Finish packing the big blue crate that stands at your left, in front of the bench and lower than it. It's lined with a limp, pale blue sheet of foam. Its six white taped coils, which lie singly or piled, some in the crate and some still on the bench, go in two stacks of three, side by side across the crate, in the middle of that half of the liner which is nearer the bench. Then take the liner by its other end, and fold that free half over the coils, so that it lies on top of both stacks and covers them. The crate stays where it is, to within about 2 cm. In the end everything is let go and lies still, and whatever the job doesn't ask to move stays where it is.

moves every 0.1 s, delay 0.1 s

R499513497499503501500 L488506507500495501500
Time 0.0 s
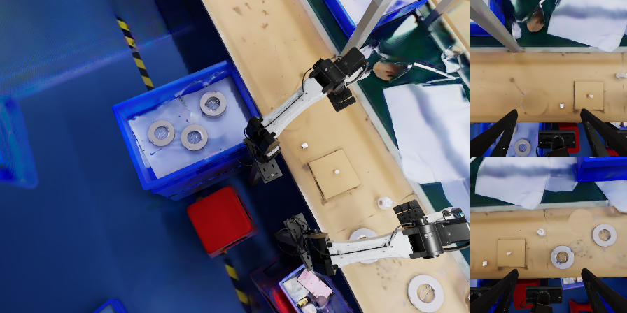C577 R637733250541589520542501409095 L588735358540589521543502410094

R497525495499506503500 L476512514499489502500
R495544490498512504491 L457521525498480502500
R497550488498515503491 L445523531499475502500
R498555486498518502489 L439524535500472502500
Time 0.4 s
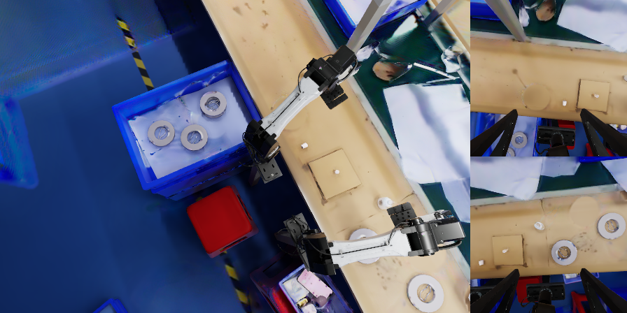C577 R634746248533593516536503407089 L579741363533592523555501417094

R502556486498520500493 L439525536500472502500
R504558486498521500490 L440527537500473502500
R506558486498521500493 L439528537499473502500
R507555486499521499491 L438528533499473502500
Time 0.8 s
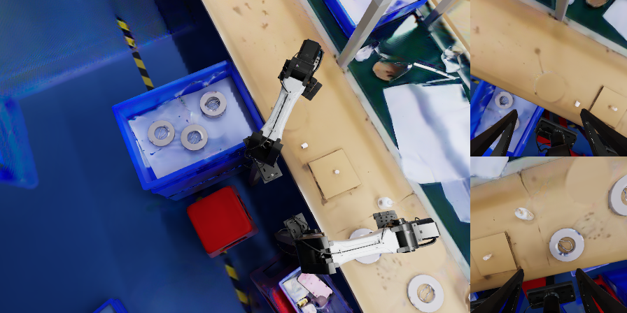C577 R629769243525597506519501402077 L558751374520594528581501441094

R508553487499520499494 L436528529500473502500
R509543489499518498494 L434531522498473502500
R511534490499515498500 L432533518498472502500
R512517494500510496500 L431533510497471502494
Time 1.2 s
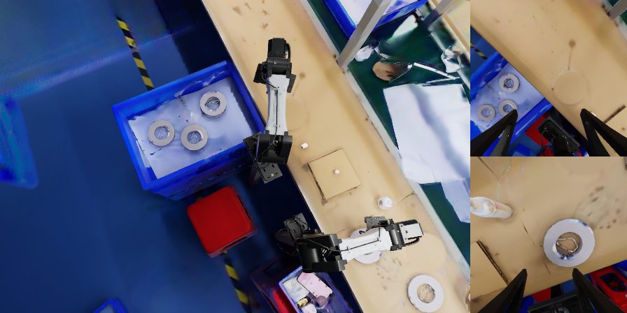C577 R627787240520598500502499400068 L536761382508595529596501472094

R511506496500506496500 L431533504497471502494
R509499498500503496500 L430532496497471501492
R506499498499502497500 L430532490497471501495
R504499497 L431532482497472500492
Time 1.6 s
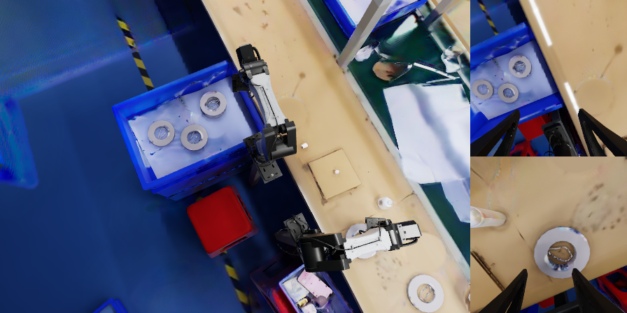C577 R629790239522598499496500400067 L513773381498597524600501507086

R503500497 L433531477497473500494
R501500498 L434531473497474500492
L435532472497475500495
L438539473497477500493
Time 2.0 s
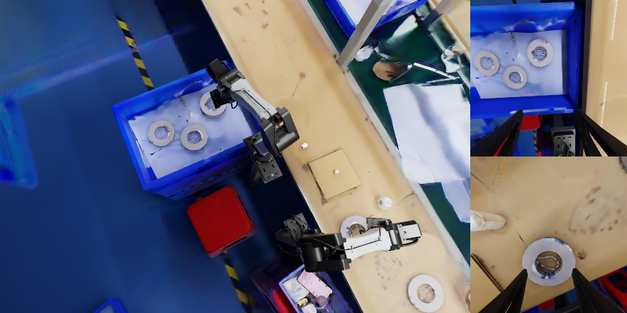C577 R630790239523597498495499400067 L491783373492598518592500540077

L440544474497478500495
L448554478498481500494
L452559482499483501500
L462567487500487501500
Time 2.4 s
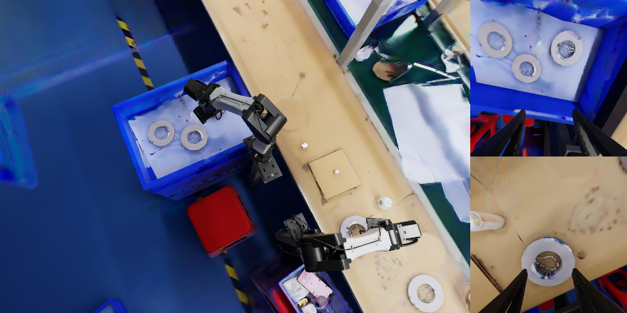C577 R630790239523597498495499400067 L474799364492599510579500562070

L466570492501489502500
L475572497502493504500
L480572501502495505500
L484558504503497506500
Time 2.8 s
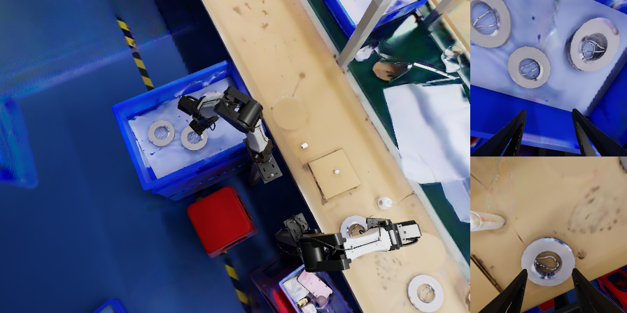C577 R629790239523597498495499400067 L468824360494600506572500569069

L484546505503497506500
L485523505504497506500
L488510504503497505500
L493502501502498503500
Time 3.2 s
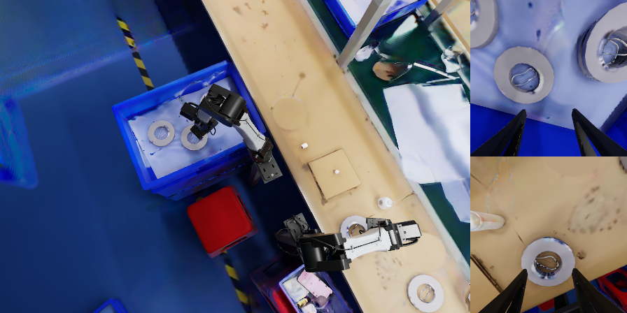C577 R629790239523597498495499400067 L466838361492599507572501569069

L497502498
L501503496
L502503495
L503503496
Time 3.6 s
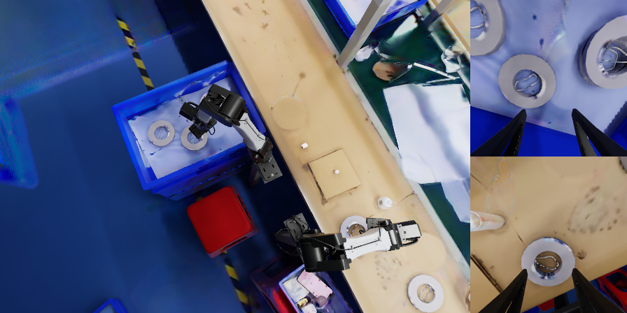C577 R629790239523597498495499400067 L463838362488599510572502570069

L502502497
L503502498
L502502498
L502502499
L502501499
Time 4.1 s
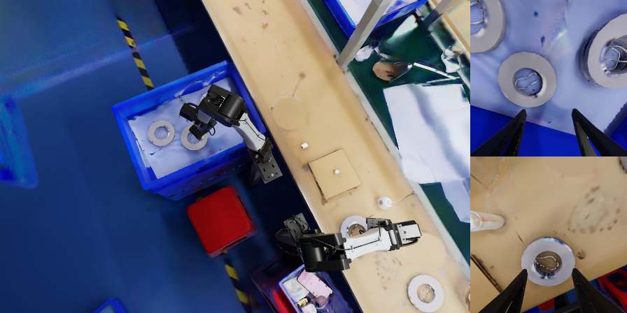C577 R629790239523597498495499400067 L464838361488599509571502571069

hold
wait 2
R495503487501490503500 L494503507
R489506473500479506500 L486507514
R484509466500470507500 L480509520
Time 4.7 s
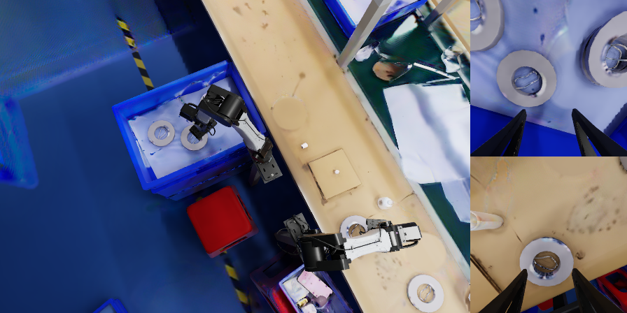C577 R629790236522597498496499400067 L464839361490599509570501571069

R482509470500463508500 L477507524
R486520487501469506500 L485516518
R492531500502477504500 L493528512
R496540508502484503500 L498536506
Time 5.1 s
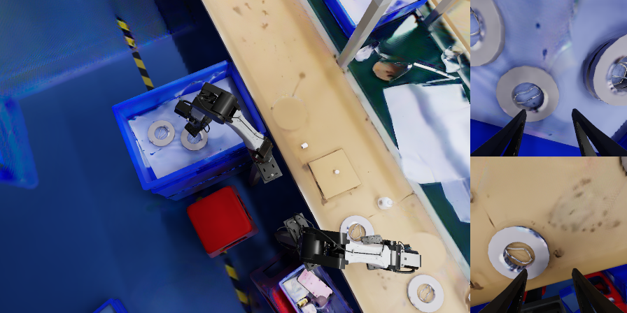C577 R625794224516599501517498402067 L458844366490599509570501572069

R502539507502490501500 L497536507
R510527508502494497500 L492523508502501504500
R514518511502496496500 L490514509503501506500
R513509511502496496500 L489504509503501506500
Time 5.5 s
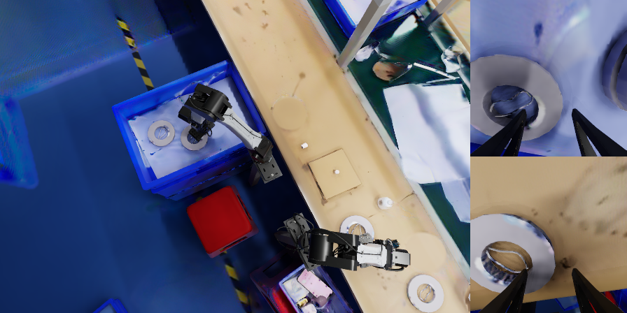C577 R623806225511599502526499403067 L461856364494600506570500572069

R510505509502497497500 L490501508503501505500
R505503506 L494500506502501504500
R502503506 L496501505501501503500
R500503506503499501500 L498501505
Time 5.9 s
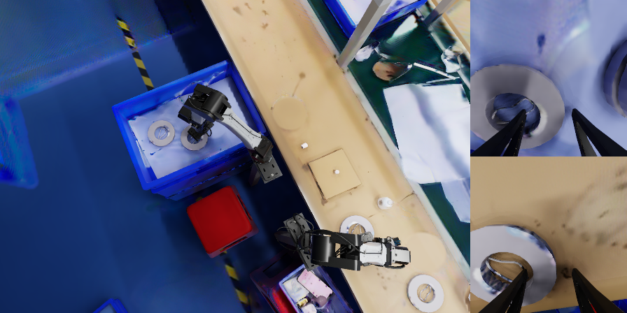C577 R626807226515599502528498404067 L459856365491599508570501572069

R499503506503499501500 L498501504
R499503505 L499501504
R499502504 L499500503
R500501503 L500500503
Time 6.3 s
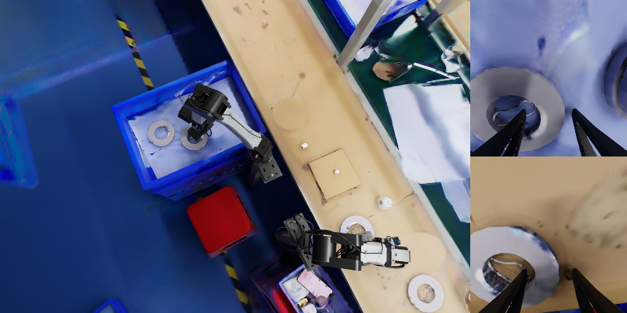C577 R625808227515599504528500404067 L459857365489599508570501572069

hold
hold
hold
hold
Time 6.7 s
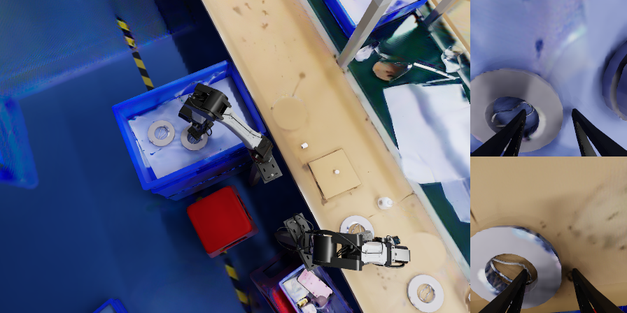C577 R625808228514599505529501404067 L459857366489599509570502571069

hold
R500500499499500500460 L500500500500500500460
R500500499499500500460 L499500500500500500460
R500500499500500500474 L500500500500500500473
R500500498499500500487 L499500499500500500487
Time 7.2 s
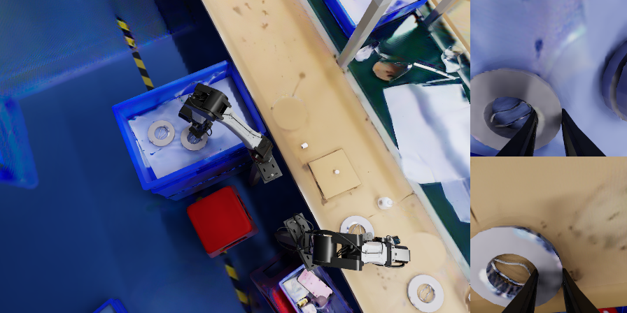C577 R625808228514599505529501404036 L459857366489599509570502571035

R501485500500500500487 L498484500500500501488
R503471502500500499487 L497469501500500502488
R501451515501498498490 L515456506
R501435528502496496490 L529445513501500505490
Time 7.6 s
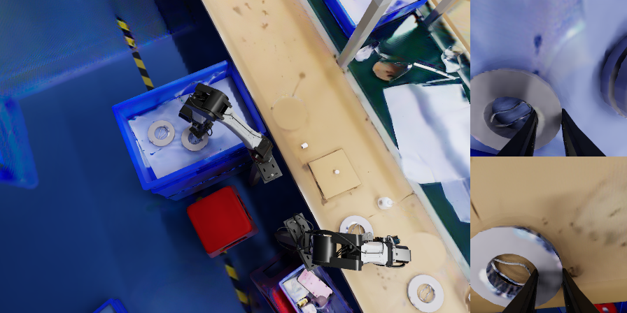C577 R624807228512599505529502404036 L460856365490599508570501571035

R492445551503493496490 L547456520502500506490
R480464565504493499490 L559473521503499506490
R469485572503493502490 L564488518502496504490
R469492569501495502490 L563492516502494504490
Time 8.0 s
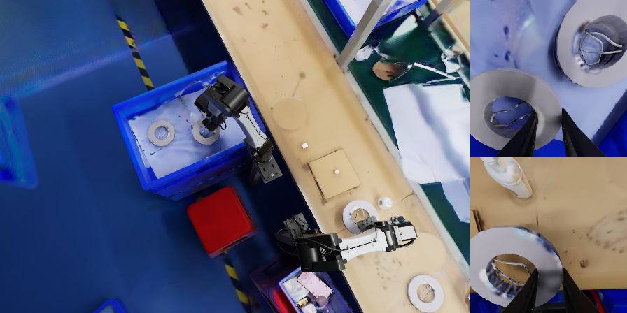C577 R624791246517598509543501410036 L480844370489599507574503567035

R475492566501498500490 L543499518504493506490
R479492566501499498490 L526506520506492507490
R484491568502500498490 L506515517507492507490
R487489573503499496490 L496522509505492506490
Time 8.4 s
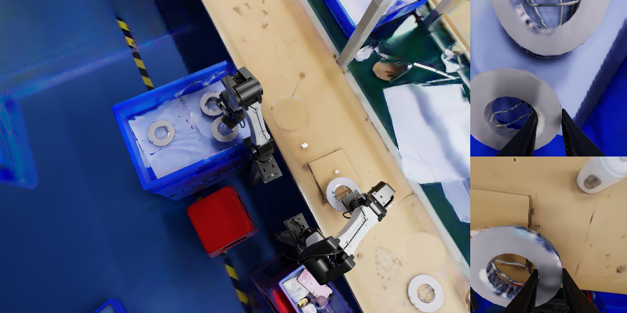C577 R612792269511599509556502417036 L499847373489599507574504567035

R489487576504498495490 L493521504503494505490
R489487579505497495490 L490516506503496505490
R488487580506497495490 L490510509504498504490
R487488580506496496490 L491507510504499503490
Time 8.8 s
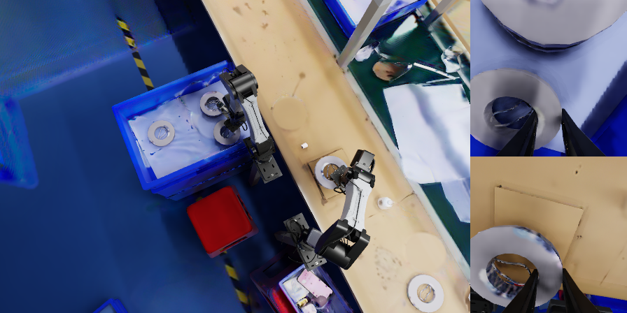C577 R604792292510599509565500424036 L500855372488599506571505571035

R486488580506495496490 L495503507503499502532
R485488580505494496490 L498501504502500500532
R484489579505493497490 L499500502502499500521
R482489577504492497490 L499500501
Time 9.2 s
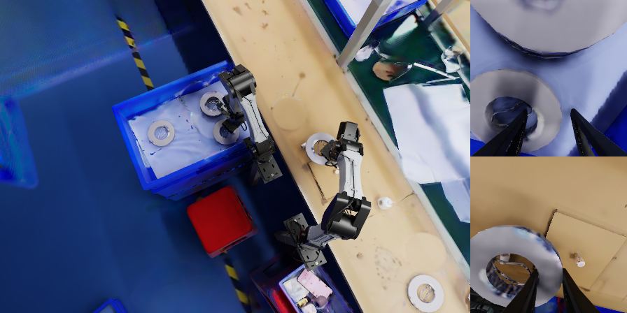C577 R597792318510599512572501430036 L499857374487599508571504571065

R481490574503491498490
R480490572502491498490
R480496567501491498490
R481502562500491498490
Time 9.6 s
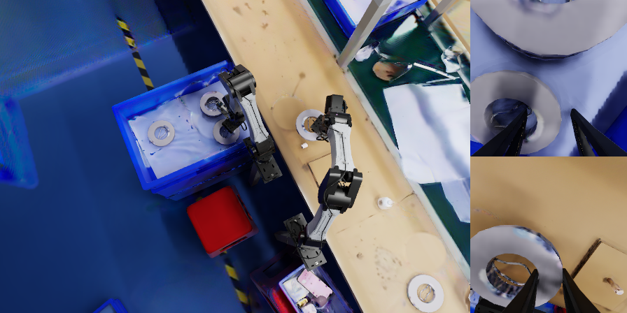C577 R590792344509598516579503439037 L499857374486599508570504571065

R487515542499493498490
R494525524499495499490
R500526507499497499490
R503521506
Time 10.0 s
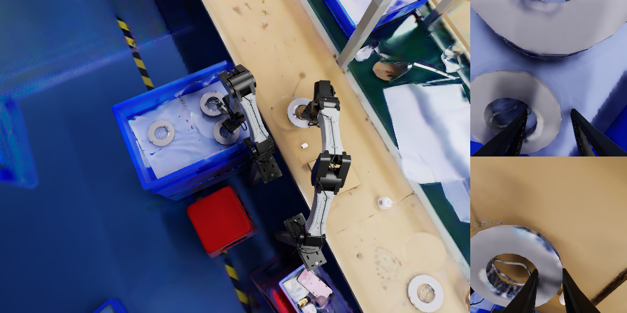C577 R584800358508599514583502444037 L499857374487599508570503571065

R504517507503499498490
R504514509504499498490
R505512508503499498490
R505510505502500498490
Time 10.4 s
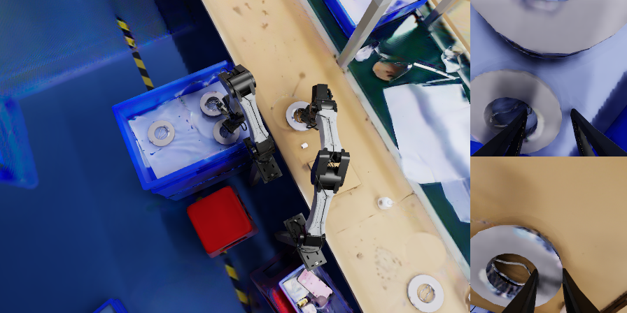C577 R584807357508599513583501445037 L499857374487599508570503571065

R506506503500500499531
R506504500499500499531
R506504499499500499521
R505504499
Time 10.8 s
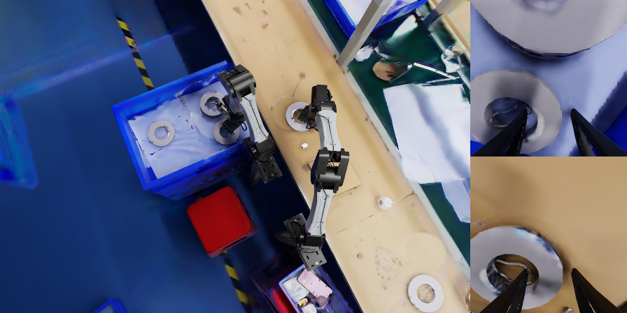C577 R584808357508599514583501445066 L499857374487599508570503571065

R504504499
R504504499
R504504499
R504504499
R503504500
R503502500
R503501500
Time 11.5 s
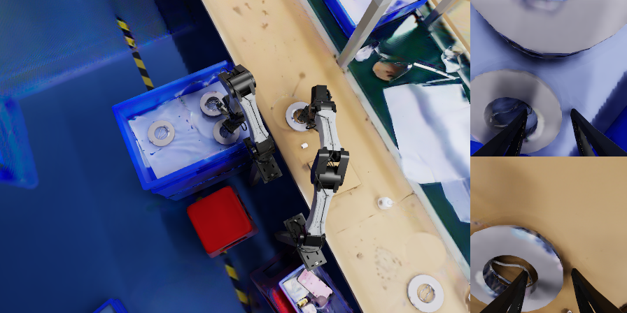C577 R584809357508599513584501445066 L499857374487599508570503571065

R503499501
R503499501
R503499501
R503499501
R502499501
hold
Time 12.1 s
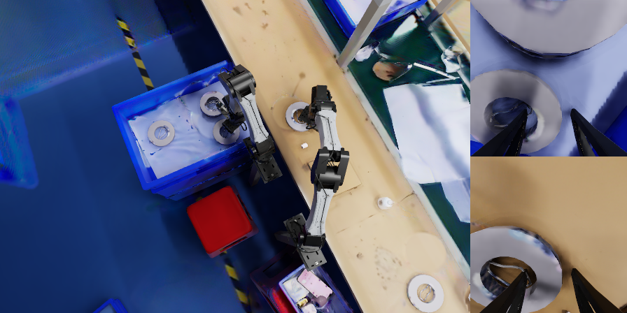C577 R585809357508599513584500445066 L499857374487599508570503571065

hold
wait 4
R499485500 L500486501
R499470500 L500472501
R501447495 L499450501
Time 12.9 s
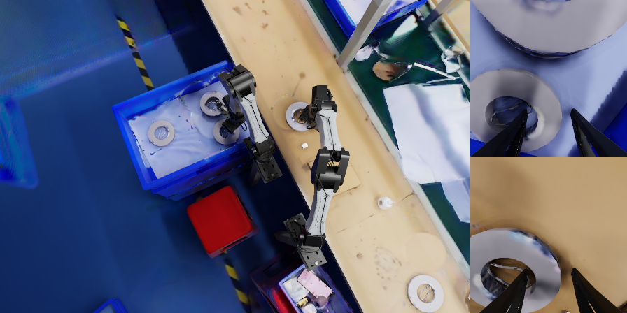C577 R585809357509599513584500445066 L499856374487599508570503571065

R503431489 L500438500
R509423473499502500500 L503432494496500499500
R516417461 L507433486493500497500
R525423444499504500500 L511435481491501495500
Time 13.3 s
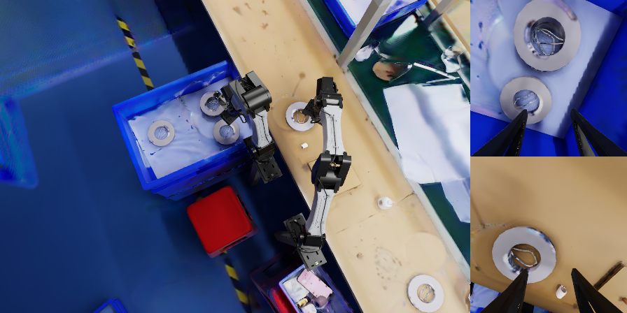C577 R587793357509599513583500444066 L496833379483597516570500571065

R532431435501505499500 L512434482490501495500
R535452426500505499500 L516433485490503495500
R536470424500505499500 L521432486490505496500
R536483427501504499500 L535438490490510496500
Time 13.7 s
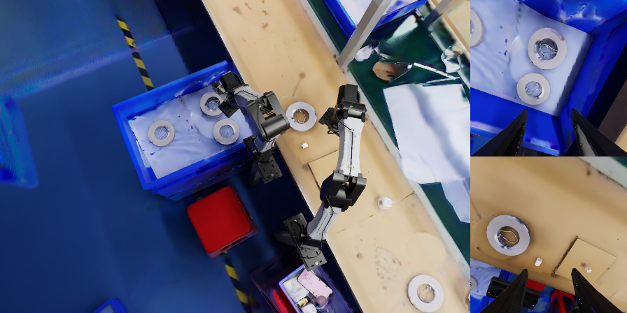C577 R598775338510599512579499438066 L497809379483597516570500571065

R536488432503504499500 L546444494490514496500
R536489435505503499500 L560464499490519497500
R535488438506503498500 L567480502491522498500
R534489438507502498500 L573493497492525499500
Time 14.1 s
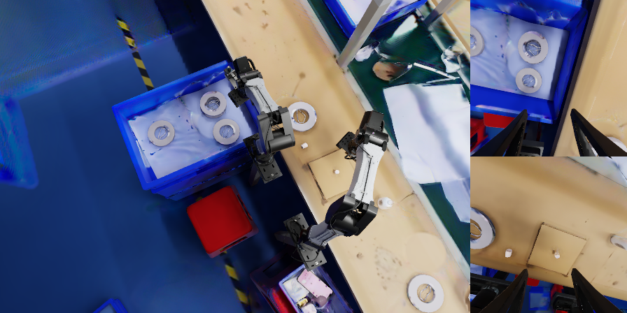C577 R612773313512599508573497431066 L512792382488598516582501557065

R533490438506501498500 L572496493495526500500
R532492438506501499500 L569496487498526501500
R532493438505500499500 L567495482499526501500
R531494438505500499500 L564497473499525501500
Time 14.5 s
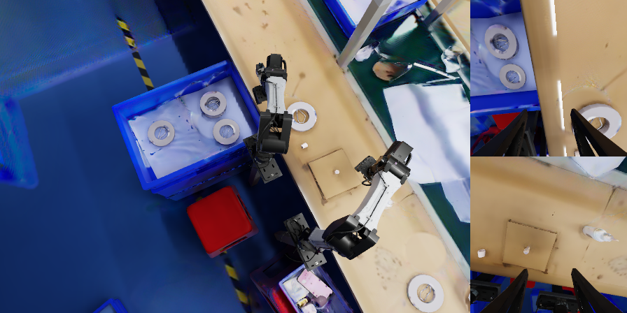C577 R625772290514599508566497425066 L537791380495599514596501527065

R530495438505499499500 L561500467498524502500
R529495439505498498500 L550501467498520503500
R529495440505498498500 L541501470499517503500
R529495442504497498500 L520500482500508503500
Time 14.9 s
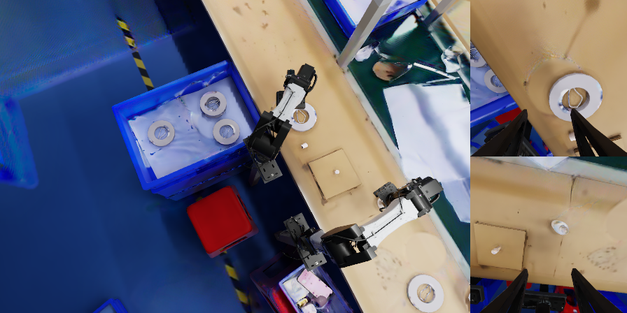C577 R639772266514599508558498419066 L558791369500599514600500496065

R530495443504497497500 L505500492501502503500
R533495444504497497500 L497500498501499503500
R536495445505497497500 L495500499501499503500
R537495445505498497500 L496500499500500503500
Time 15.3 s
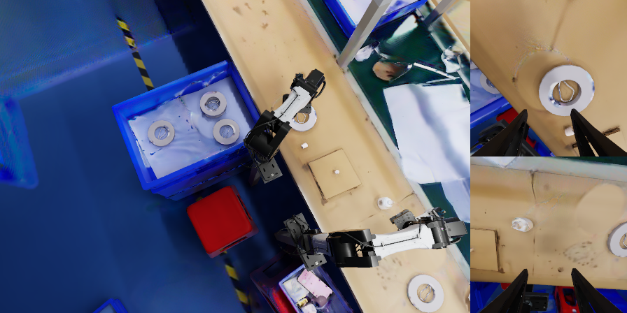C577 R648772246515598508553498415066 L563791366501599514600500492065

R536495445505498497500 L496500499500500503500
R535495446504498497500 L497500499
R534495446504499498500 L498500499
R533500447504499498500
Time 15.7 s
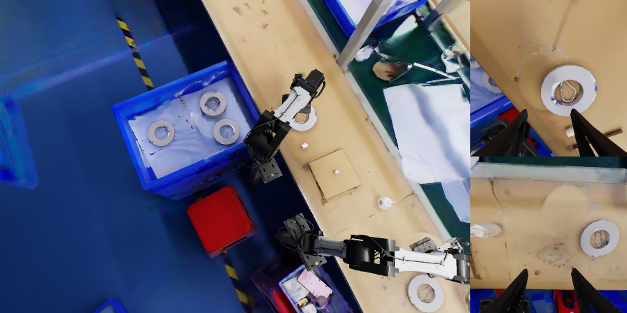C577 R664772220518598508548498412066 L562791366499599514600502492065

R533506448505500499500
R526525457505499499500
R521541466505499499500
R511548485505498499500
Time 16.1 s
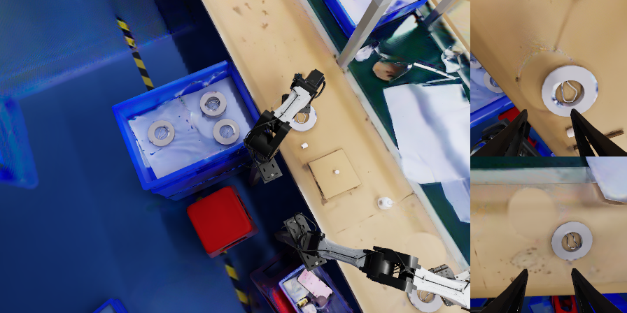C577 R675777200519598507543498410066 L561791367498599515600503493065

R510546496504497497500
R507529505504497497500
R508512507503497496500
R507500507503498495500
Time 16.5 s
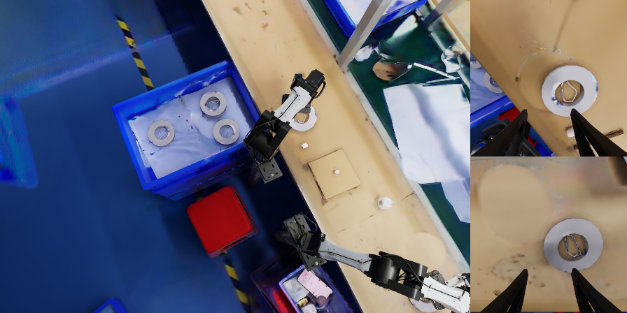C577 R676791195516598509543501410066 L561791367498599515600503492065

R504498508504498496500
R501499509504498497500
R499499510504498498500
R499498509504498499500
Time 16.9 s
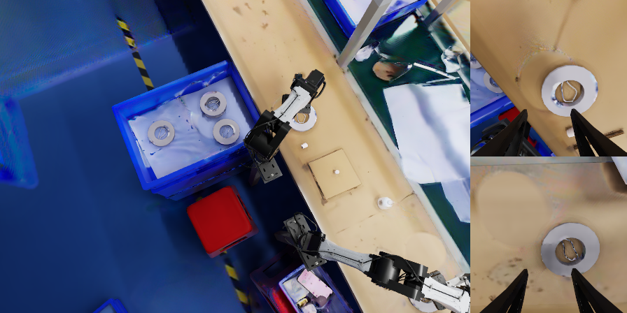C577 R677792195519598509544500410066 L561791367498599515600503492065

R500495506
R501494504
R500494502
R500494501
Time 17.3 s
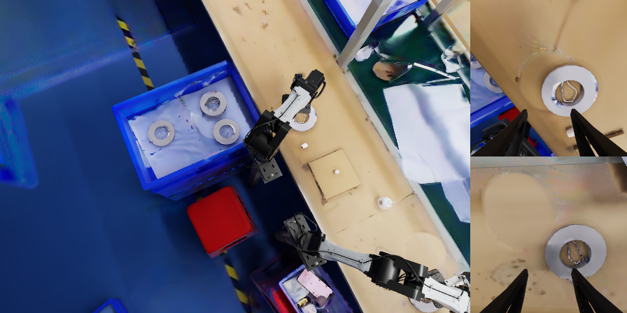C577 R677793197519597512545502411066 L561791367498599515600503492065

R499495500
R499495500
R500495500
R500495500
R500497500
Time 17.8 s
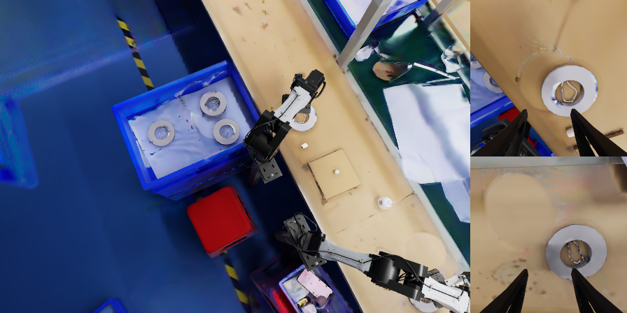C577 R677792197519597513545503411066 L561791366498599515600503492065

R501498499
hold
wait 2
R505505492 L499517501
R508510485 L499534501
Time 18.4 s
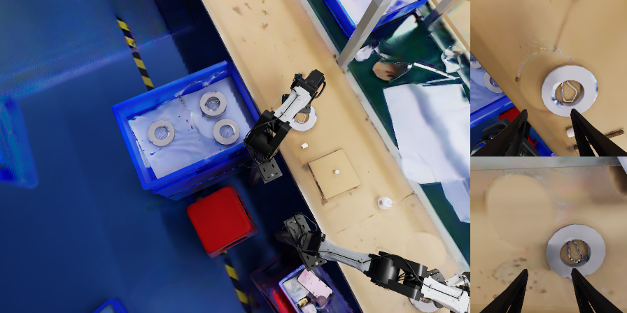C577 R677791197520597512545502411066 L561791367498599514600503492065

R508521486 L498547500
R504537490 L499549501
R499552494501501504500 L503534505503500498500
R497559496501501504500 L505523507505501497500
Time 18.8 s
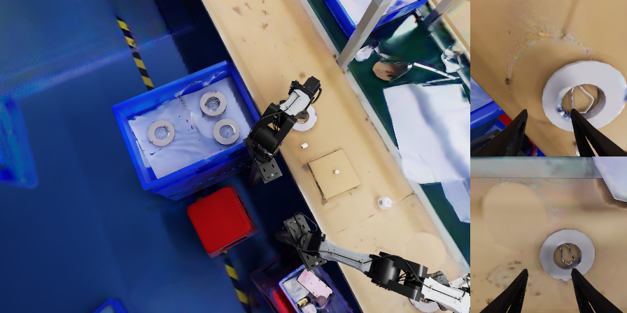C577 R680791195524597511546499411066 L560804364495599510600506492065

R495553498501501504500 L505512507505500497500
R497543500 L502507505503500498500
R498531499 L500505502
R498525498 L498505500
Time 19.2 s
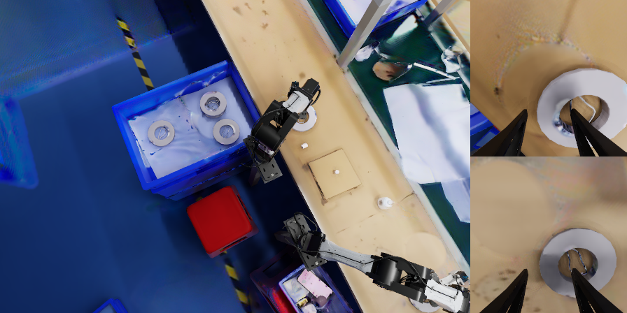C577 R679801196522597512546500411066 L561807366498599514600503492065

R497522497501502502500 L497505499
R496522498501502503500 L497505498
R495521498501502504500 L497504498
R495520498501502504500 L498503498
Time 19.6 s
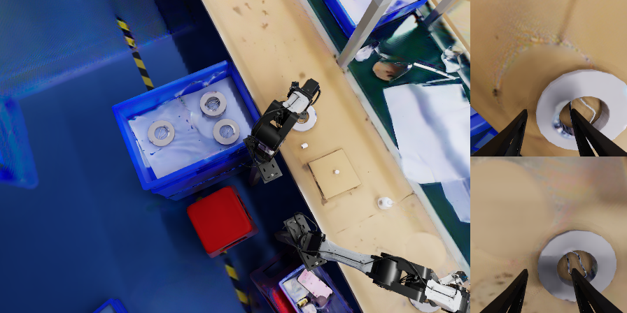C577 R680802195523597511546499411066 L561808367498599514600503492065

R495519499501502504500 L499502499
R495516499501501503500
R497509499
R500501498
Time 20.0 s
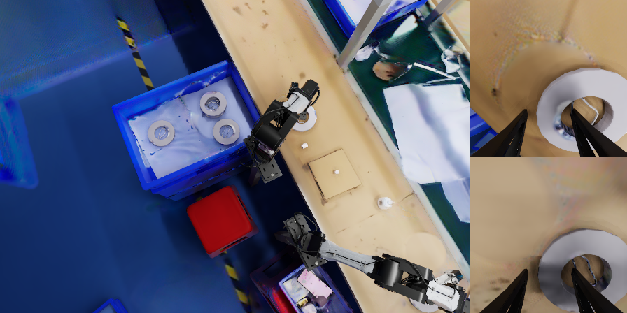C577 R678807196520597512546502411066 L561808366498599514600503492065

R501498498
R500498499
R500498499
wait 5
R500499500500500500460 L499500500500500500460
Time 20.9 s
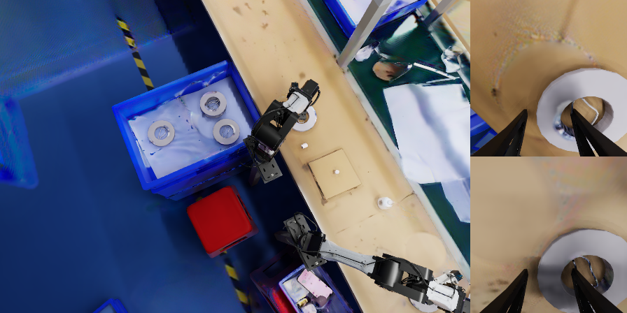C577 R678807196520597512546501411066 L561808366498599514600503492065

R500499500500500500460 L499500500500500500460
R500499500500500500475 L500500500500500500475
R501498500500500500487 L500499500500500500489
R503483500500500499488 L500484502501500499489
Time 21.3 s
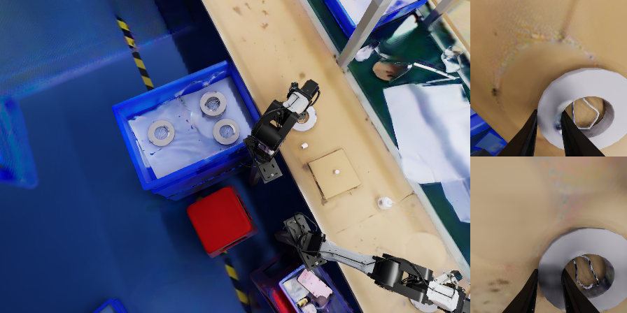C577 R678807196520597512545502411036 L561808366498599514600503492034

R505468501500500498488 L500469504502500499489
R508443502500500497490 L482459515503495498490
R512421503500500494490 L464453527505489497490
R509405510500499493490 L442465533505482497490
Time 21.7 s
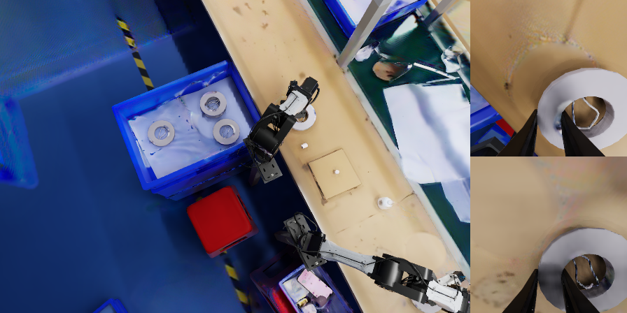C577 R679802195518597513545503411036 L557803368497599514600504496034

R501399519500498493490 L432478529504482498490
R482407537501495495490 L428488521502483498490
R469418553501492496490 L429490518503483498490
R457440567502489498490 L430490511504484497490
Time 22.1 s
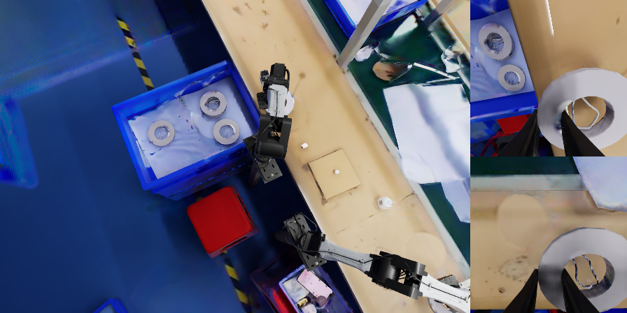C577 R681780196524597511545499411036 L536798375492599515598504521034

R452459573502488499490 L430489508504483497490
R450478574502488499490 L430489498505483498490
R453486571502488498490 L431489491506483499490
R457488569501489496490 L435495479506485499490
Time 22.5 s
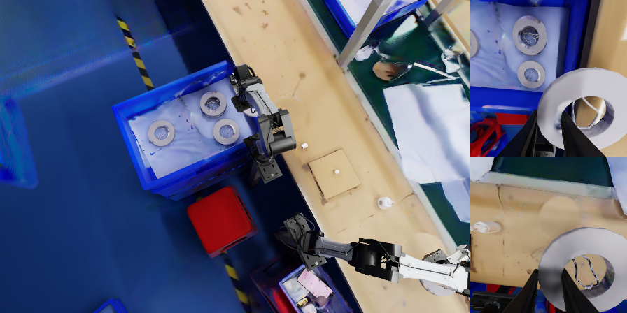C577 R664767221519597515558502418036 L507798372489599510586505550034

R462486566501489494490 L437501474507486500490
R463486566501490493490 L447521476507489500490
R463487565501491493490 L456541480506492500490
R462489564501491493490 L471560491506497500490
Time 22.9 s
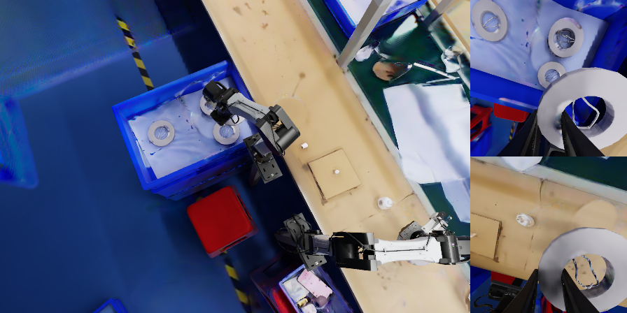C577 R649766244515597519570503428036 L488803360488599507572504569034

R462490564501492494490 L475567502507499502490
R462490563501493494490 L478567513510501505490
R462491563501493494490 L476565520512502508490
R462492563502494495490 L476555524513502509490
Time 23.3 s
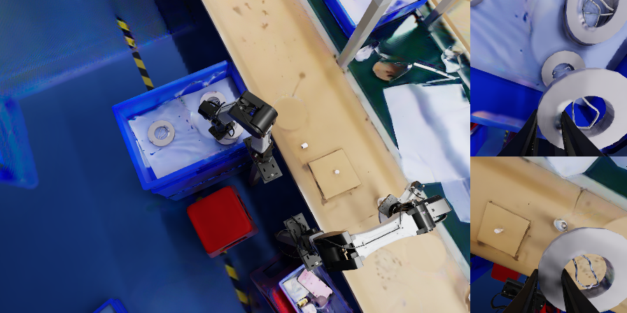C577 R633765266513597520580502440036 L486828353495600501570503572034

R462492563502495495490 L475547525513501510490
R463492563503496495490 L475534525513501510490
R464492564503496495490 L477527523512500508490
R466492566503496495490 L482519520510500507490
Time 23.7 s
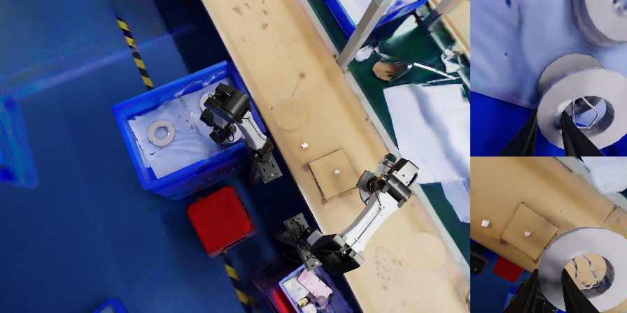C577 R617765287511597521588501452036 L485845354492600504570503571034

R468491570504496495490 L484515518509500505490
R468489572505495495490 L487511516508500504490
R466488572506495495490 L489509514506500503490
R465488572506494495490 L492505510505500501533
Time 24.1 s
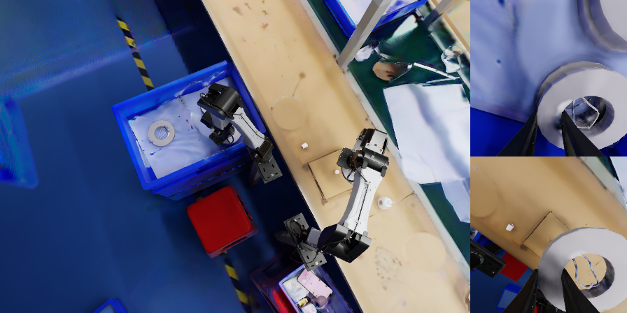C577 R603766308508598520593500463036 L483852355489599506570503571034

R463488572506494496490 L495503507503500500533
R462489572506493496490 L496501507503500500522
R461490571505493497490 L498501505
R460491568503492497490 L499501505
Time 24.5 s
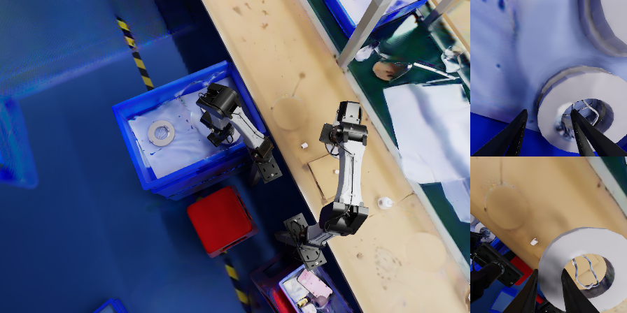C577 R589766332507597524596500474036 L482852356488599507570503571065

R459492566503491497490 L499501505
R459500562502491497490 L499501505
R459509558501491497490 L499501505
R464528549500492497490 L499501505
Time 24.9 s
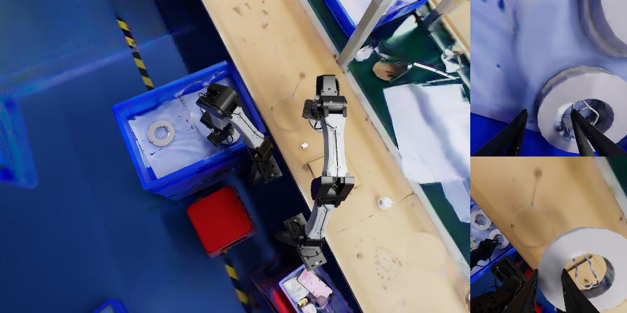C577 R574766356504596528599500485036 L482853356488599507570503571066

R469544540499493497490 L499501504
R480559522498495497490 L499500503
R489562518501497497490
R496554515505498498490
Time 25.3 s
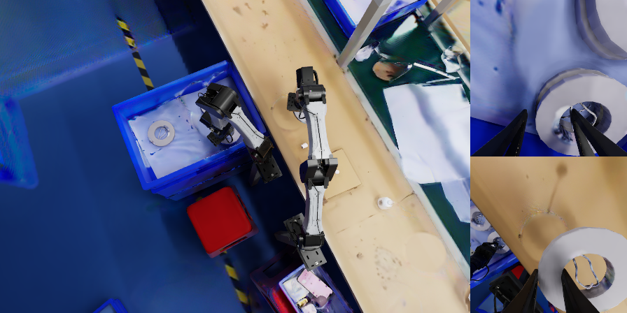C577 R565785366502598521600499492036 L482853357488599509570502571066

R498535520510499498490
R498514526515499498490
R498504527515499498490
R498500523513499498490
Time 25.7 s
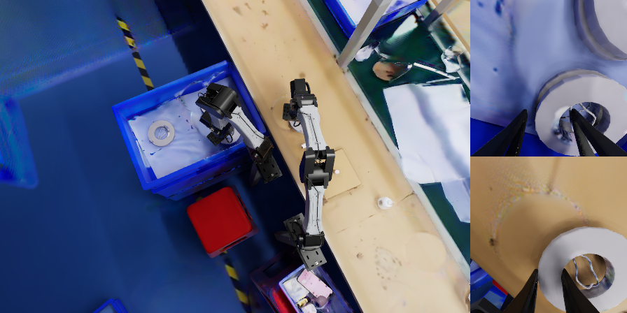C577 R564805364503599517600499493036 L482853357488599510570501571066

R498497519511499498490
R499498516510499499490
R499502514508499499490
R498503511506499499532
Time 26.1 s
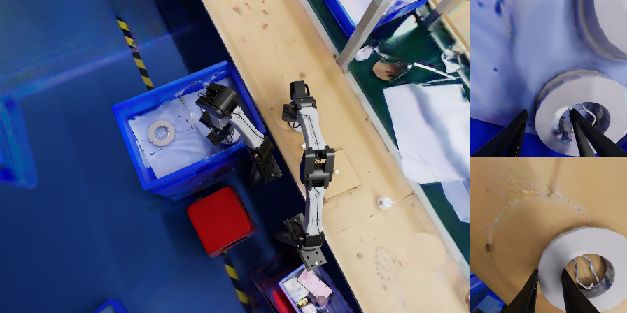C577 R564807365503598520600499493036 L482853357488599510570501571066

R498504509505499500532
R498503507504499500521
R499502504
R498499504
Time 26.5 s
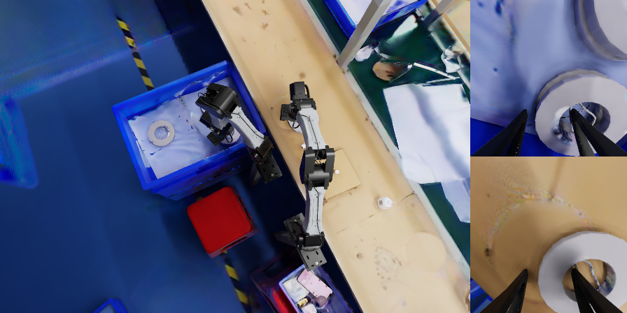C577 R564808366502597522600499493066 L482853357488599510570501571066

R497499503
R497499503
R497499503
R498499502
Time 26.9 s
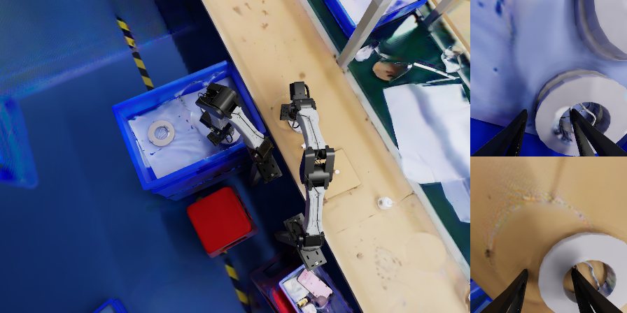C577 R564808367502597523600499493066 L482853357488599510570501571066

hold
hold
hold
hold
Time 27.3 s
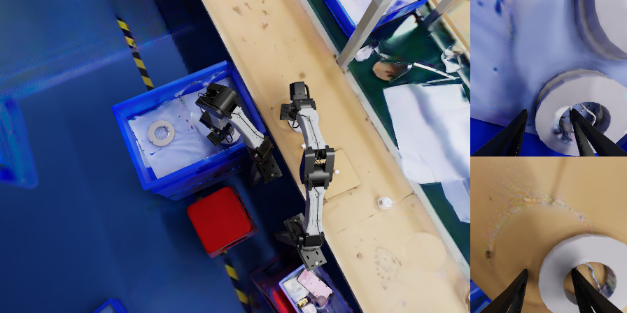C577 R564809367502597524600499493066 L482853357489599509570501571066

hold
R500484500 L500486500
R500470500 L500471500
R503445495 L499447500
R507424492501502500500 L500432500
R517418476501505500500 L506426496
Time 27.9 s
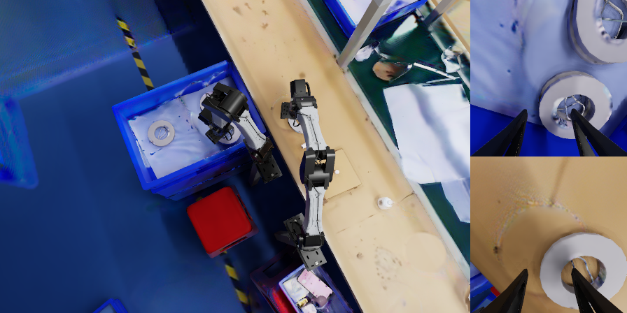C577 R564803367502597523600499493066 L479842359485598512570502571066

R527417462501508500500 L513428490496500495500
R538433445500512500500 L519430490494501493500
R548452437499516500500 L523430492494502492500
R553474432498518500500 L533432498494505492500
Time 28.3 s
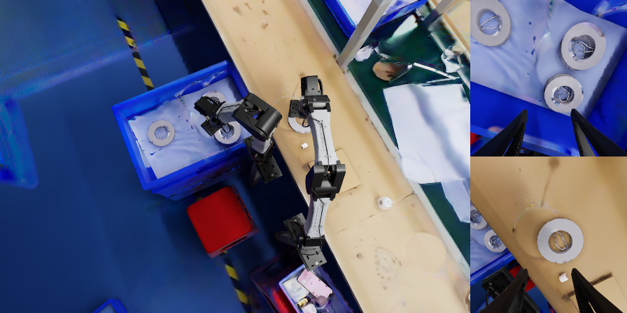C577 R570779357503596526599500488066 L477816360482597515570503571066

R552484435499518499500 L542435504494508492500
R550486438502518499500 L556449515493513493500
R549483443504517499500 L564461521493515494500
R550481445506517498500 L571480525493517495500
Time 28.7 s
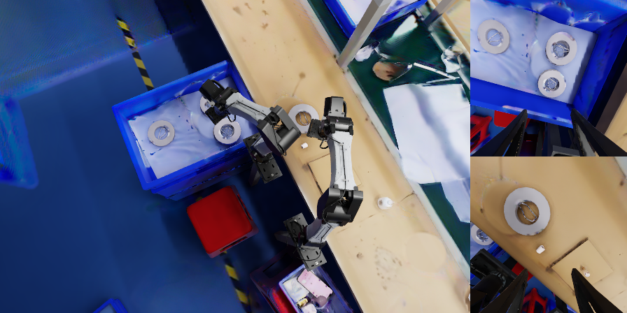C577 R586775333507598520596499471066 L488795367486598516578501562066

R550481445505517498500 L571490525495517497500
R549483443504516498500 L570495520497517499500
R548485441503515498500 L570495517499517501500
R546487441502514499500 L570495508500518502500
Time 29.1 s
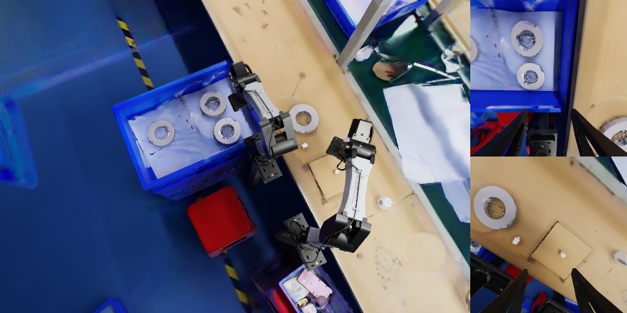C577 R603770313513597522588499453066 L513792375494599512592501540066

R543488441501512500500 L571495500501518502500
R533490451501509500500 L570496490501517502500
R523493460500506501500 L569497483501517502500
R508497478 L565500475500515502500
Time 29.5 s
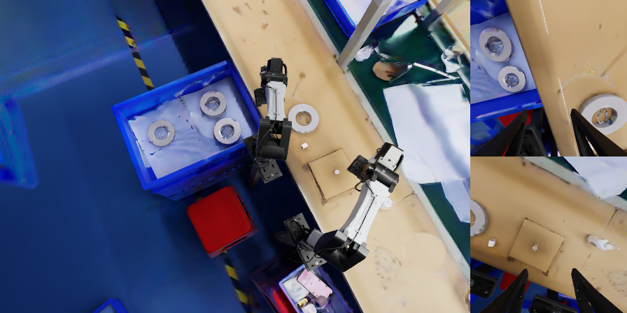C577 R618766294520596522578498438066 L538791375497599514599501513066

R500498490 L561501472500514502500
R496500496500498502500 L547501475500510502500
R496500497 L536501480501507502500
R496499497 L517500491
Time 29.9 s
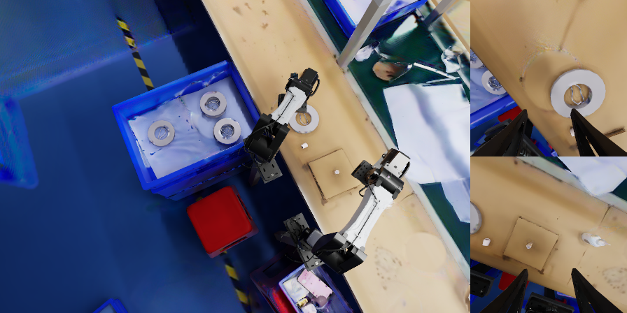C577 R620766291520596521578498437066 L559791366501599514600501492066

R496498498 L506500498501499502500
R497498498 L500498502502498502500
R498498498 L499498503502498502500
L500498503
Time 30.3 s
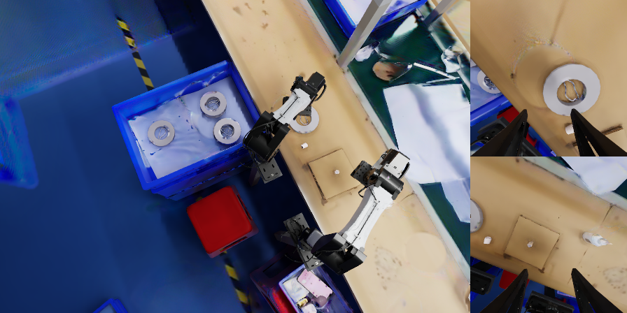C577 R619766291519596522579499438066 L562791364500599513600501491066

L500498503
L500498503
L501498502
L501498501
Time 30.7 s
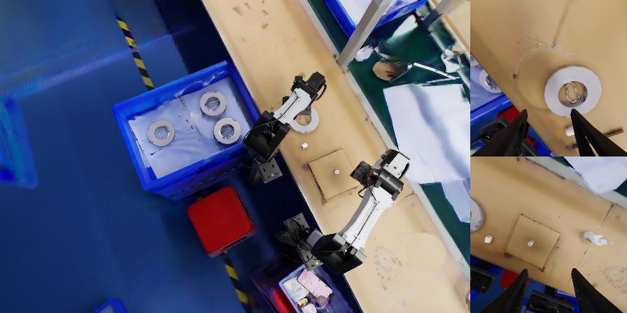C577 R619766291518596522579499438066 L562791365499599514600502493066

hold
hold
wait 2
L504517498
L508533497
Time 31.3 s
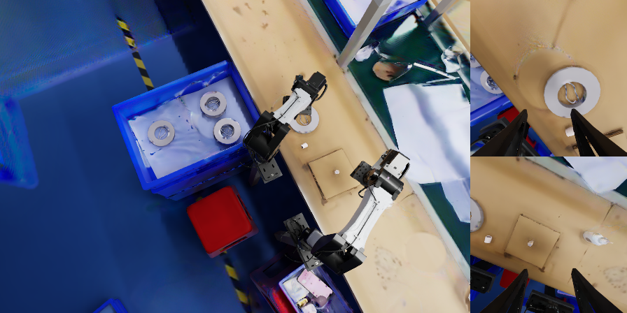C577 R619766290518596522579499438066 L562791365498599515600503493066

L506546496
L503548499
L502534505502499498500
L502523508504500497500
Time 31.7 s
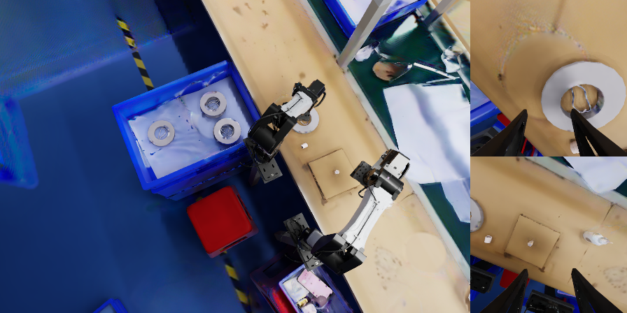C577 R619766290518596522579499438066 L563802362495599511599506491066

L502512508504500496500
L501508504503500498500
L499505502
L497505500
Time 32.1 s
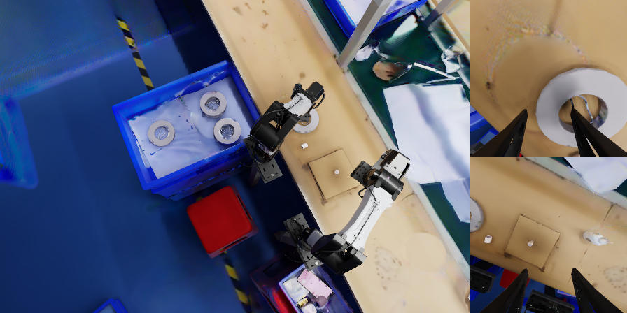C577 R619766290518596522579499438066 L564807364498599514600503492066

L496505499
L496505499
L496505499
L497503499
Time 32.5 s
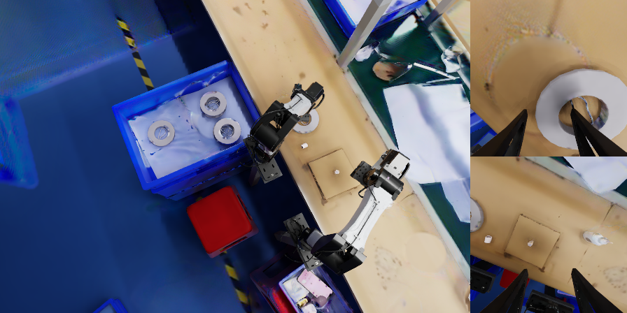C577 R619766290518596522579499438066 L564807364498599515600503492066

L498502500
hold
hold
hold
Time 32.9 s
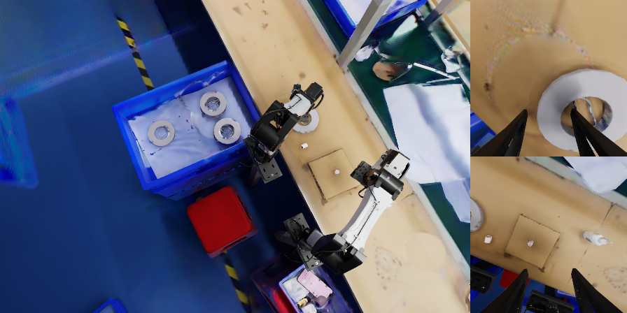C577 R619766290518596522579499438066 L564808364498599515600503492066

hold
hold
L500500499500500500460
L500500500500500500460
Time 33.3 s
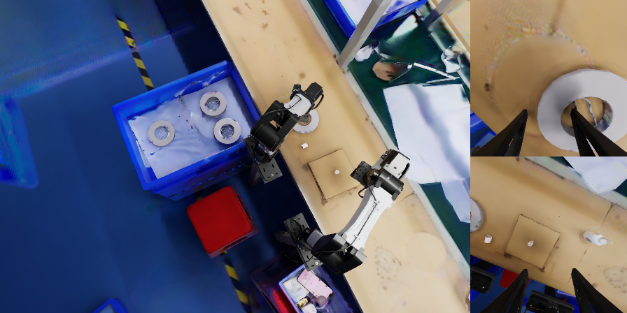C577 R619766290518596522579499438066 L563808364498599515600503492057

L500500500500500500475
L500499500500500500488
L500484502501499499488
L499469504501499499488
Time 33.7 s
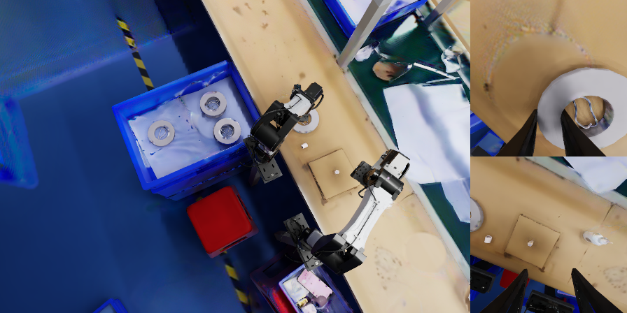C577 R619766290518596522579499438066 L563808364498599515600503491035

L482459516503494498490
L466453528505489497490
L446465534505484497490
L436479531503484498490
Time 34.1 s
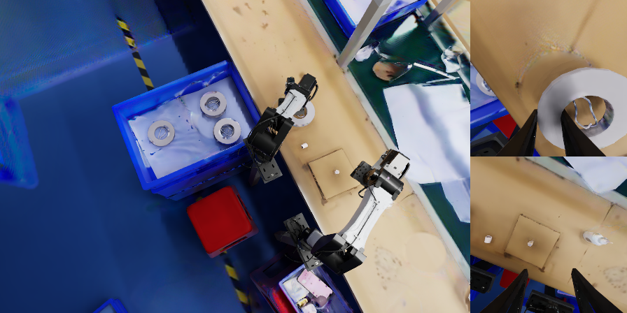C577 R619766290518596522579499438066 L555799370496599516600503504035

L431489524502484498490
L433490521502485497490
L433490514503486496490
L433490511504486496490
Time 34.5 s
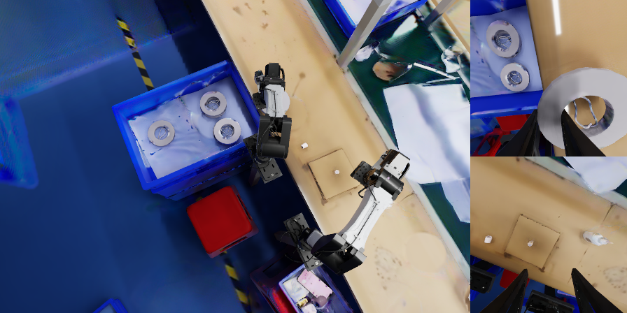C577 R619766290518596522579499438066 L528798375490599513595506531035

L434489502505486497490
L434489496506486498490
L437492486507486498490
L438495480507487499490
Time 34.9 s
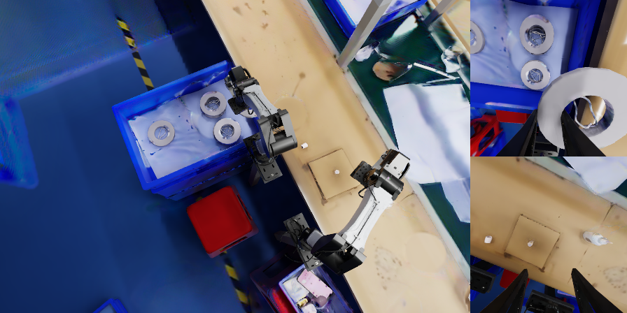C577 R619766291518596522579499438066 L504798370488599508584505555035

L445512480507489499490
L451529482507492500490
L465551490507496500490
L473563498508499501490
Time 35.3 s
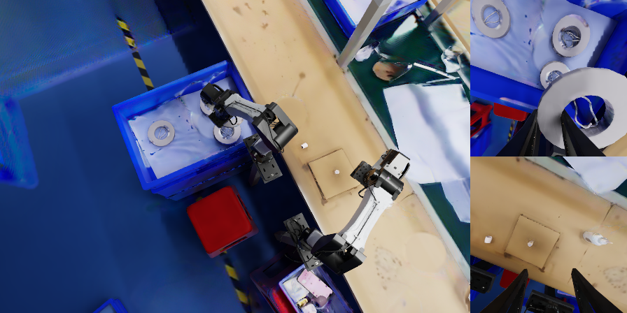C577 R619766291518596522579499438066 L486805358488599505570505571035

L480566511509502503490
L479565519511503505490
L479555525513503508490
L478546526513502509490
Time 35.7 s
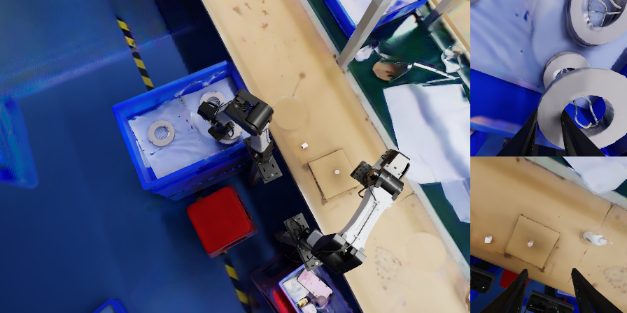C577 R619766291518596522579499438066 L485830353494600501569504572035

L479533526513502509490
L480526526513502508490
L484518523511502506490
L488515519510502504490
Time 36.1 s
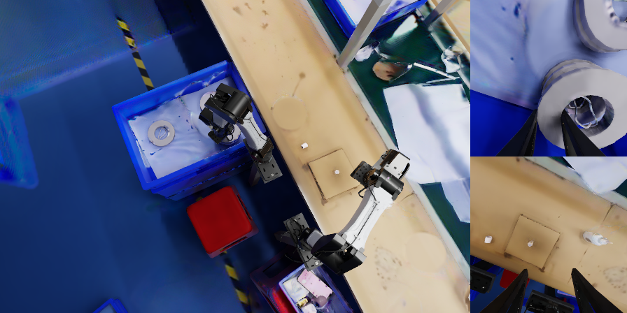C577 R619766291518596522579499438066 L483844354490599504570504572035

L492511516508501502490
L494509514507501501490
L496505512505501501532
L497503511504501500532
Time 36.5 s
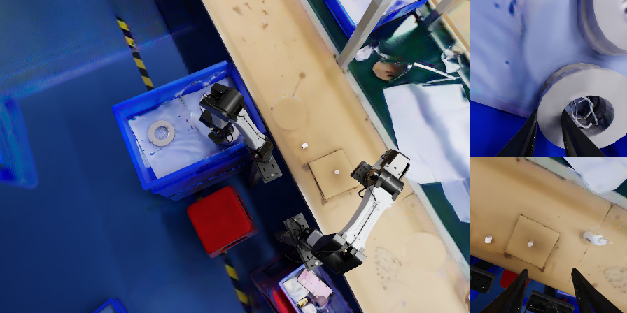C577 R619766291518596522579499438066 L482848355488599506570504572040

L497502511504501500521
L498501510504501500500
L499500509504501499500
L500500509503501499500
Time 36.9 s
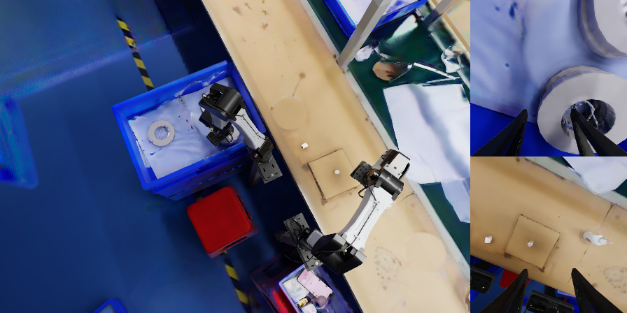C577 R619766291518596522579499438066 L481849355487599507570504572065

L500500508503501499500
L500500508503501499500
L501501507503501499500
L501501506
L501500504
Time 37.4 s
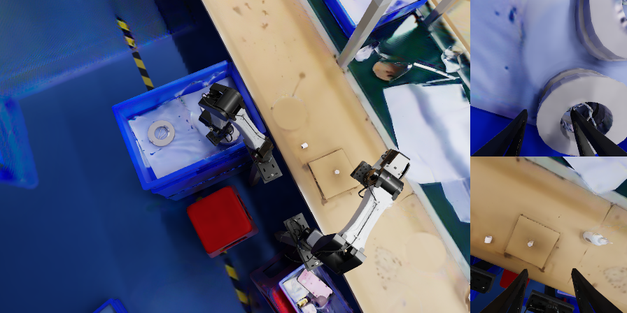C577 R619766291518596522579499438066 L481849356488599508570503572065

L500500503
L500499502
hold
hold
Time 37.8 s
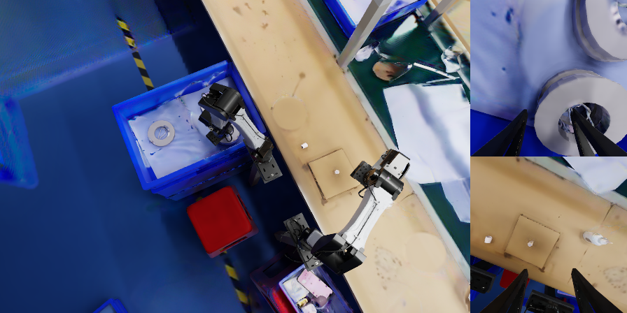C577 R619766291518596522579499438066 L481849357488599509570502571065

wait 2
L499486500
L499472500
L481462504
L465461506500500500500
L448477508499500499500
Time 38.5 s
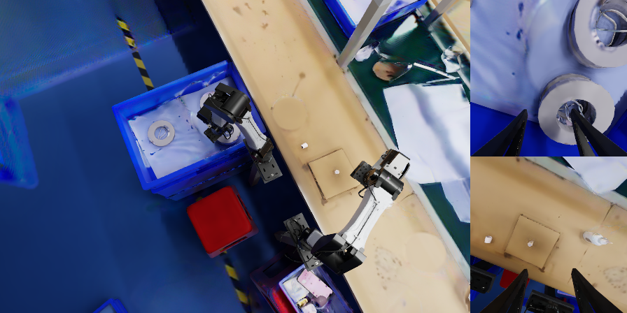C577 R619766291518596522579499438066 L477841360485598512570502571065

L440491505499501498500
L440502504498502497500
L443509503497503495500
L443508505498503495500
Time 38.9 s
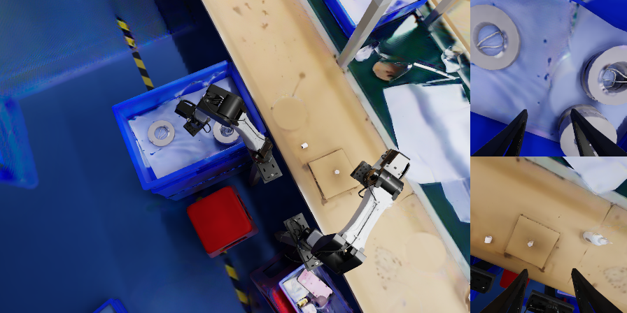C577 R619766291518596522579499438066 L453837366481597514568503573065

L440506507499503497500
L440505506499502497500
L444506505499502497500
L457507502498502496500
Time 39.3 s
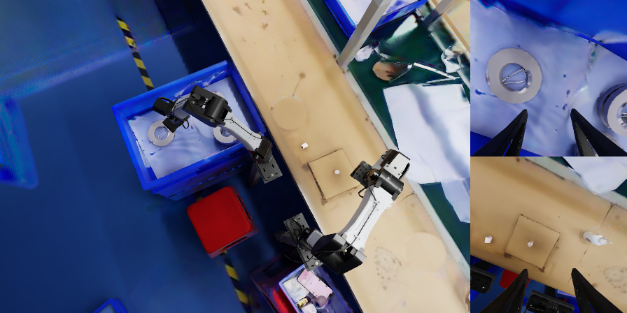C577 R619766291518596522579499438066 L429837371479597515569503572065

L470507499498502495500
L489508494498502494500
L500507492498501494500
L507507490498501495500
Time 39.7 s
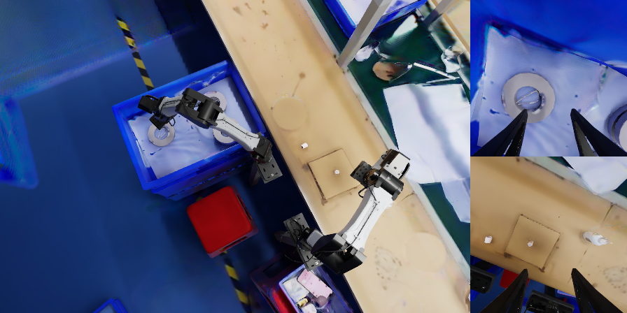C577 R619766291518596522579499438066 L417838374479597516570503572065

L505506492499501496500
L502505493
L502505493
L500504494
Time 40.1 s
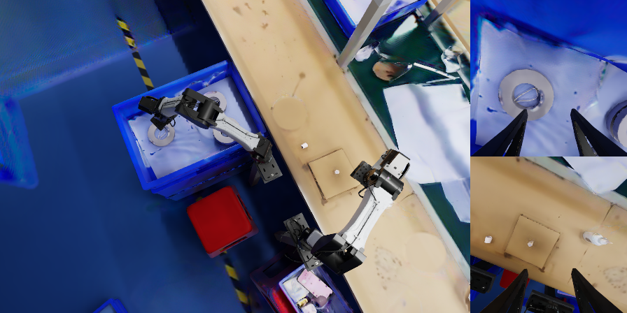C577 R619766291518596522579499438066 L418839373482597515570502571065

L500502496
hold
hold
hold
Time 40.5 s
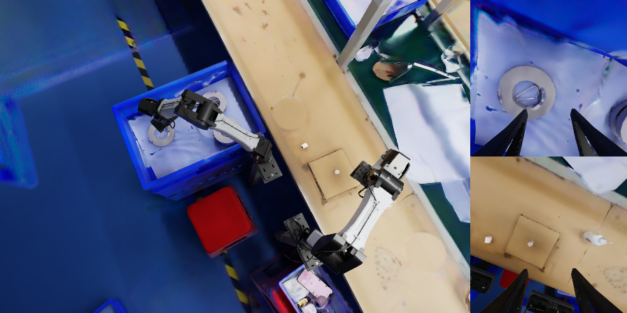C577 R619766291518596522579499438066 L418840372484598515570501571065

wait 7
L496516502
L492532503
L493544502
L498548500
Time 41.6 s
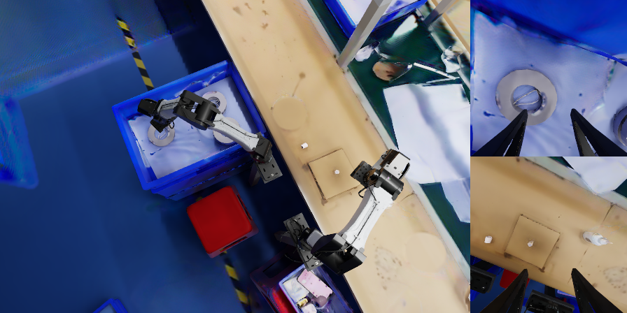C577 R619766291518596522579499438066 L417845372483597515570501571065

L501535499
L497521501
L493507502501500504500
L493501503501500504500
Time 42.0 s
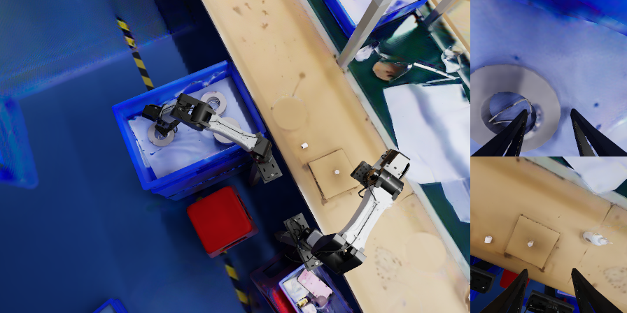C577 R619766291518596522579499438066 L419856371486598514570500571065

L496501501
L498502500
L499502500
L500502500
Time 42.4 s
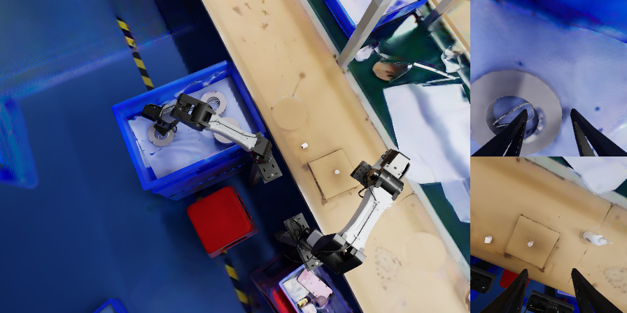C577 R619766291518596522579499438066 L417856372484598515570501571065

L500502499
L501502499
L502503499
L502503499
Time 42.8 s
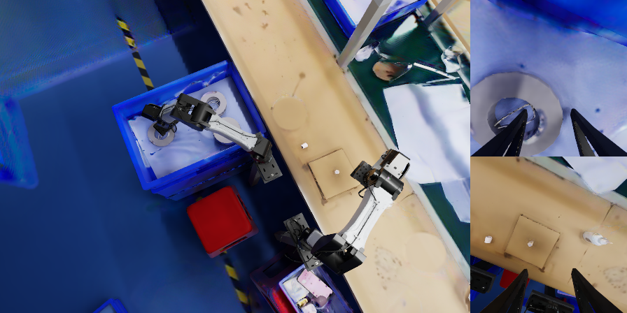C577 R619766291518596522579499438066 L417856372483597515570501571065

L502503499
L503502499
L502502499
L502501499
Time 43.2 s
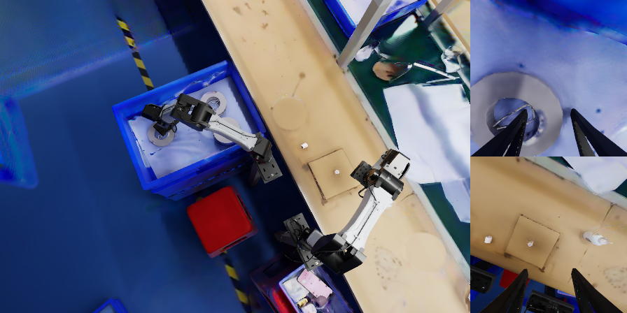C577 R619766291518596522579499438066 L417857372483597515570501571065

hold
L501501499499500499460
L500500499500499500460
L500500500500499500475
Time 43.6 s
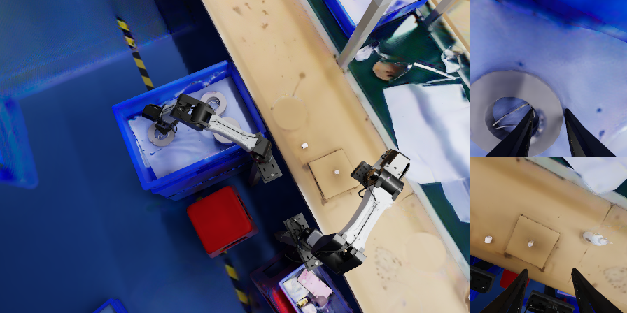C577 R619766291518596522579499438066 L417857372483597515570501571041

L500499500500500500488
L498484501500500501489
L497469502501499502489
L504446509501501503490
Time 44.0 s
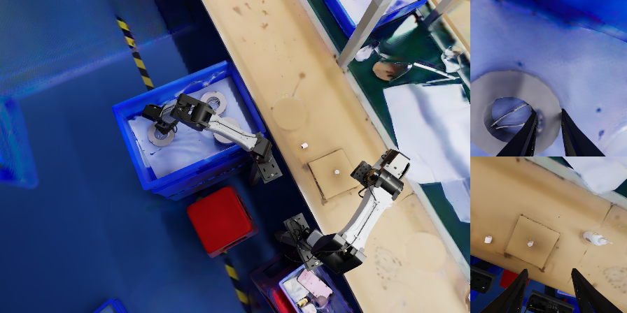C577 R619766291518596522579499438066 L417857372483597515570501571035

L510423516502502504490
L521419532503505508490
L528424547505507511490
L544447553505509510490
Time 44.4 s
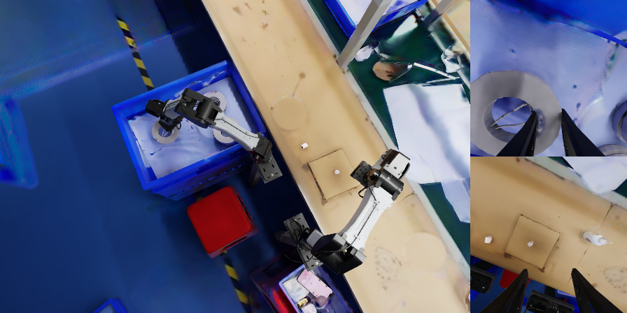C577 R619766291518596522579499438066 L427844374486598513573501569035

L553468551505509507490
L556478546504508506490
L552478544505507507490
L547473548507506509490
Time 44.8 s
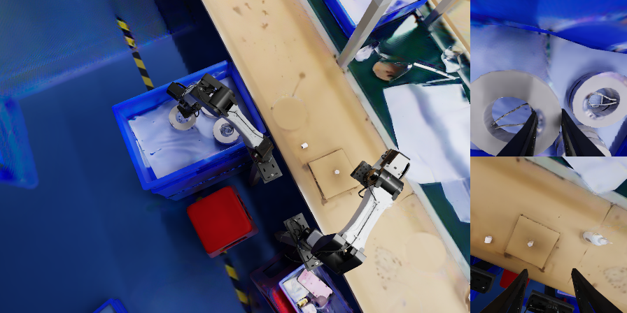C577 R619766291518596522579499438066 L451840387490598514582500557035

L545470553508506510490
L545471554509506509490
L546474552509506508490
L535486542508503507490
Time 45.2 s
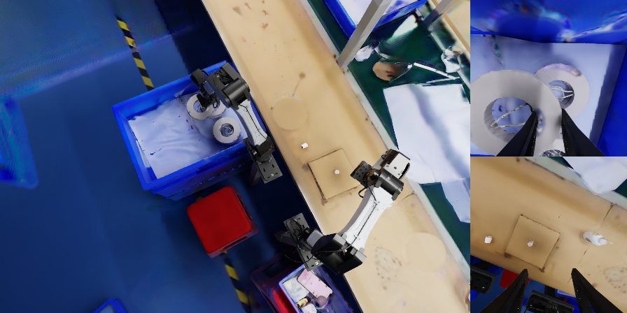C577 R619766291518596522579499438066 L473839399490598516589502546035

L523497534507501506490
L505505525507498506490
L494514516506496505490
L491517509504496504490
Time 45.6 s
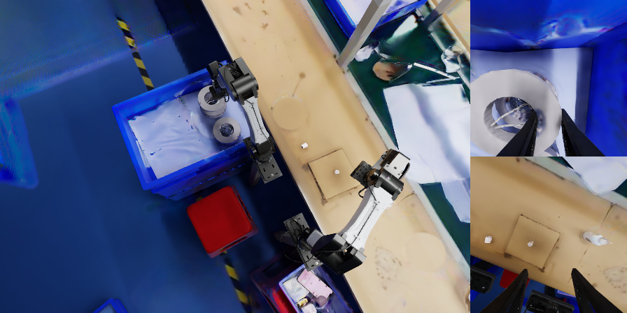C577 R619766291518596522579499438066 L484841407489597520591503541035

L491513509504497504490
L491506510505498504490
L492502510505498503490
L494499508503499502533
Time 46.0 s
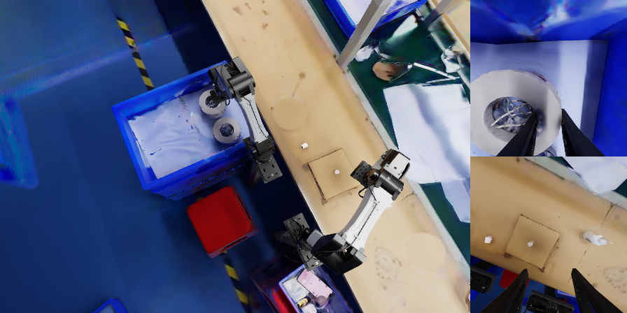C577 R619766291518596522579499438066 L484849406488598519591503542035

L496499504502499501533
L496498504502499500521
L496498504
L497498504
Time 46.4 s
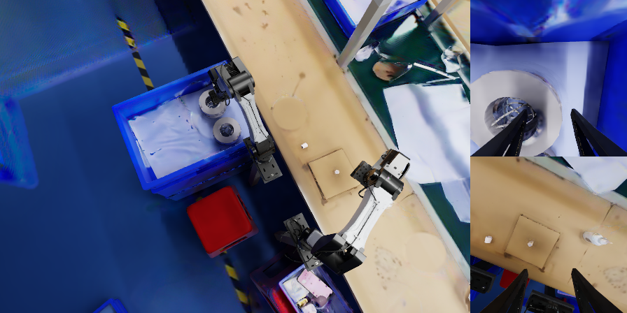C577 R619766291518596522579499438066 L484849406488597519591503542066

L496497504
L496497504
L496497504
L496497504
L496497504
L497497504
L498498504
L499498502
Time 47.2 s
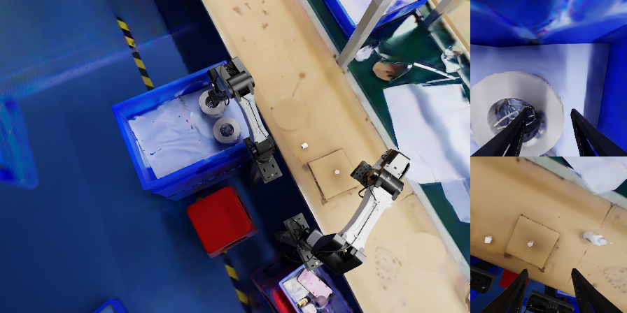C577 R619766291518596522579499438066 L483849406488597520590503542066

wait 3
L500484501
L500470501
L489451493
L477435486
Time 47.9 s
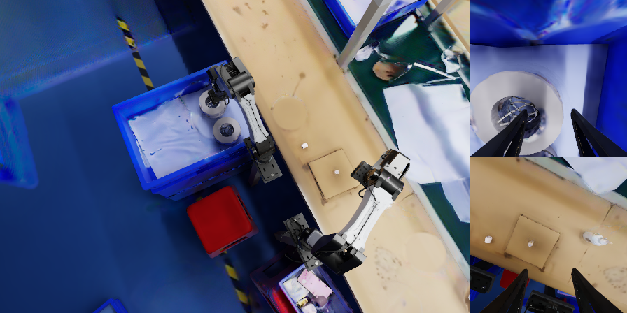C577 R619766291518596522579499438066 L483846407488597520590503543066

L459451469499500501500
L450475455497502500500
L448499446494504499500
L448507447495506498500
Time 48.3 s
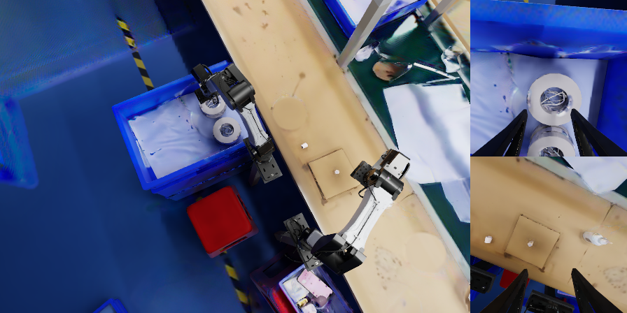C577 R619766291518596522579499438066 L466831399484596522587503549066

L447509454496508499494
L448512457497509499494
L450513457497509498495
L451512456497509498500
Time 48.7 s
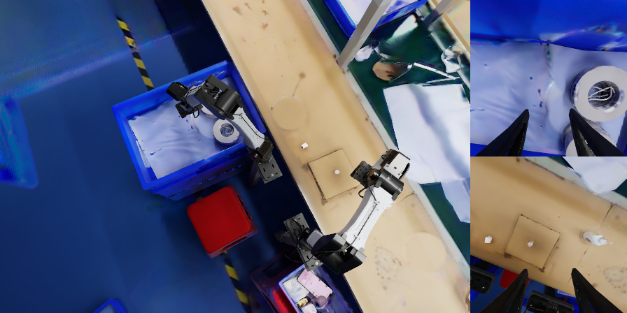C577 R619766291518596522579499438066 L445833382482596520586506551060

L450512457498509497500
L451512457498509497500
L452513457498509497495
L455514457498509496495
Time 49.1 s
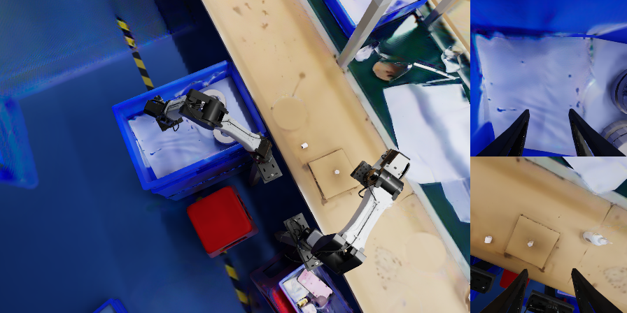C577 R619766291518596522579499438066 L422835367480596519586508550058

L457514459498508495500
L459514461498508494500
L471513469498508494500
L484513477499507493500
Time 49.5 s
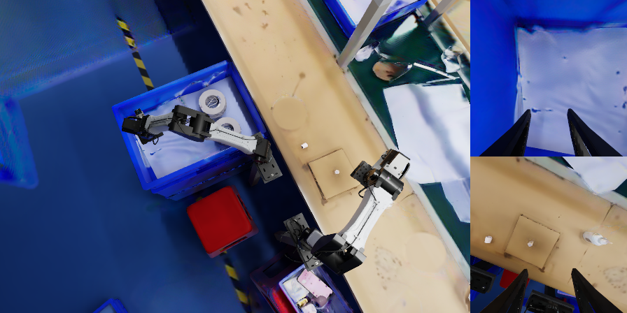C577 R619766291518596522579499438066 L400837353478596518587511549055

L503512490499507492500
L513511500500506492500
L517509505500506492500
L514508505501505494500
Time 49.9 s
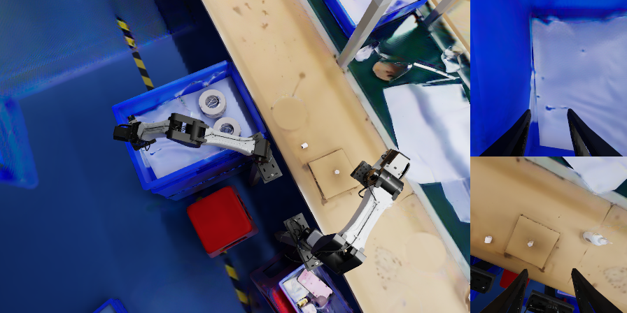C577 R619766291518596522579499438066 L395839347480597517588510547055

L511507506501504495500
L511508506501504496500
L509507505501503496500
L506505503
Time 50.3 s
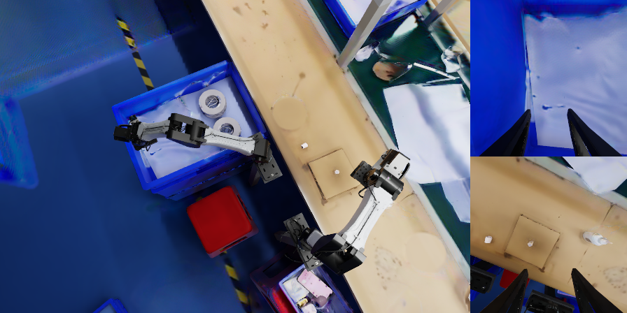C577 R619766291518596522579499438066 L397840347484597517589507545055

L503502502
hold
L498498501
L498498501
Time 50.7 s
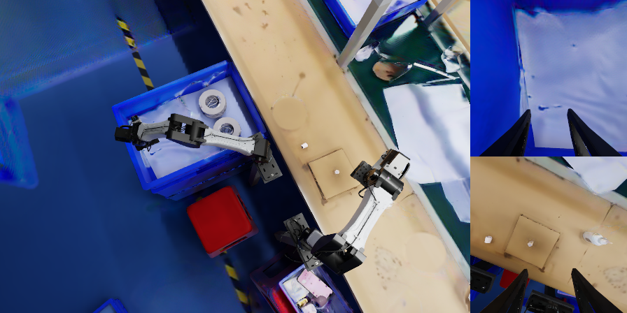C577 R619766291518596522579499438066 L399841347486597518590504544055

hold
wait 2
L494515498
L489530495
L488541494
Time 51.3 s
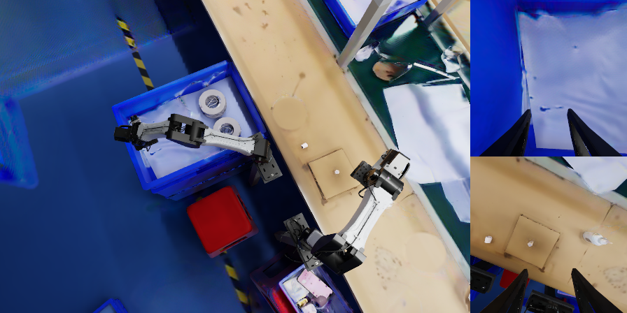C577 R619766291518596522579499438066 L397842348485597518590506543055

L493545493
L496535493
L495523492
L496511492
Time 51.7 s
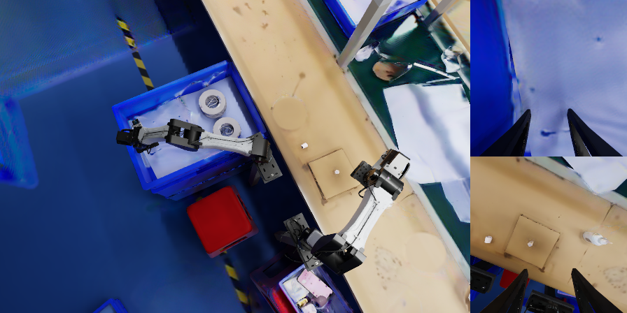C577 R619766291518596522579499438066 L395855348487597518590504542055

L496505493
L498503493
L498503494
L499503494
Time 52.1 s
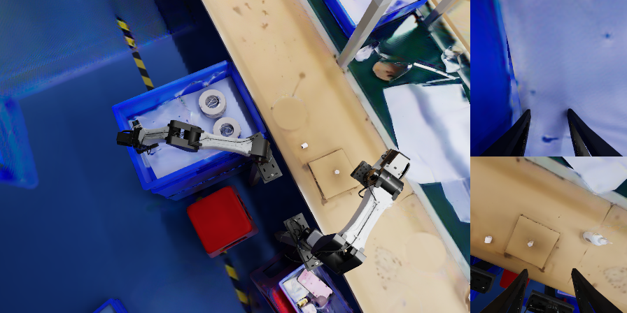C577 R619766291518596522579499438066 L394857348486597518590505542055

L499503493
L499503494
L499502494
L499502494
L499502496
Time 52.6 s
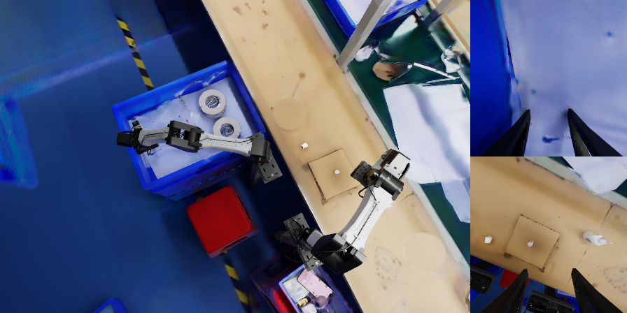C577 R619766291518596522579499438066 L394858347486597519590505543055

L499501497
hold
hold
L500501500499500501460
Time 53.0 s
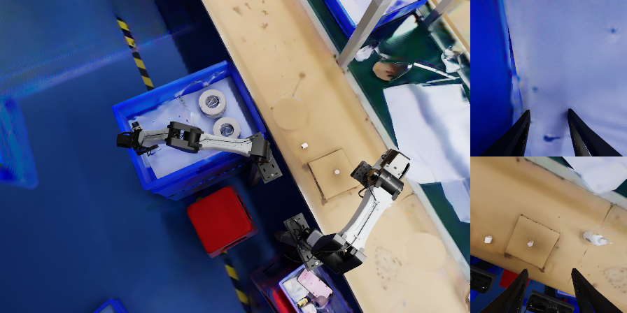C577 R619766291518596522579499438066 L394858346486597519590504543055

L500501500499500501460
L499500499499500501464
L503501499499500499484
L503501500499500499492
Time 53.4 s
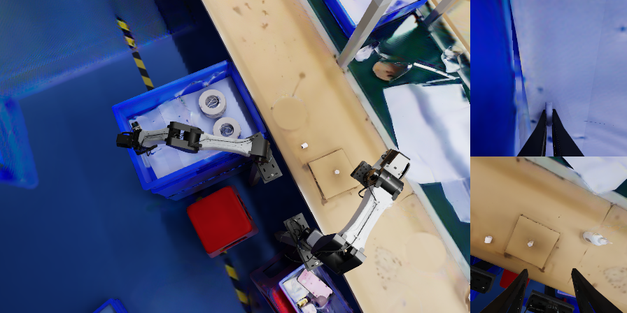C577 R619766291518596522579499438066 L393858346485597519590506543009

L503501500499500499492
L503501500499500499492
L503500500
L503500500
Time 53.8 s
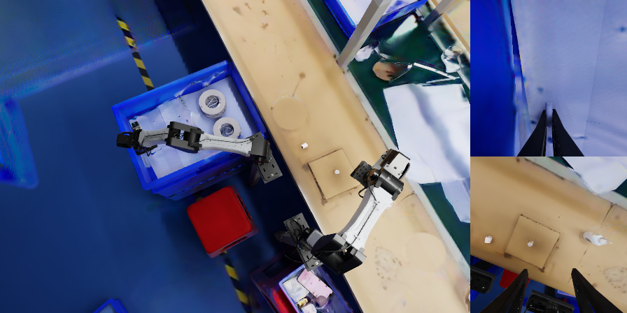C577 R619766291518596522579499438066 L393858346484597519590506543009

L503500500
L503500499
L502500499
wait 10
L505485501
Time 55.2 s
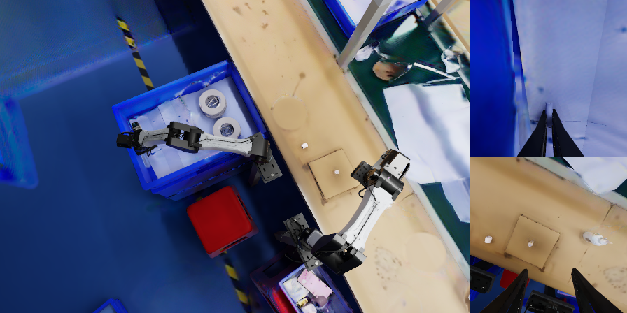C577 R619766291518596522579499438066 L393858346484597519590506543009

L508471502
L514450505
L510431509
L509419513501500506492
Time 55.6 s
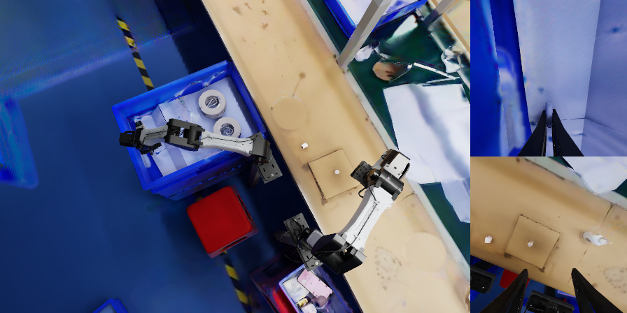C577 R619766291518596522579499438066 L401854347491598518590501544009

L509416515501500508492
L518424518501499508492
L525433520501499507493
L530440522501498507492
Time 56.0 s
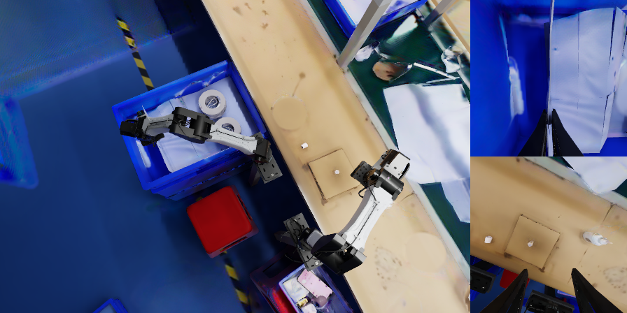C577 R619766291518596522579499438066 L410831351489598518591502542009

L531442524501498507492
L533446524501497508493
L534448524501496508493
L538455526501496507493
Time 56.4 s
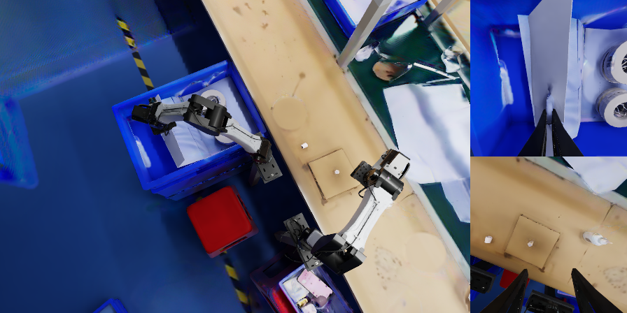C577 R619766291518596522579499438066 L426816359489598517591504540009

L540461526501495507493
L545470528501495506493
L547477528502494505493
L547484529502494505493
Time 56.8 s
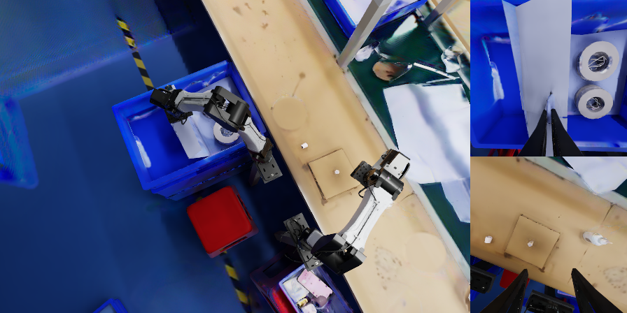C577 R619766291518596522579499438066 L444807368487598516592506539008

L548490529503494505493
L547497529503493504493
L548503529503493503493
L545511529504492502493
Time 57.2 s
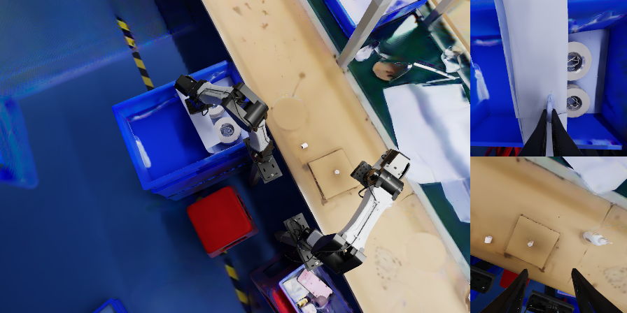C577 R619766291518596522579499438066 L462806375486598515592507537008

L545518528504492502493
L542524528505492501493
L541527528505492501493
L536535526505492500493
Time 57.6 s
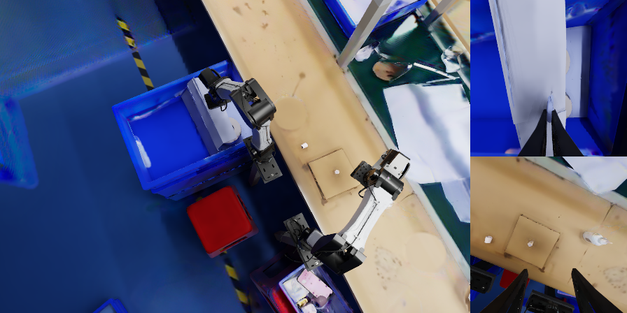C577 R619766291518596522579499438066 L483814384486598516593507536008

L534543524505492498493
L527545521505492498493
L521543519505493498493
L514536515505493498493
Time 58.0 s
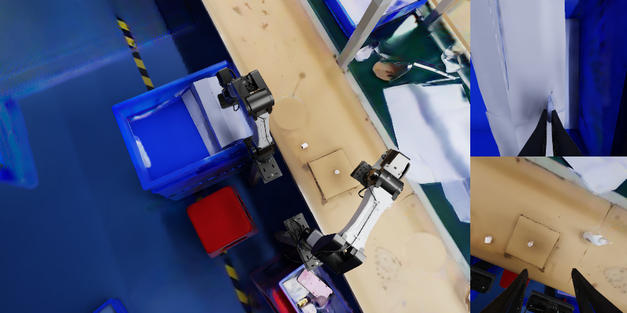C577 R619766291518596522579499438066 L495828390487598517593506537008

L510531512504493498493
L507524509504494498493
L507520508503494497493
L506516506503495497493
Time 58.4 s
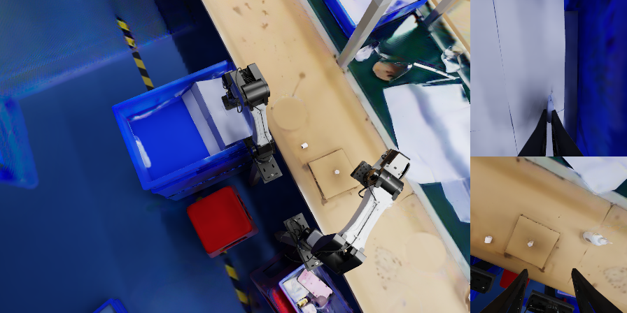C577 R619766291518596522579499438066 L498838393487597519592505538008

L506514505502496497493
L505509504502496497538
L504506503502496497538
L503503504502497498526
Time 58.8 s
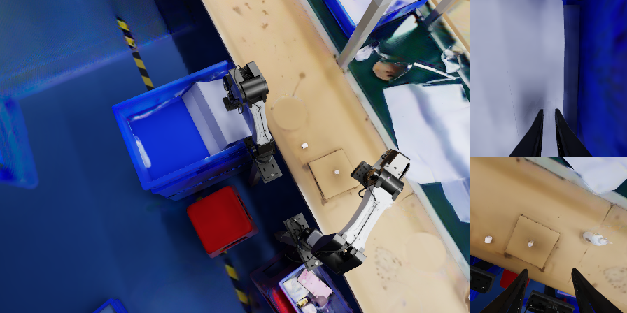C577 R619766291518596522579499438066 L500841392488598517592504540031

L501500510504498499500
L499499513505498499500
L499499513505499499500
L499499513505499500500
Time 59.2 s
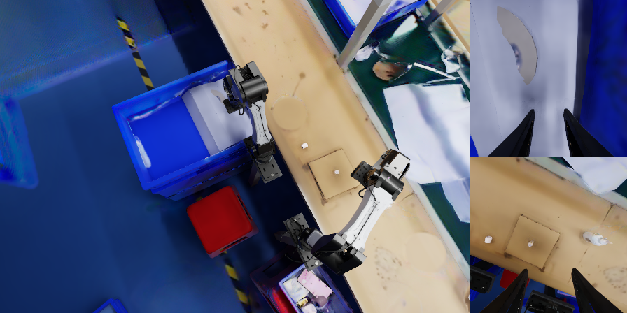C577 R619766291518596522579499438066 L500842390489598515591504542044

L499498513505500500500
L499497512504500500500
L499498509503500500500
L500499505
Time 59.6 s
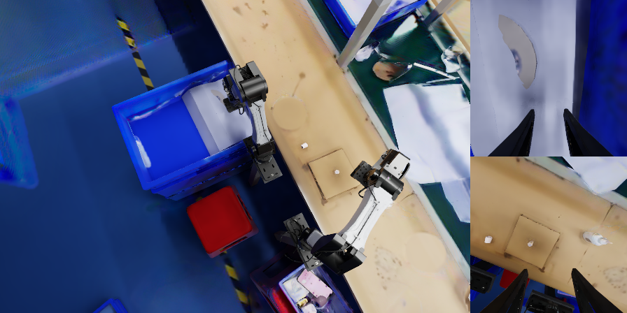C577 R619766291518596522579499438066 L500842393488598518590503543044

hold
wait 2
L498488498500500501500
L496475497501500502500
L493453496502500504500
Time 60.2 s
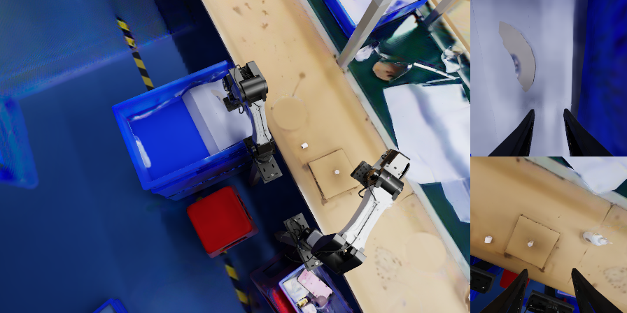C577 R619766291518596522579499438066 L500841394488597519590503543044

L489435495503499506500
L488426492503499506500
L487427485500499506500
L487433479497498506500
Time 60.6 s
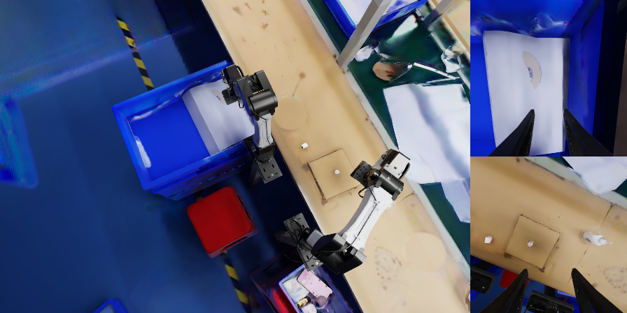C577 R619766291518596522579499438066 L498822397484595528590502543044

L486435480497498507500
L488447481496499506500
L489457482496499505500
L492476483495499504500
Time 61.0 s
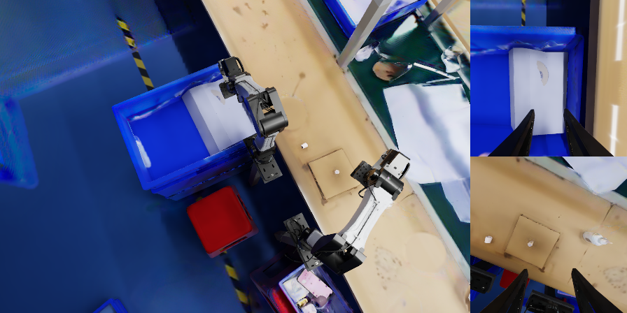C577 R619766291518596522579499438066 L495802395479593530589505545044

L494488485495499503500
L495493489496500503500
L494492493498500503500
L493491495500500503500
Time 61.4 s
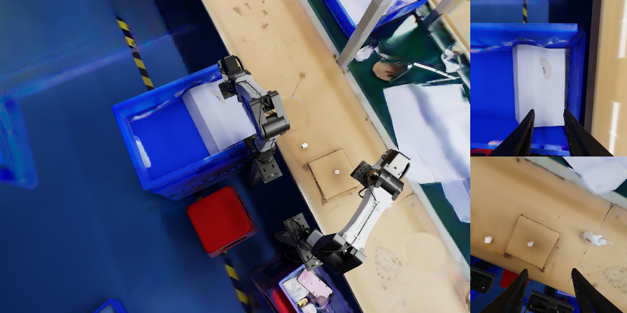C577 R619766291518596522579499438066 L495800392479594526589507545044

L492490497500500504500
L492490498501500504500
L495493500
L497496500
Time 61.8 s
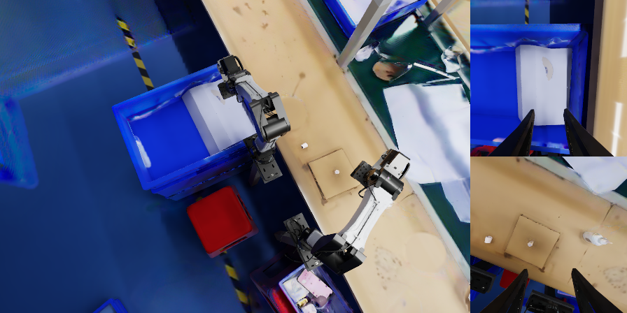C577 R619766291518596522579499438066 L494798391477594526589509545044

hold
hold
hold
hold
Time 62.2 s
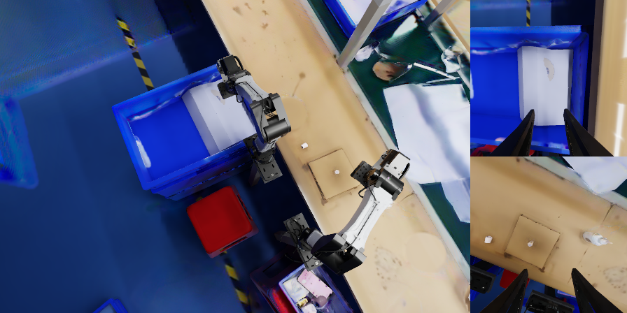C577 R619766291518596522579499438066 L493797391476593526589510544044

hold
hold
hold
hold
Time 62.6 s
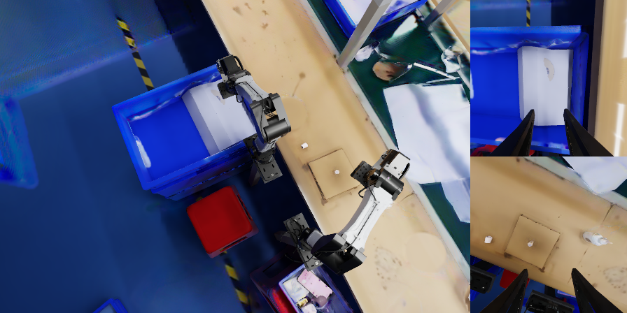C577 R619766291518596522579499438066 L493797391476593526589510544044

hold
hold
hold
hold
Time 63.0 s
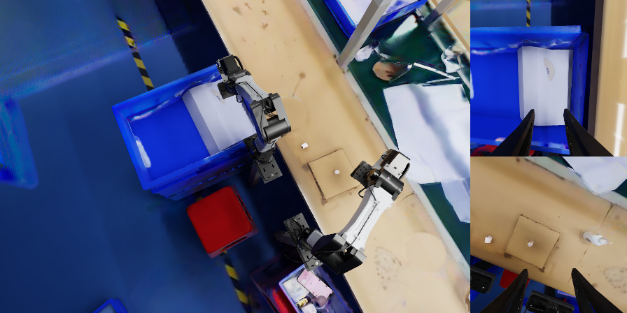C577 R619766291518596522579499438066 L493797391476593526589510544044

hold
hold
hold
hold
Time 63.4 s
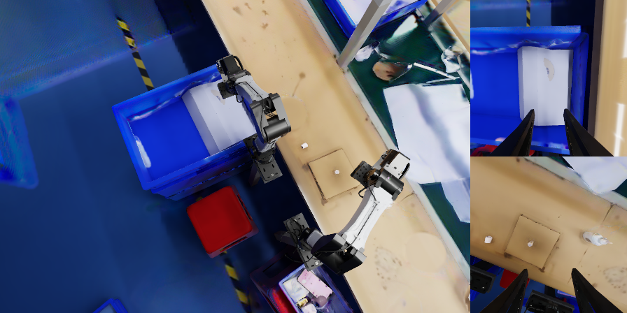C577 R619766291518596522579499438066 L493797391476593526589510544044

done
